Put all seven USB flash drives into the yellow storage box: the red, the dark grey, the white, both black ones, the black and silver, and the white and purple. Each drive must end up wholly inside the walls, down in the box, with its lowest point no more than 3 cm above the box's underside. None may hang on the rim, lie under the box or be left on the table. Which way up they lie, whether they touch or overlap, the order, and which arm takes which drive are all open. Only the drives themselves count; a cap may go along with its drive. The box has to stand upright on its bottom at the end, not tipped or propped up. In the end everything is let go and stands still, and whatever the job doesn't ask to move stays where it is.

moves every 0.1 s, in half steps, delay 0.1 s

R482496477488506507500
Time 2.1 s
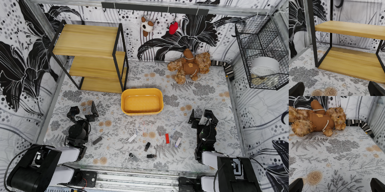C563 R584705329520524595598493481092 L426693336487504599599493513092

R465492452477510512500
R462490446475512514500
R466514436467518514490
R471546430455522513490
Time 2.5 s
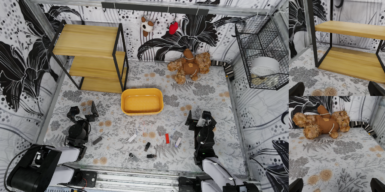C563 R576699323519528594598498481088 L426693336487504599599493513092

R462548418451522513495
R486532439464522508500
R490530437464524508490
R487536429462526509490
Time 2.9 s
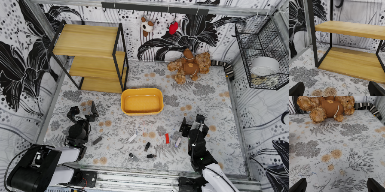C563 R569703314521546587597501477079 L426693336487504599599493513092

R469526422465524510494
R469524420463528513489
R476532417459534513490
R493530430464532508495
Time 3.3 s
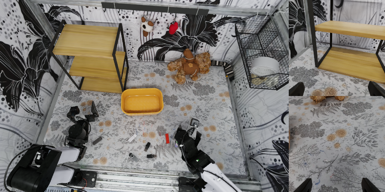C563 R558706304519562576596504472064 L426693336487504599599493513092

R497536432462532509490
R496534436463532513490
R495524452471524510494
R491526457467524512494
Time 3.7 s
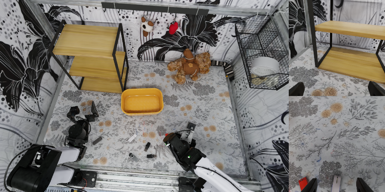C563 R554712296523576560592504460054 L426693336487504599599493513092

R489528459465524514494
R490524469469518512500
R490524471467516514500
R494524474465516514500
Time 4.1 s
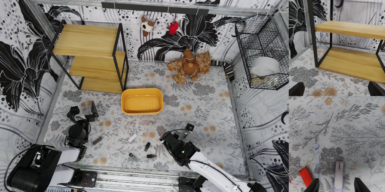C563 R551715292521586547588505452049 L426693336487504599599493513092

R495522478469516512500
R495520480467514512500
R497516480469512512500
R497516484467514510500
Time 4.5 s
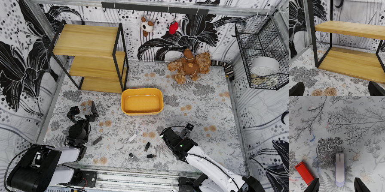C563 R550719291517593532583504445049 L426693336487504599599493513092

R499512484474510508500
R499512486482506503500
R503512486488502501500
R505512490492502497500
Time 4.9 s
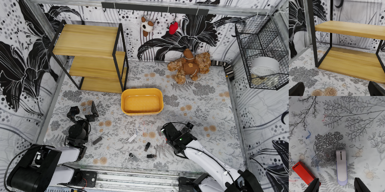C563 R548721290513596524581503442049 L426693336487504599599493513092

R507508491494502496500
R507506491494502496500
R509504491494502496500
R509504491494502496500
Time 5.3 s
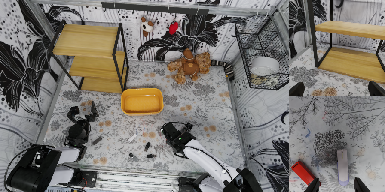C563 R548722290513596523581503442049 L426693336487504599599493513092

R509502491496502494500
R509502491496500494500
R509502491496500494500
R511502491496502494500
R511502491496502494500
R509502491496500494500
R509502491496500494500
R509502491496500494500
R511502491496502494500
R509502491496500494500
R509502491496500494500
R509502491496500494500
R509502491496502494500
R511502491496502494500
R509502491496502494500
R510500493
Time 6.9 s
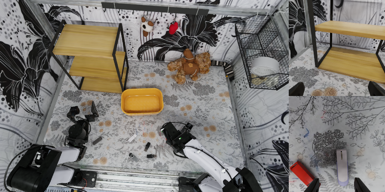C563 R548722290514597522581502441049 L426693336487504599599493513092

R510500493
R510500493
R508500493
R508498493
R508500493
R518502501
R527506508
R524512506
R516518501
R508522495498496496500
R508524495
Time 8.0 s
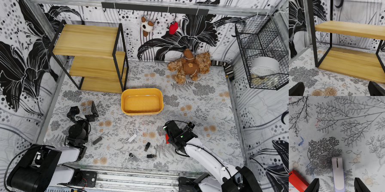C563 R551724291514597521580501439049 L426693336487504599599493513092

R506522496
R504520498
R506520496
R506520494
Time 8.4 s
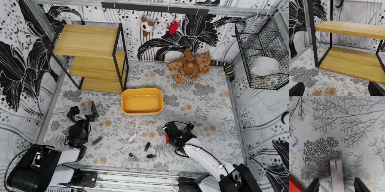C563 R551727291514597521580501440049 L426693336487504599599493513092

R507520491
R507518491
R509518489498498496460
R509518489498498496460
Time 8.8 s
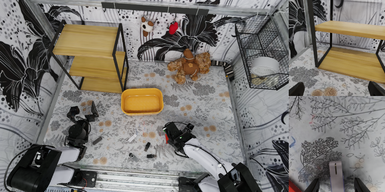C563 R550728292513596523580504440029 L426693336487504599599493513092

R515516483494498494472
R518518477491498493485
R518518477491496493485
R518518477491498493485
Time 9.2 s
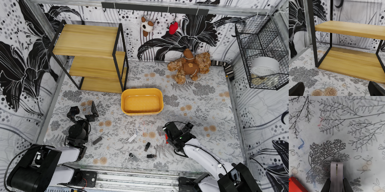C563 R550728293512596525580506440016 L426693336487504599599493513092

R511474487489498491490
R506432498489498491490
R488400529491482493490
R470386558496466494490
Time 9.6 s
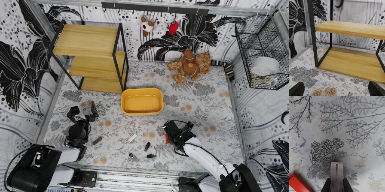C563 R548720296512596524581504441016 L426693336487504599599493513092

R468412558493460492490
R471446550487460491490
R475466544487462491490
R484476529489470493490
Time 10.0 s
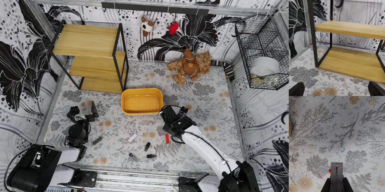C563 R542708308509596526590503456016 L426693336487504599599493513092

R477476540494470494490
R469476548494468496490
R462476565494466496490
R471482550496472498490
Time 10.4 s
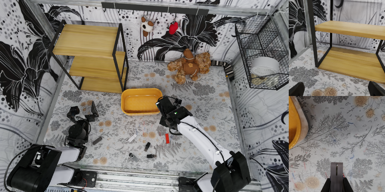C563 R536704317507596526595502469016 L426693336487504599599493513092

R471488548496470498490
R469492550494468496490
R461492569496466496490
R468494554498472498490
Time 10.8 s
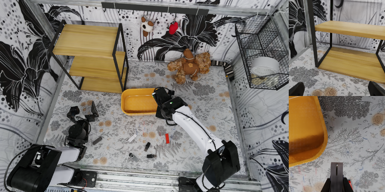C563 R531702327504596526598501483016 L426693336487504599599493513092

R469502550496470498490
R468510554496468498490
R461516571496466500490
R469516552498472500490
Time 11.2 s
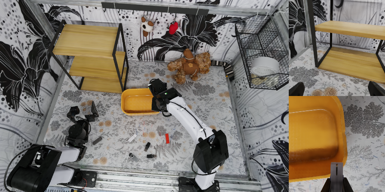C563 R525704337501597526600500496016 L426693336487504599599493513092

R473528544498480500490
R473540542498488500490
R467550552500492500490
R473544544
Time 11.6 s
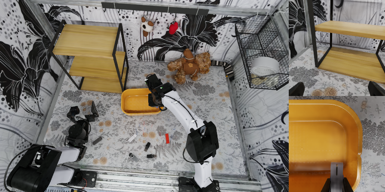C563 R522710344500597524600499503016 L426693336487504599599493513092

R482542529
R487534521
R489532519
R491540513
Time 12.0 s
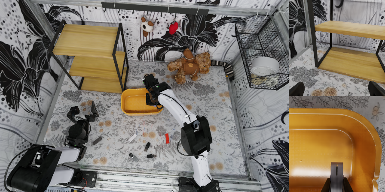C563 R519715348499597526600500504016 L426693336487504599599493513092

R494546506
R496542504
R496534504
R494530504
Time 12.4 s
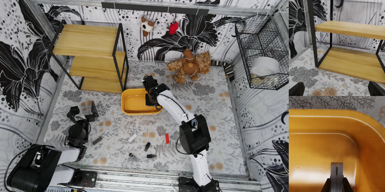C563 R519720348499597525600500504016 L426693336487504599599493513092

R496532504
R496534502
R498530500
R498524500
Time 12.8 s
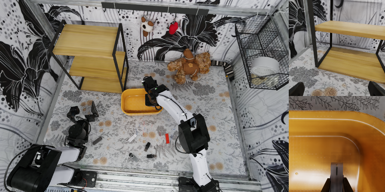C563 R519722349499597526600500504016 L426693336487504599599493513092

R500518500
R500516498
R500516496
R500516496
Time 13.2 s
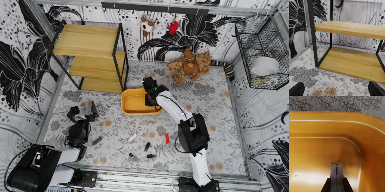C563 R518723349499597526600500504016 L426693336487504599599493513092

R500516496
R502516496
R502516496
R500516496
R500514496
R500514498
R500514498
R500514498
R500514498
R500514498
R500512498
R500508498
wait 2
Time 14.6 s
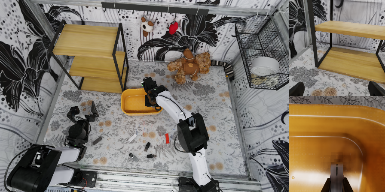C563 R518724349499597525600500505016 L426693336487504599599493513092

hold
hold
hold
hold
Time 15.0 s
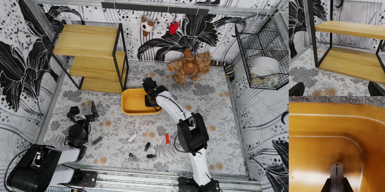C563 R518725349499597525600500505016 L426693336487504599599493513092

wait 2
R500498500500500500514
R500496500500500500514
R502464494500500500512
R505434488
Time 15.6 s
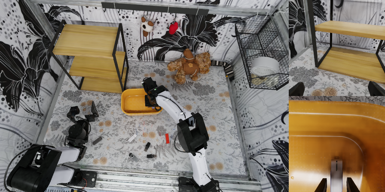C563 R518725349499597525600500505028 L426693336487504599599493513092

R514402465500500502516
R518372447504500504516
R523368430506500504508
R529390418
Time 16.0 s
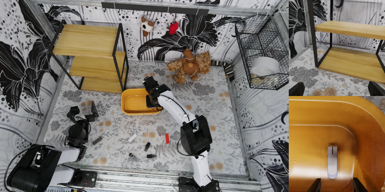C563 R521713343499597525600500505044 L426693336487504599599493513092

R529426418
R526454412
R526460412
R524458416502500502500
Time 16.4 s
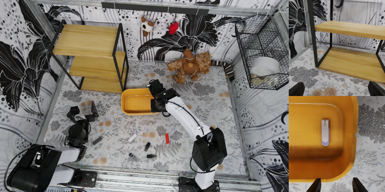C563 R527706330500597522600499506044 L426693336487504599599493513092

R525458418506500504500
R526466416506500504500
R525474418506500504500
R521486422506502504500
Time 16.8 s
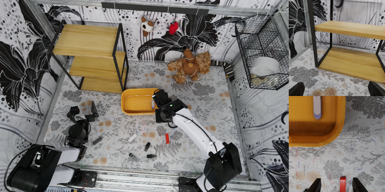C563 R532704315500598522600499507044 L426693336487504599599493513092

R519496427508502503500
R519504431506502504500
R518520439508502503500
R515530451508504503500
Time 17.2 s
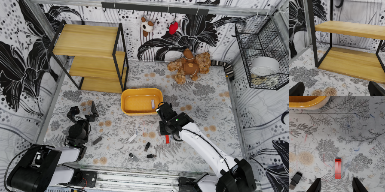C563 R536707302499598521600499508044 L426693336487504599599493513092

R509536459510504503500
R503520480510504503500
R496516498512504505500
R493514511512504505500
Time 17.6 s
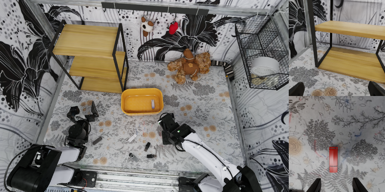C563 R539715295499598520600499508044 L426693336487504599599493513092

R495520508512504503500
R494516506510502503500
R494514506510502501500
R495510508508502501500
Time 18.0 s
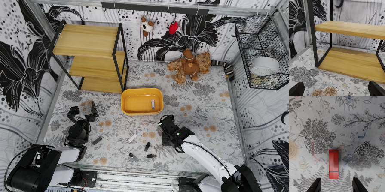C563 R539719295498598522600500508044 L426693336487504599599493513092

R495510508508502501500
R496510506506502500500
R498512504506502500500
R498510504
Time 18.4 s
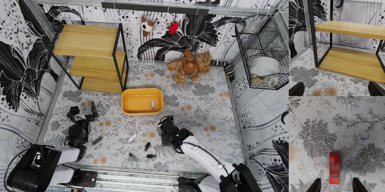C563 R538722295498597523600501508044 L426693336487504599599493513092

R498504504
R496498504
R496496504
R498496504
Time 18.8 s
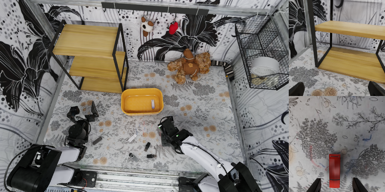C563 R538723295497597523600501508044 L426693336487504599599493513092

R500496502
R500496502
R502496502
R502496502
R502496502
R502496502
R500496502
R500496502
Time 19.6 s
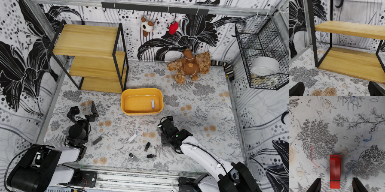C563 R538723296497597524600501508044 L426693336487504599599493513092

R500496502
hold
hold
hold
hold
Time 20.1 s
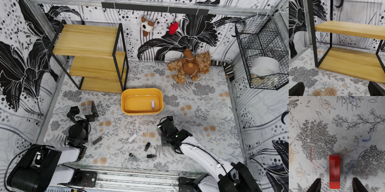C563 R538723296498597525600500507044 L426693336487504599599493513092

hold
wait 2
R498506500
R496514502
R496520502
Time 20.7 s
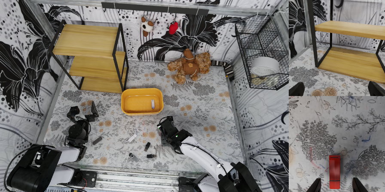C563 R538723296498597525600500507044 L426693336487504599599493513092

R498526502
R498526500
R498524500
R498520500
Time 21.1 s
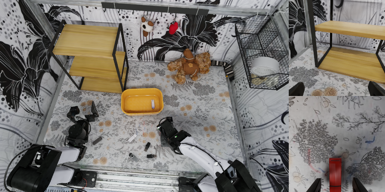C563 R538726296498597525600500507044 L426693336487504599599493513092

R500520498
R502522498
R504522496
R502518498498500500460
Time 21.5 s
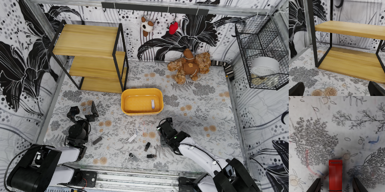C563 R538728296498597526600501507044 L426693336487504599599493513092

R502518498498500500460
R508516493496502496478
R511516489494502494486
R511516489494502494486
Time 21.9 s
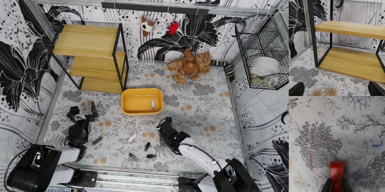C563 R536728297496596528600503507015 L426693336487504599599493513092

R511516489494500494486
R506478500494500494490
R499440512494500494490
R485408539496500494490
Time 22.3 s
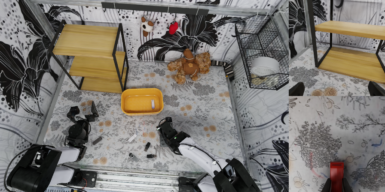C563 R537726296497597525600501507015 L426693336487504599599493513092

R472390564
R471404574496500496490
R475426576489500493490
R479452568487498491490
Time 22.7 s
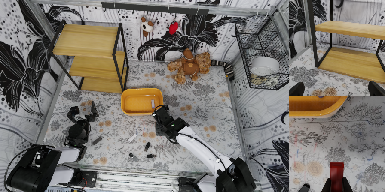C563 R528707311495595530600504505015 L426693336487504599599493513092

R478464562487496491490
R480474555489496493490
R478482560492496495490
R476488566492498497490
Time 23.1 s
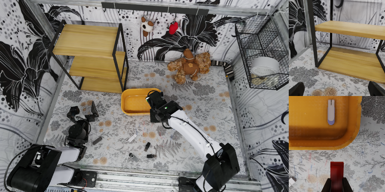C563 R522701323497596528600502506015 L426693336487504599599493513092

R475492568492498497490
R473510570494498496490
R472524566494496496490
R476534562492496497490
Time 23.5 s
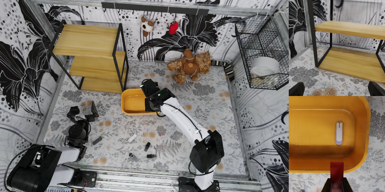C563 R516701335497596528600501506015 L426693336487504599599493513092

R480550557494496498490
R483562551
R485566541
R486548537
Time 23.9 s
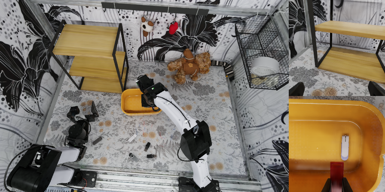C563 R513710342500597524600499506015 L426693336487504599599493513092

R486540533
R490534529
R492536527
R493542520
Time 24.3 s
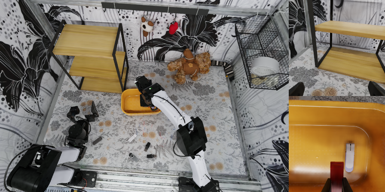C563 R512715346499597526600499506015 L426693336487504599599493513092

R497544514
R499544510
R501540508
R501538508
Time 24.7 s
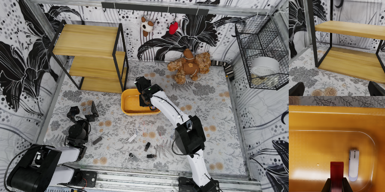C563 R511718347498596527600500506015 L426693336487504599599493513092

R503540508
R503540508
R504534504
R504528504
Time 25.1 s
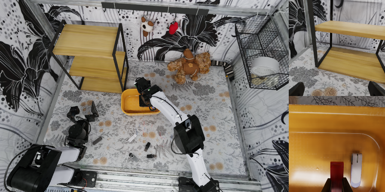C563 R510721348498596527600500506015 L426693336487504599599493513092

R504522504
R504522502
R504522502
R504522502
R504522502494498500490
R504522502494498500490
R504522502494498500490
R504520502
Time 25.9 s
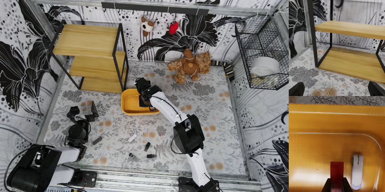C563 R510721348498596527600500506015 L426693336487504599599493513092

R504518502
R504514502
R502506502
hold
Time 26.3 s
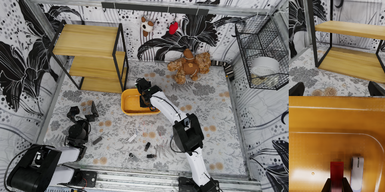C563 R511724348498597524600500506015 L426693336487504599599493513092

R496498500
hold
hold
R498498502
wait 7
R498496502502500500515
R498496502502500500515
R500460496500500500513
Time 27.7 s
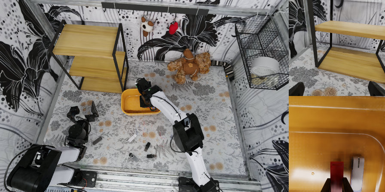C563 R511724348498597524600500507028 L426693336487504599599493513092

R499426490
R503396462500484500515
R509382429500468498515
R515394403498462498508
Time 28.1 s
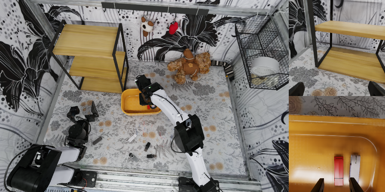C563 R511714347496597525599501511043 L426693336487504599599493513092

R511410393500458500500
R505438393500460500500
R503468424498470498500
R501480428500472500500
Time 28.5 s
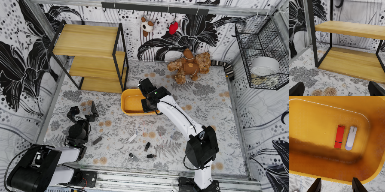C563 R513703332493597523595500530043 L426693336487504599599493513092

R505482422500470500500
R507482403500466502500
R499472430504472504500
R498476434506472506500
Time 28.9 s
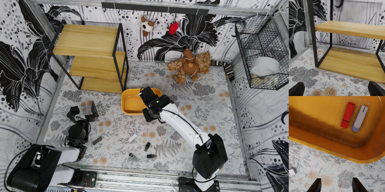C563 R515703320491598520590499543043 L426693336487504599599493513092

R499488428506470506500
R504498406502466504500
R499492430504474504500
R496492434504472506500
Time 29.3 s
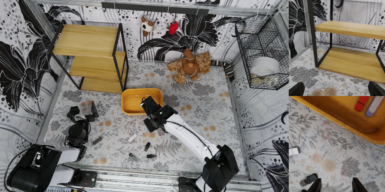C563 R516703308488598518583500555043 L426693336487504599599493513092

R499500430504470506500
R504508414502466504500
R502510410502460506500
R498512412502456506500
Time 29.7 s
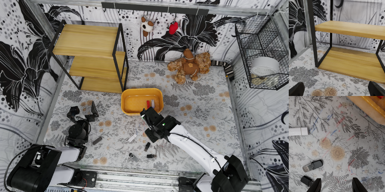C563 R517705297485598517574500568043 L426693336487504599599493513092

R498512434502464506500
R498516436502460506500
R498520436502456506500
R497528432502448506500
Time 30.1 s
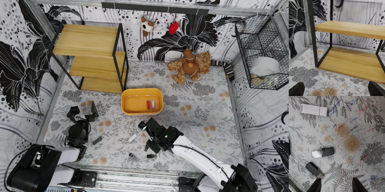C563 R517709287482597513559500581043 L426693336487504599599493513092

R496528434502446506500
R492528446502444506500
R491528455503444508500
R492516468503458508500
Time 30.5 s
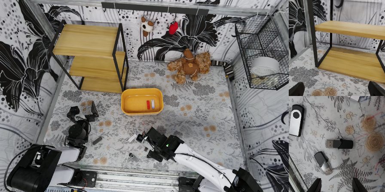C563 R517715279479598507536501593043 L426693336487504599599493513092

R492516472501458508500
R490516477501458508500
R492516476500462506500
R497520478498462504500
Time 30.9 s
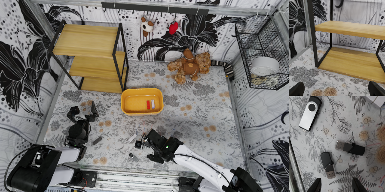C563 R516717277476597504518500598043 L426693336487504599599493513092

R499522480498462502500
R499526480496462500500
R501520480496472500500
R501520482496482502500
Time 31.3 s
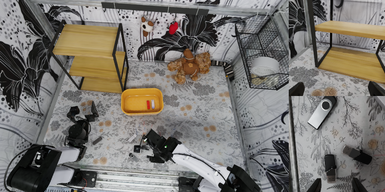C563 R515719276476597500501500600043 L426693336487504599599493513092

R503520484496490502500
R503520486496494502500
R505516486496496500500
R503510486
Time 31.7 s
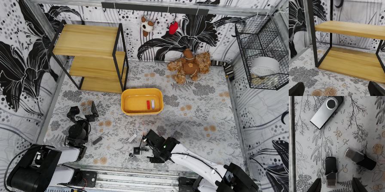C563 R515721276475597500498499600043 L426693336487504599599493513092

R505508486
R507508485
R507508485
R507508483
R507508483
R507508485
R509508485
R507508485
R507508483
R507508483
R507508485
R509508485
R509508485
R507508483
R507508483
R507508483
R509508485
R507508485
R507508485
R507508483
R507508483
R507508485
R507508485
R503514480
R498522474
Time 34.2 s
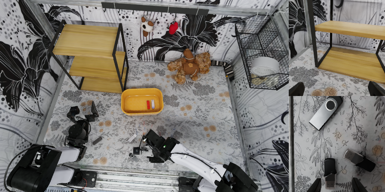C563 R514721277474597500497499600043 L426693336487504599599493513092

R500528474
R503530478
R505526484
R505524486
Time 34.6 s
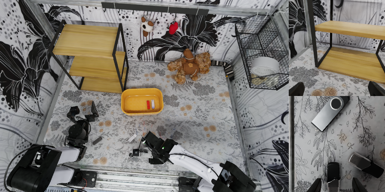C563 R514725275475597499496500600043 L426693336487504599599493513092

R505524486
R505524486
R507524485
R507522483
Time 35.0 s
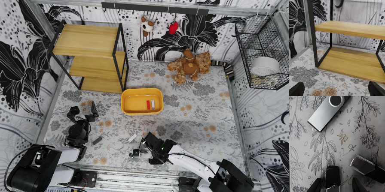C563 R514728275475597500496499600043 L426693336487504599599493513092

R509522483
R511526483
R511526483496502500460
R511526481494502500460
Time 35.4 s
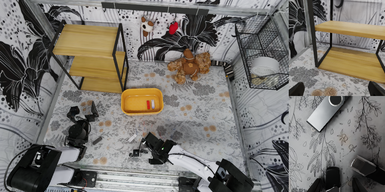C563 R513728274473596497496502600022 L426693336487504599599493513092

R511526491500502498478
R514520493502502496484
R514520493502502496484
R516520493502502496484
R510478505
R505436518
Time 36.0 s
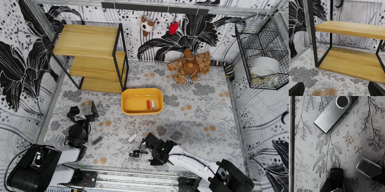C563 R513728273473596497496502600017 L426693336487504599599493513092

R500402552500518496490
R497384578500534498490
R504396594498546496490
R512422593491550491490
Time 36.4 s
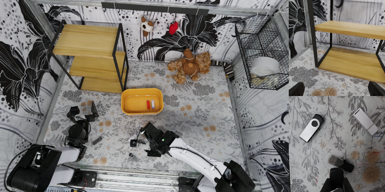C563 R509709288469595506509497600017 L426693336487504599599493513092

R515452579487546489490
R517466569487542491490
R514472559489538493490
R511478539492530495490
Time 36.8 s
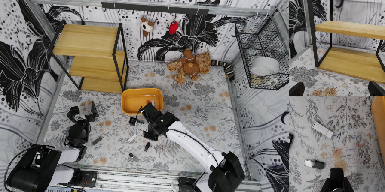C563 R509702304473596509530499595017 L426693336487504599599493513092

R507480546494530494490
R506482554494532494490
R501480570494536496490
R504486554496528496490
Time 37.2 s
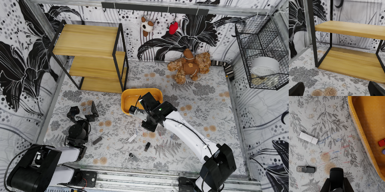C563 R507698315475596512543500590017 L426693336487504599599493513092

R505492550494530496490
R504498554494532496490
R499500570494536498490
R503502550496528498490
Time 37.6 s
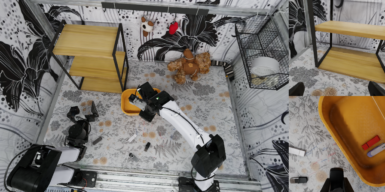C563 R506697326477596515555500583017 L426693336487504599599493513092

R505514546496532496490
R503522550496538496490
R500524552496536498490
R501540550496544498490
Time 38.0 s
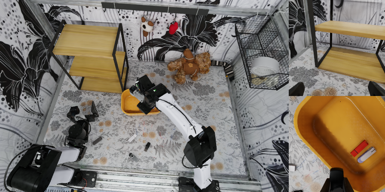C563 R504700335480596517567501574017 L426693336487504599599493513092

R505548544496550498490
R503554538500556500490
R500556536502558500490
R502552528504560502490
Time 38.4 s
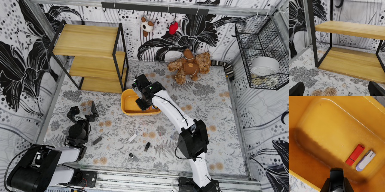C563 R505709341485597519582501557017 L426693336487504599599493513092

R503554520502562500490
R505542512500546500490
R502538506502546500490
R500534502502544500490
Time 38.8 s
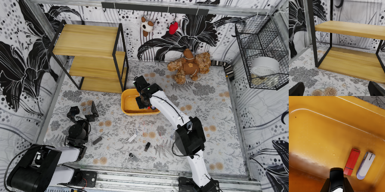C563 R505715344490597522593502536017 L426693336487504599599493513092

R500530498502540498490
R500530498500540498490
R502530496500538498490
R504528496500540498490
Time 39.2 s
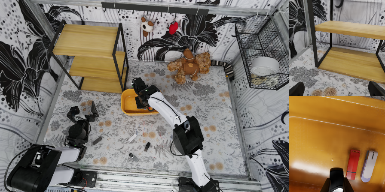C563 R505719344494597524598502518017 L426693336487504599599493513092

R502520496502530496490
R502520496502520496490
R502520496502512496490
R502520498502508498490
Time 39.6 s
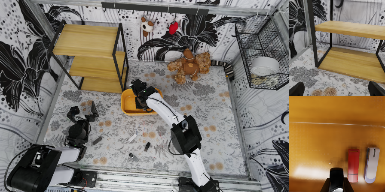C563 R505721344497597524600502508017 L426693336487504599599493513092

R502520496
R503518492
R503516492
R503514492
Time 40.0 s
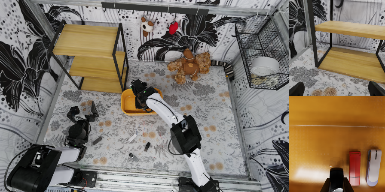C563 R505722345496597525600502507017 L426693336487504599599493513092

R505512492
R505512492
R505514490498502494490
R505514490498502494490
R505512492498502494490
R505512492
R505510492
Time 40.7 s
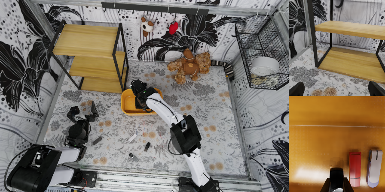C563 R505723345496597525600502507017 L426693336487504599599493513092

R505508492
R503506492
R505508492
R505506492
R505506492
R505506492
R503506492
R505508492
R503506492
R503508492
R503508492
R503508492
R503508492
R503508492
R503506492500502496514
R503504492500502498513
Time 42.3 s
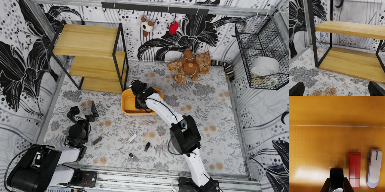C563 R505723345498597525600501506018 L426693336487504599599493513092

R505470488498500498511
R503434486
R504398466502512500515
R504372448504524502515
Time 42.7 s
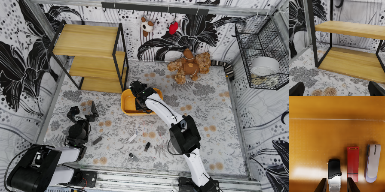C563 R505721343500597523600499505036 L426693336487504599599493513092

R509374425506530504508
R513382419506532506500
R519406423506532504500
R524438416502534502500
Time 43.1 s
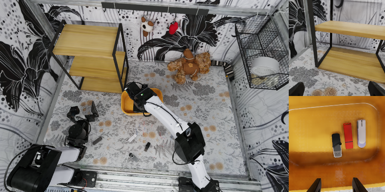C563 R505705331502597524600500492043 L426693336487504599599493513092

R524460412502534500500
R524466410502532500500
R520466412506532502500
R518470415506534504500
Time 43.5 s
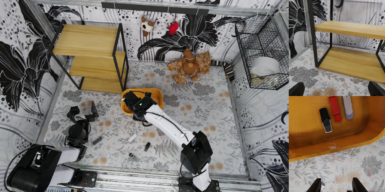C563 R506704316507597522598497479043 L426693336487504599599493513092

R520478416506534504500
R519490419506534504500
R519500419506534504500
R517504423508534505500
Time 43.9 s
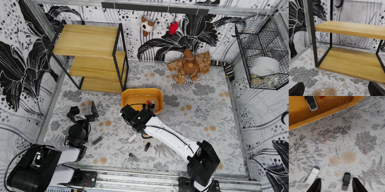C563 R508705302512597520594496466043 L426693336487504599599493513092

R511514431509526507500
R508522439509518507500
R502526448509512507500
R500514468509510507500
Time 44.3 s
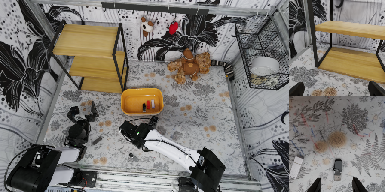C563 R510712289515597519591494459043 L426693336487504599599493513092

R495512484511508509500
R494512496511506509500
R494514498509504509500
R494512498507502508500
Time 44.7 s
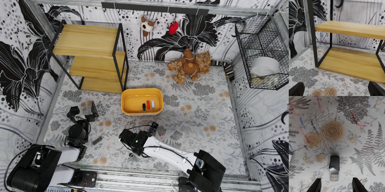C563 R510717286514597520590496457043 L426693336487504599599493513092

R494508500507502508500
R496508498506502506500
R498508498
R498510498
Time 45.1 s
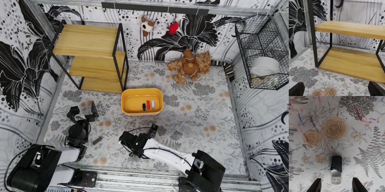C563 R509720285512597521590498456043 L426693336487504599599493513092

R500510500
R502510500
R504506500
R504504500
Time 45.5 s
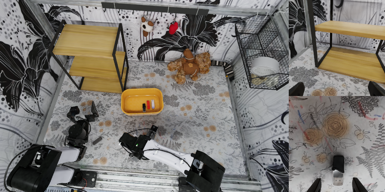C563 R508721285511597522590500456043 L426693336487504599599493513092

R506502500
R506500500
R508500499
R508500501
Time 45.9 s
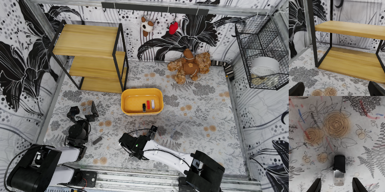C563 R508721285510597523590501456043 L426693336487504599599493513092

R508500501
R508500501
R508500501
R508500501
R508500499
R506500500
R504498500
hold
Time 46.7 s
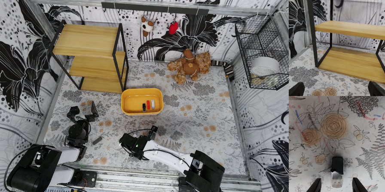C563 R508722285512597523590500456043 L426693336487504599599493513092

hold
R500496500
R500496500
R500496500
R500496500
hold
R500496500
R500496500
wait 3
R502506502
R504516504
R502522504
R498524504
R496522506
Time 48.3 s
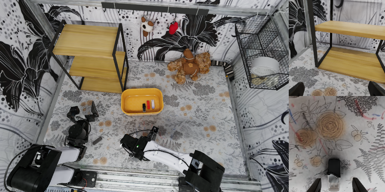C563 R509724284512597523590500455043 L426693336487504599599493513092

R496524504
R500526504
R500526502
R504528502
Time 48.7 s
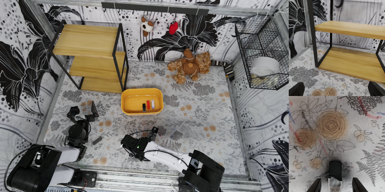C563 R509726284511597524590501455043 L426693336487504599599493513092

R502528502
R502522502498500498460
R500516502498500498460
R506516500498500496478
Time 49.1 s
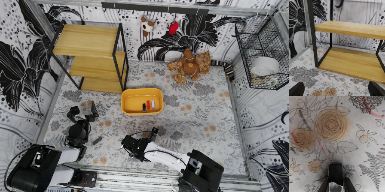C563 R509728285509596525589503455017 L426693336487504599599493513092

R508516497496500494484
R508516497496500494484
R508516497496500494484
R503474512496500494490
R498434524496500494490
R490402553498486496490
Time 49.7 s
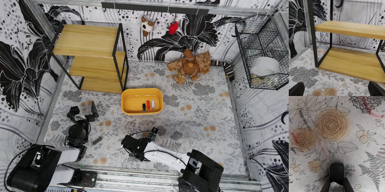C563 R509725286511597524589501455017 L426693336487504599599493513092

R487390579498474498490
R494400595496464494490
R497410600495456492490
R494438591493456490490
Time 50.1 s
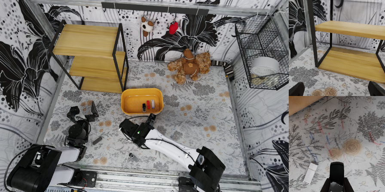C563 R505707302506596528593505464017 L426693336487504599599493513092

R493460579491456491490
R491470569489460493490
R489480545492468497490
R487482551494470498490
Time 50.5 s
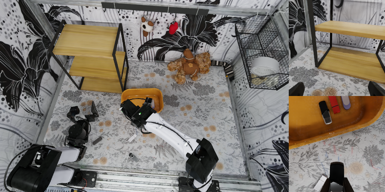C563 R505701316505596528598501479017 L426693336487504599599493513092

R484484559494470498490
R477482580494468500490
R484488561494474502490
R488502555494474502490
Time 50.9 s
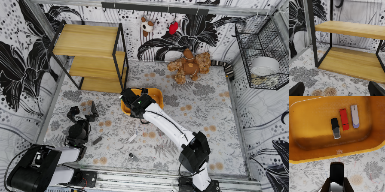C563 R503699327503596528599500490017 L426693336487504599599493513092

R486514557494470502490
R477522576496468502490
R477544572496474504490
R484562559496482504490
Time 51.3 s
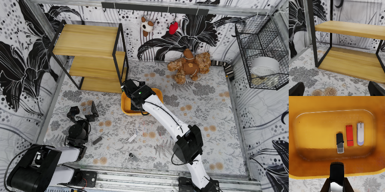C563 R502703337502596526600498501017 L426693336487504599599493513092

R483568543496488506490
R478550534501492508490
R478546526503494510490
R481544519503494508490
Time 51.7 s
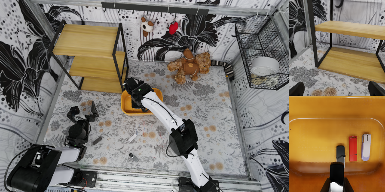C563 R502712341503597524600496504017 L426693336487504599599493513092

R485546517503496508490
R483540519503496510490
R485536517503496508490
R485530517503496508490
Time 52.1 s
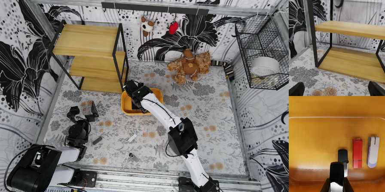C563 R502717341502597524600496504017 L426693336487504599599493513092

R487528515501496508490
R489530515501498508490
R489530513501498508490
R489532513498498506490
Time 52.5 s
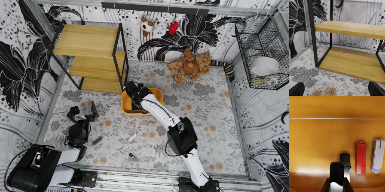C563 R501720342502597525600497505017 L426693336487504599599493513092

R489526511498498506490
R489518511501498508490
R489510511501496508490
R489506511501496508490
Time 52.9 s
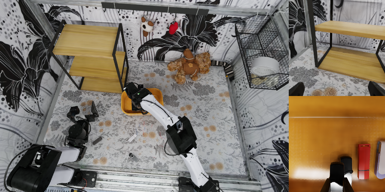C563 R501723342502597524600496505017 L426693336487504599599493513092

R489500511501498508490
R489502511501498508490
R489502511501498508490
R489502511501498508490
R489500511501498508490
R489500511501498508490
R491500511500498506490
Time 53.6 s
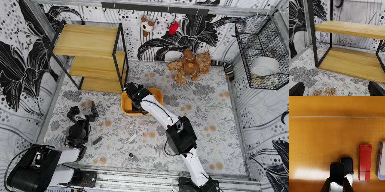C563 R501723342501597524600497505017 L426693336487504599599493513092

R491500511500498506490
R489500509500498506490
R489500509500498506490
R489500511502498506490
R491500511502498506490
R491500511502498506490
R491500509
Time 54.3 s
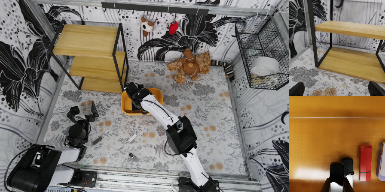C563 R501723342501597524600498505017 L426693336487504599599493513092

R490502507
R492502507
R492502507
R492502507
R492502507
R492502507
R492502507
R492502505
R492500507500498504514
R494500504500498504513
R494466500500498504511
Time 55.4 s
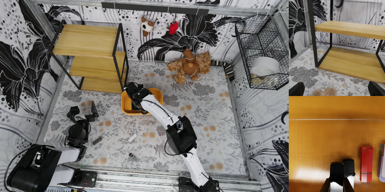C563 R501723343500597525600499505029 L426693336487504599599493513092

R494434496
R492400472500482504515
R492380448500466502515
R495392422498460502508
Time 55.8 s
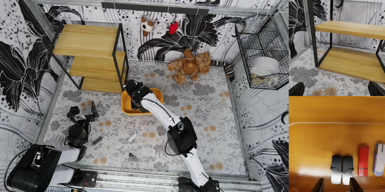C563 R501715342499597525600499509043 L426693336487504599599493513092

R490402406500456504500
R489428402498458502500
R488452405498460502500
R488466409500460504500
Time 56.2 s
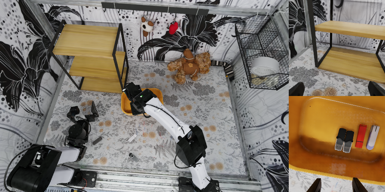C563 R500704328495597523596498529043 L426693336487504599599493513092

R486472409500462506500
R480472413505462508500
R476472415507462512500
R476478415505462512500
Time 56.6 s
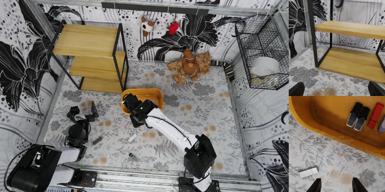C563 R500704312493598519589497546043 L426693336487504599599493513092

R476484415505462512500
R474488418505462512500
R476494417505462510500
R476498417505462510500
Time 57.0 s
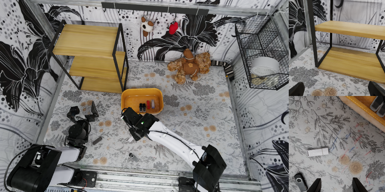C563 R499705298489598517579498562043 L426693336487504599599493513092

R477502419503464512500
R477506419503464512500
R473514424503474512500
R471518426503484512500
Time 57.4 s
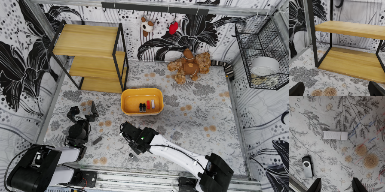C563 R498709285487598515567498574043 L426693336487504599599493513092

R471520434503494512500
R477510453503500514500
R476510474503504514500
R477510486505506514500
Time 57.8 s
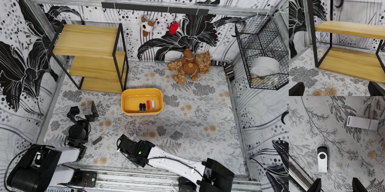C563 R496715275485598513563499578043 L426693336487504599599493513092

R477512490505504512500
R479514489505502510500
R481514491503502508500
R483514493502502506500
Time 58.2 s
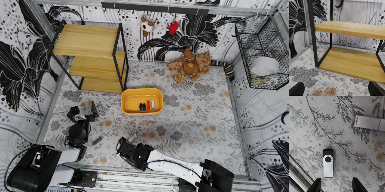C563 R494718274482597515564500577043 L426693336487504599599493513092

R487516493
R489518493
R491520493
R491516493
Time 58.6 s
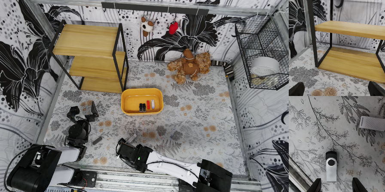C563 R493720273482597515564500577043 L426693336487504599599493513092

R492510495
R492506497
R494504496
R496504496
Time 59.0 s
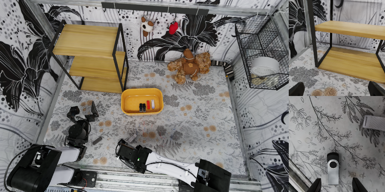C563 R493721272481597515564500577043 L426693336487504599599493513092

R496504496
R496502496
R496502496
R496502496
R496502498
R496502498
R496502498
R498502498
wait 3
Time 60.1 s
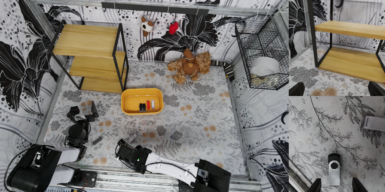C563 R492721272481597516564500577043 L426693336487504599599493513092

hold
hold
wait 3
R496508498
R494514496
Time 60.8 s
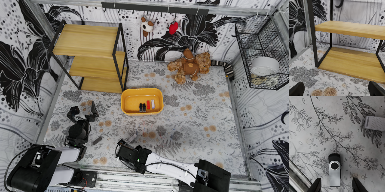C563 R492722272481597516564500577043 L426693336487504599599493513092

R494520496
R498522498
R498520500
R496518502
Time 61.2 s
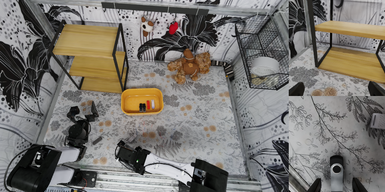C563 R492725271482597515564500577043 L426693336487504599599493513092

R496516502
R496514502
R498514500
R500516500
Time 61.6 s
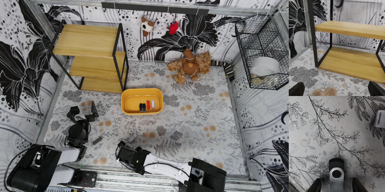C563 R492728271481597516564500577043 L426693336487504599599493513092

R502516500
R504522498
R504522498500500500460
R504522498500500500460
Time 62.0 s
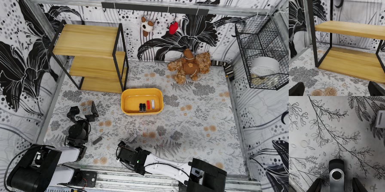C563 R491728271478596515564502577022 L426693336487504599599493513092

R512522503500502494478
R516522503497502492483
R516522503497502492483
R516522503499502492483
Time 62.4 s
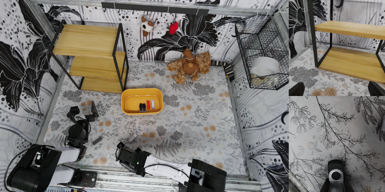C563 R490728270477596516563502577018 L426693336487504599599493513092

R517482513499502492490
R516442523497502492490
R525412550498516494490
R527386576500528498490
R538384592502536502490
R549394599500540500490
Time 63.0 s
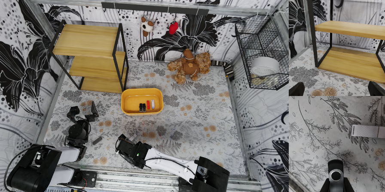C563 R493715281481597518572501569018 L426693336487504599599493513092

R552416589498536496490
R550430581498532496490
R543444569498528496490
R541458569498528496490
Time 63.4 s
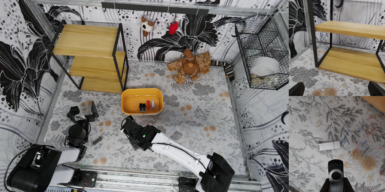C563 R499704296484596522584502554018 L426693336487504599599493513092

R541466573496528494490
R539468578498528496490
R537470580498528496490
R537472580498528498490
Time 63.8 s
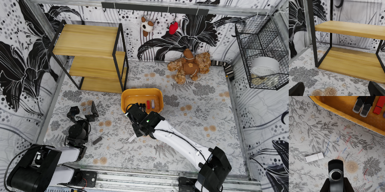C563 R504700309489597523591501540018 L426693336487504599599493513092

R537476580498528498490
R539484580498528498490
R538492582498528498490
R537496580498528498490
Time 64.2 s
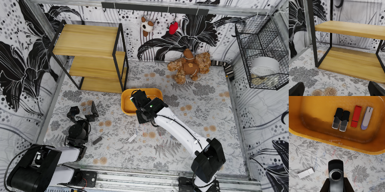C563 R508698322492597524597501526018 L426693336487504599599493513092

R533510578498530498490
R533522576500530498490
R531528572500530498490
R526544564500520500490
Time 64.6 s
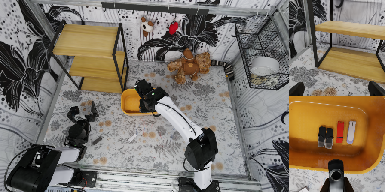C563 R513703334498597524599500511018 L426693336487504599599493513092

R518550559502512502490
R514552553504506502490
R507540542
R504540530
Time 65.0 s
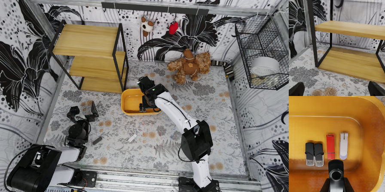C563 R515711341499597524600500505018 L426693336487504599599493513092

R503538520
R503538518
R505536518
R505532518
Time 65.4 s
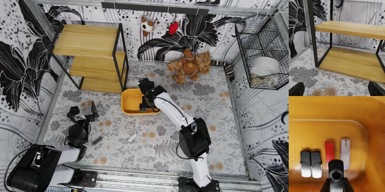C563 R515717343499597524600500505018 L426693336487504599599493513092

R507526516
R507522514
R507522512
R507522512
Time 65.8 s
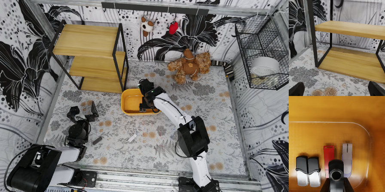C563 R514720344498597525600500505018 L426693336487504599599493513092

R507522510
R509516509
R509510507
R509506507
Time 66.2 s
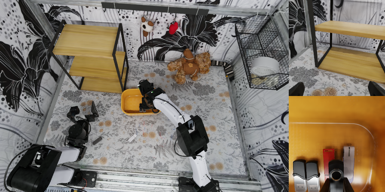C563 R514722345498597525600500505018 L426693336487504599599493513092

R508506505
R510506505
R510506505
R510506505
R510506505
R508506503
R508506503
R508506503
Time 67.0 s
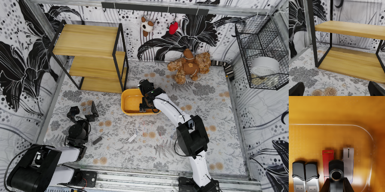C563 R515723345498597525600500505018 L426693336487504599599493513092

R506504504
R506504504
R506504502
R504504502
R504504502
R504504502
R504504502
R504504502
R504502502
R504502502
hold
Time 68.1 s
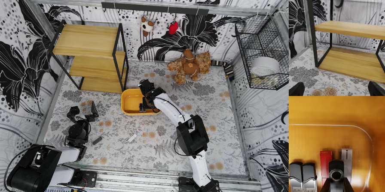C563 R515723345499597525600500506017 L426693336487504599599493513092

hold
hold
R500498500498500500514 L510510473488510505500
R500498500498500500513 L518522447475520512500
R502468498500500500511 L525534422465526516493
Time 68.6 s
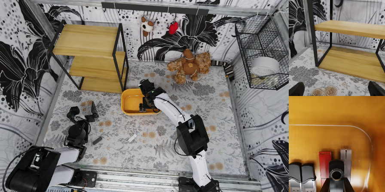C563 R516724345499597525600500506029 L426692333489505599599494511092

R504434498 L531558418455530521493
R502428500 L528586438449524521500
R508406497502500504515 L524608444442522526492
R517396487502500502515 L520610445442522526492
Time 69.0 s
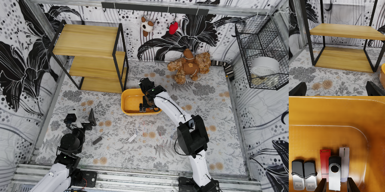C563 R516719346499597524600499506036 L430690323501512599600499499082

R523384480502500502508 L520592441447524524500
R530372474 L520568443455524521492
R538372467504498506500 L522560446455524521492
R545382461 L521556448455524521500
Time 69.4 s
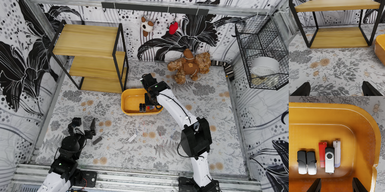C563 R520707344500597524600499505044 L432699315509531595599506488071

R553396454 L519546449459526521492
R558412446 L517540451461526519492
R560426440 L517536453463526519500
R566442435 L517532455465526516492
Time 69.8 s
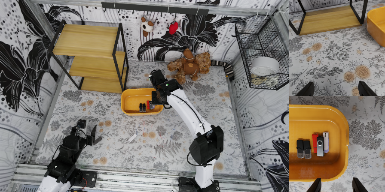C563 R529695338500597524600499505044 L435705309516549586596511476064

R568452437 L517530457467526516492
R568458437 L515528461469526514500
R566466441 L514526463469526514492
R564474442504496504500 L514524467469526514492
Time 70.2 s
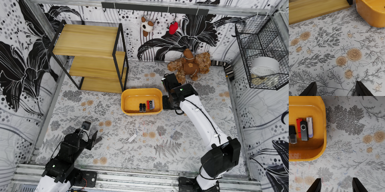C563 R542692329500597522600499504044 L437709303522563575592513463053

R562480444504496504500 L512518469471524514500
R561488448506496506500 L512518471471526514500
R555494454508496505500 L510516475473524512500
R547498461508494505500 L508514477475522512500
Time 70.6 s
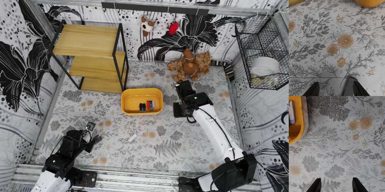C563 R554693319501598521600498503044 L438713300524575562586512451049

R534494472508494505500 L509508481481520509500
R513488487510494505500 L509510481477524510500
R500484496508494505500 L511514481469528512500
R492482501508496505500 L511520481463532515500
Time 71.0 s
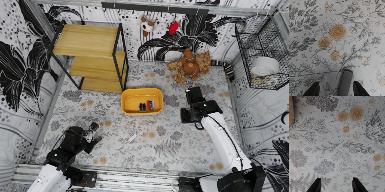C563 R559695316501598522600498504044 L439716298525584549580510441049

R492482499508496505500 L511520481463534515500
R492482499506498506500 L507512483473526510500
R492482497506498506500 L507508485475526510500
R492482497506498506500 L507506487473526510500
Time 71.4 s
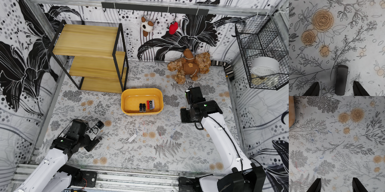C563 R559695316501598522600498505044 L440720296523593530571505430049

R492480497506498506500 L505508490473524510500
R494480496506498506500 L503510490480516505500
R494482496506498506500 L503510488490510501500
R494480496506498506500 L503506488492506499500
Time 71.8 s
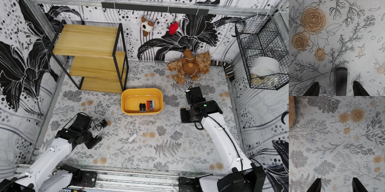C563 R559695316501598522600498505044 L441721297521596520565502424049

R494482496506498506500 L503504488494504498500
R494482496506500506500 L501504486492504499500
R494482496506500506500 L501504486494502498500
R494482496506500506500 L501502486494502498500
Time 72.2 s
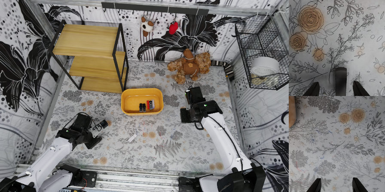C563 R559695316501597522600498506044 L441722297521596519564501423049

R494482496506500506500 L501502486494502498500
R494482496506500506500 L501504486494502498500
R496484496504500504500 L501504486494502498500
R496490496 L501502486494502498500
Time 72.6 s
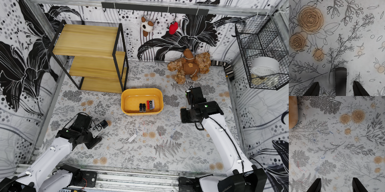C563 R558693316499597525600500506044 L441722297521596519564501423049

R498496498 L501502486494502498500
L501502486494502498500
L501504486494502498500
L501502486494502498500
L501502488494502500500
L499504488494502500500
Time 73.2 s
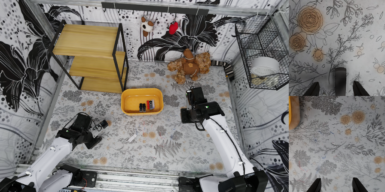C563 R558693316499597525600500506044 L441722297521596519564501423049

L499502488494502500500
L499502490
L501502490
L501502490
L501502490
L499502490
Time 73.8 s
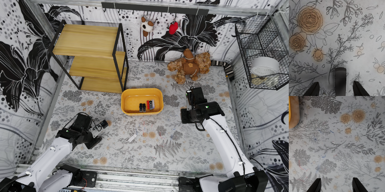C563 R558693315499597524600500506044 L441722297521596519564501423049

R498496502 L499502490
R498498502 L501502490
L501502490
L501502490
L499502490
L495508484
L492512476
L492520476
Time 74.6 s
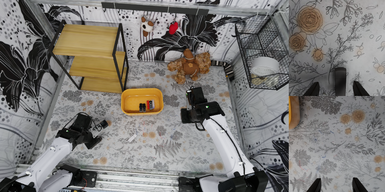C563 R558692315499597524600500505044 L441722297521596519564501423049

L495522480
L497522490
L498520496
L500520496
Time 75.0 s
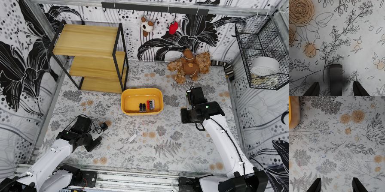C563 R558692315499597524600500505044 L440725294521596517563500423049

L500520496
L498520494
L498520494
L497520492
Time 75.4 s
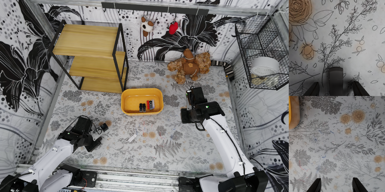C563 R558692315499597524600500505044 L440727294521596517563500423049

L497522490
L495522490498500498460
L495522490498500500460
L493522484494498502472
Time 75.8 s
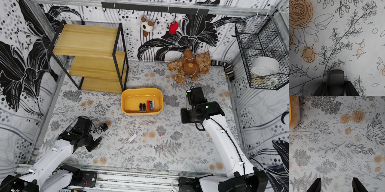C563 R558692315499597524600500505044 L441727295523595519563500422018

L491522483494498504483
L491522483494498504483
L489522483494498504483
L495482490494498504490
L502442500492498505490
L517404521494488502490
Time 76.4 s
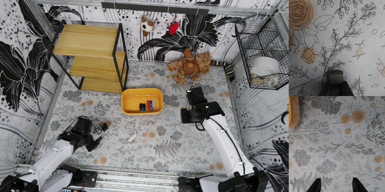C563 R558692315499597524600500505044 L441726294522596517563499422018

L533380540498478502490
L543388543496468502490
L545406541488460505490
L545422547484456507490
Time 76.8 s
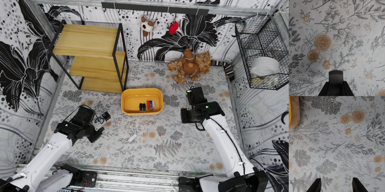C563 R558692316499597525600500505044 L450705305523594523569501428018

L550426557486454507490
L546436555490456505490
L539448549492460505490
L535458544492464507490
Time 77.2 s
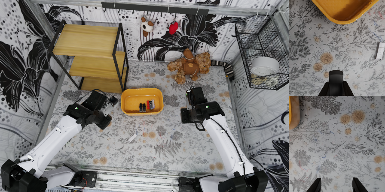C563 R558692316499597525600500505044 L461693317520595524580498440018

L518476525492472507490
L522480531494474506490
L527480536496472506490
L542472551496472506490
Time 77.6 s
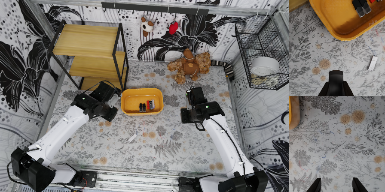C563 R558692316499597525600500505044 L466689323516596523586498450018

L531480538498478504490
L527490536498476504490
L529496540496474506490
L546496555498472506490
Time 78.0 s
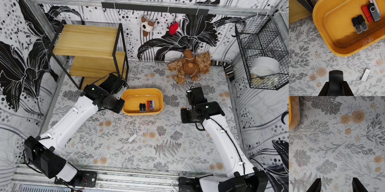C563 R558692316499597525600500505044 L474686330514596524591497458018

L548516561498472506490
L542536553496470506490
L533546548496470506490
L527562538498468506490
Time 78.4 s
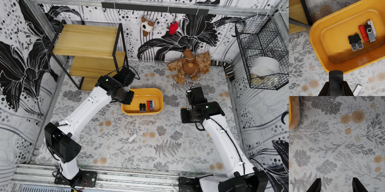C563 R558692316499597525600500505044 L483690341511596525595497468018

L520572533500468506490
L518576531502470506490
L514588527502476504490
L507598522502484504490
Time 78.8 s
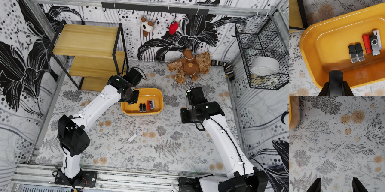C563 R558692316499597525600500505044 L487701344507597525598498480018

L503596518502490504490
L505570518504492504490
L507556518506494504490
L505550514506496504490
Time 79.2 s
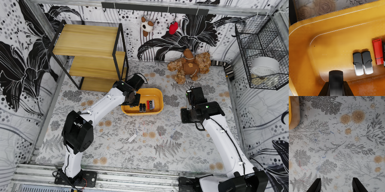C563 R558692316499597525600500505044 L488713346506597524598498483018

L499552508504496504490
L496552506502496506490
L494548506502496506490
L496540506502496506490
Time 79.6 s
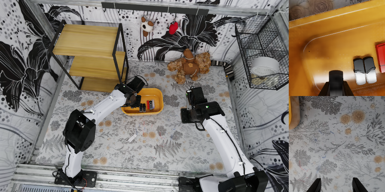C563 R558692316499597525600500505044 L489718346507597525598498482018

L494536504502496506490
L494534502502496506490
L492536501500496506490
L492536501500496506490
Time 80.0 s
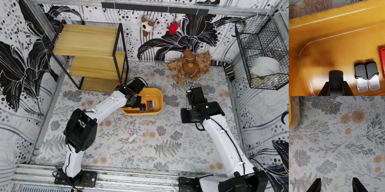C563 R558692316499597525600500505044 L489721347507596526598497482018

L492532501500496506490
L492526499500496506490
L492522499500496506490
L492520499500496506490
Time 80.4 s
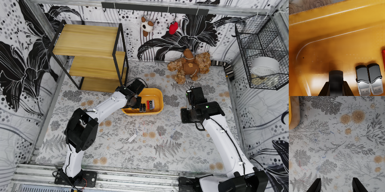C563 R558692316499597525600500505044 L489723347508596526598497482018

L492518499499496508490
L492518497499496508490
L492518497499496508490
L492516497499496508490
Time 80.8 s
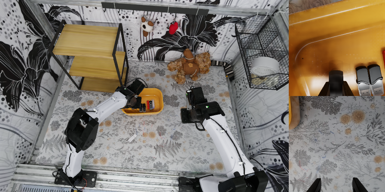C563 R558692316499597525600500505044 L489723347508596526598497482018

L492514499499496508490
L490514499499494508490
L490514499500494506490
L492512501500496506490
L492512499500496506490
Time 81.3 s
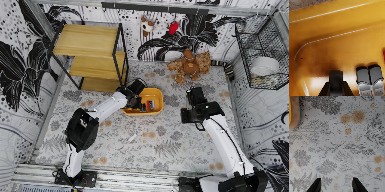C563 R558692316499597525600500505044 L489723347507596526598497483018

L492512499500496506490
L492512499500496506490
L490512499500496506490
L490512499501496508490
L492512499500496506490
L492512497498498506490
L494512496498498506490
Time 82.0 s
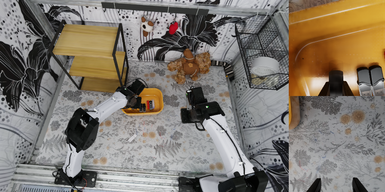C563 R558692316499597525600500505044 L489723347507596526599498483018

L494512496498498506490
L494512496498498506490
L492512497498498506490
L492512499498498506490
L494510498
L494506498
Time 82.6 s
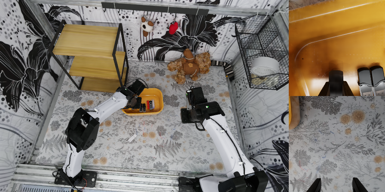C563 R558692316499597525600500505044 L489724347506596526599499483018

L496504498
L496504498
L496504500500498502514
L496502500500498502512
L505472488500498504510
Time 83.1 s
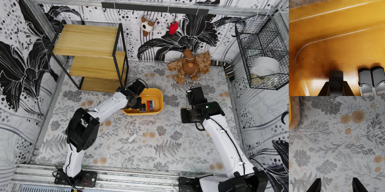C563 R558692316499597525600500505044 L489724347506596526599499483029

L514444475
L519408453500512502515
L516382435502528500515
L500368416502538500508
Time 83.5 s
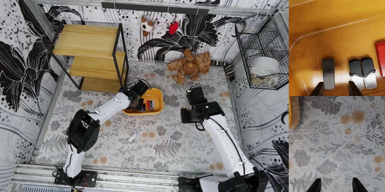C563 R558692316499597525600500505044 L492718342505597525598500479043

L492366404502546498500
L485400397500546500500
L481432397496544504500
L482452405494540504500
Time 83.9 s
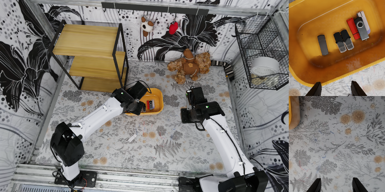C563 R558692316499597525600500505044 L492700328513596526591499459043

L484466407496540504500
L483472403496540502500
L483476403498538500500
L486496411500538498500
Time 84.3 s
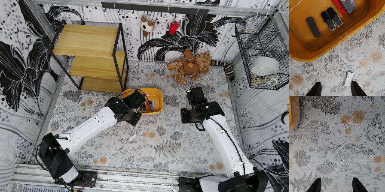C563 R558692316499597525600500505044 L490697314515596522582500443043

L486520419500536498500
L489536427500536498500
L499550450502526494500
L506556466503516492500
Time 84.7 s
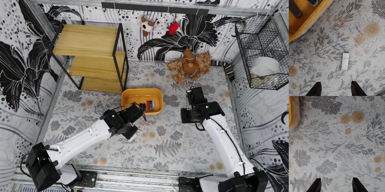C563 R558692316499597525600500505044 L486704301514598517572502431043

L511556479505508490500
L515534489507506487500
L518524499507504487500
L518520505507502487500
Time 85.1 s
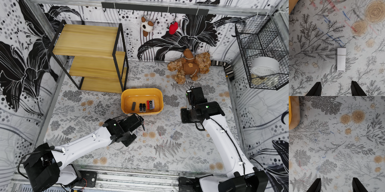C563 R558692316499597525600500505044 L485714297515598516569501428043

L514522503505500490500
L510524499503500492500
L510522499501500492500
L510520499502500494500
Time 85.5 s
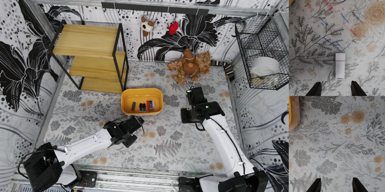C563 R558692316499597525600500505044 L486718297518597518569501428043

L508518499
L506520498
L506520498
L504520496
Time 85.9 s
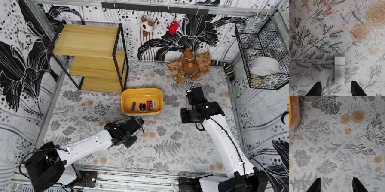C563 R558692316499597525600500505044 L486721298519597518569501427043

L504514496
L504508496
L504504498
L502504498
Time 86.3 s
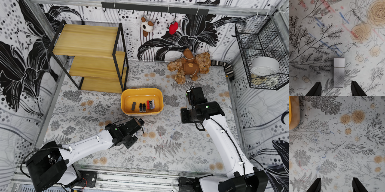C563 R558692316499597525600500505044 L487722298519596519569500427043

L500504496
L500504496
L500504496
L500504496
L500504496
L500504496
L500504496
L500502498
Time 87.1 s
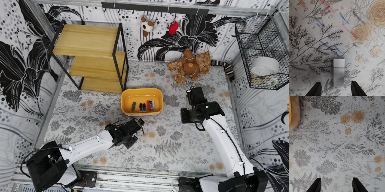C563 R558692316499597525600500505044 L487722297519596519569500428043

hold
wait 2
L508508503
L517518509
L517522507
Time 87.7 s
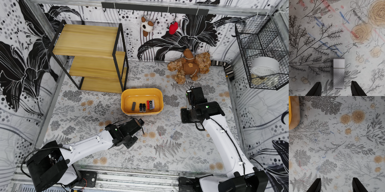C563 R558692316499597525600500505044 L487724297518597518569500428043

L515518507
L513508507
L508510505
L502514502
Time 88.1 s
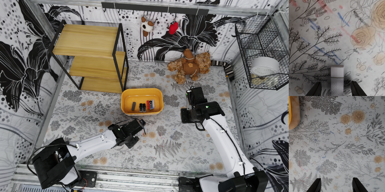C563 R558692316499597525600500505044 L488727298519596518569500428043

L498518498
L498516498
L496522496
L496520496500500500460
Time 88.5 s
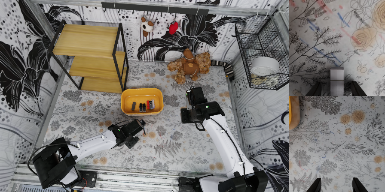C563 R558692316499597525600500505044 L488728298520596519569500428043

L496520496498500500460
L492520495496500504479
L491520493496500504485
L491520493496500504485
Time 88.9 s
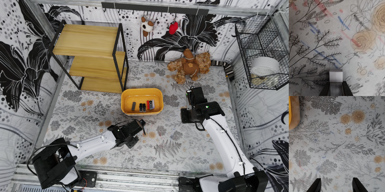C563 R558692316499597525600500505044 L489727299521596520569500428017

L491520493496500504485
L496478500
L499434508
L503396538496486502490
L508370564500472500490
L500376594500458500490
L489400603496452504490
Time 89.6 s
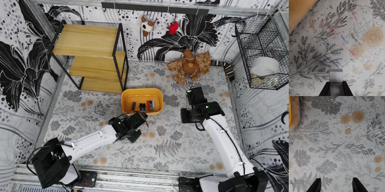C563 R558692316499597525600500505044 L494710308522595522576498435017

L481444598493454511490
L476472586491460513490
L477482578493464513490
L480484555497474508490
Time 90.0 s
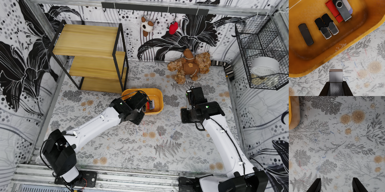C563 R558692316499597525600500505044 L494703324516596523588497452017

L484492561498474506490
L489500569498472506490
L494506589500466504490
L491506569500472504490
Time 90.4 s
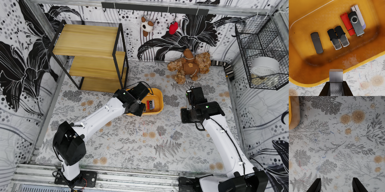C563 R558692316499597525600500505044 L496704335512596524593497464017

L488520555500472504490
L489534551500472506490
L496544560502468504490
L492538553502474504490
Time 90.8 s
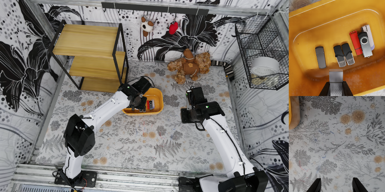C563 R558692316499597525600500505044 L496710342508597524597498476017

L489534541504480504490
L492522535506488502490
L498520534508492499490
L496524530508494499490
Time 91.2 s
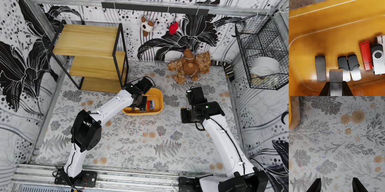C563 R558692316499597525600500505044 L496717344505597523598499482017

L494524528506496502490
L490522525504496502490
L488522523504496504490
L487522521504496504490
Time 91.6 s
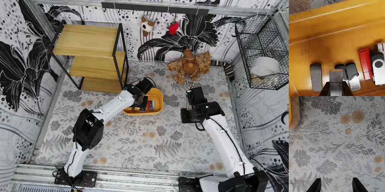C563 R558692316499597525600500505044 L497720347506597525598498482017

L487520519502496504490
L487522517502496504490
L485518515502496506490
L485512515502496504490
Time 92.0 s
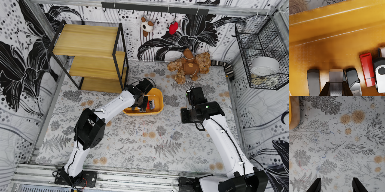C563 R558692316499597525600500505044 L498723347506597525598498482017

L483506513
L483506511
L483506511500496506490
L483506511500496506490
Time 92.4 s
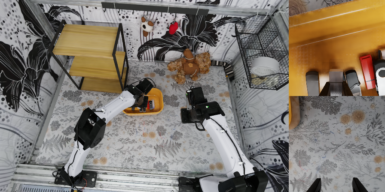C563 R558692316499597525600500505044 L498723348507597525598498482017

L483504511502496506490
L485502511
L483500511
L485500511
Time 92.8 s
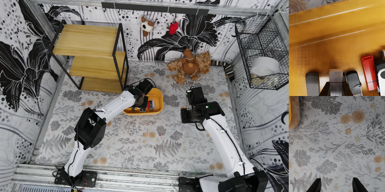C563 R558692316499597525600500505044 L498724348506597525598498483017

L485500511
L485500511
L485500511
L485500511
L487500509
L488500507
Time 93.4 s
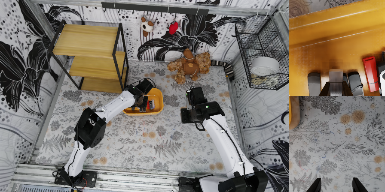C563 R558692316499597525600500505044 L497723349505596526599500484017

L494500502
hold
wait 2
L498500500498500500514
L500498500498500500514
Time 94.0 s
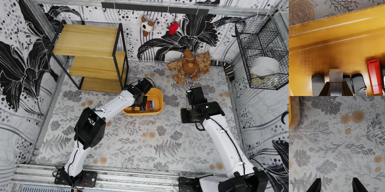C563 R558692316499597525600500505044 L496723349504596527599500484017

L499476488500500498512
L496450474
L487418459500502498515
L480386445502502498515
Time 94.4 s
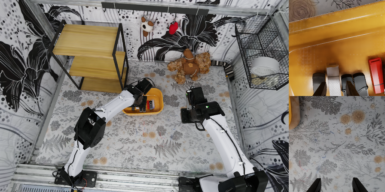C563 R558692316499597525600500505044 L494723347502597525599501485036

L474364444504502496508
L466362444
L458374443
L450388439
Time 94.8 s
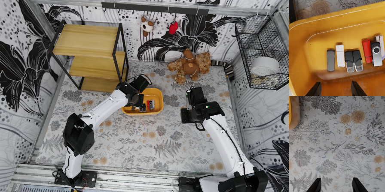C563 R558692316499597525600500505044 L490703342505596528599499485043

L465424450496504502500
L478450465
L489472481
L495478488
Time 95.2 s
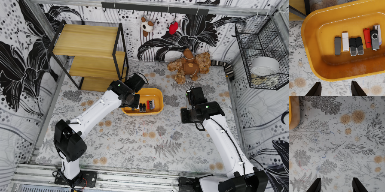C563 R558692316499597525600500505044 L486696337503596526599501485043

L497478492
L499476492
L500476494
L500476494
L500476494
L500476494
L500476494
L500476494
L500476496
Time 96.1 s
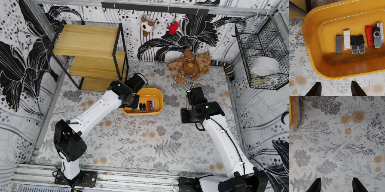C563 R558692316499597525600500505044 L486696336502597525599501485043

L502476496
L502476496
L502476496
L502476496
L502476496
L502476496
L502476496
L502476496
L502476496
L502478496
L502484498
L502492498
hold
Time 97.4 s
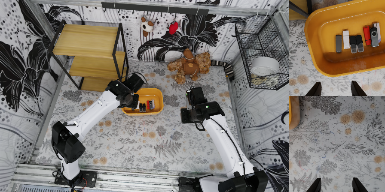C563 R558692316499597525600500505044 L486693336504596527599500484044

hold
hold
hold
hold
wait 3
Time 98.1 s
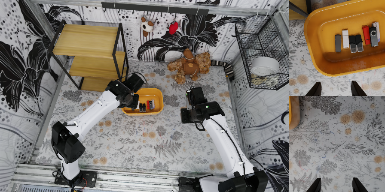C563 R558692316499597525600500505044 L486693335504596527599500484044

hold
hold
hold
hold
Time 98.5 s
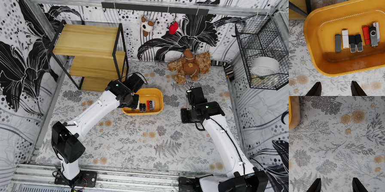C563 R558692316499597525600500505044 L486693335505596527599500484044

hold
hold
hold
hold
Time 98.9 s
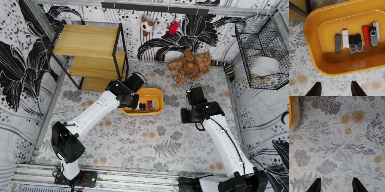C563 R558692316499597525600500505044 L486693335505596527599500484044

done
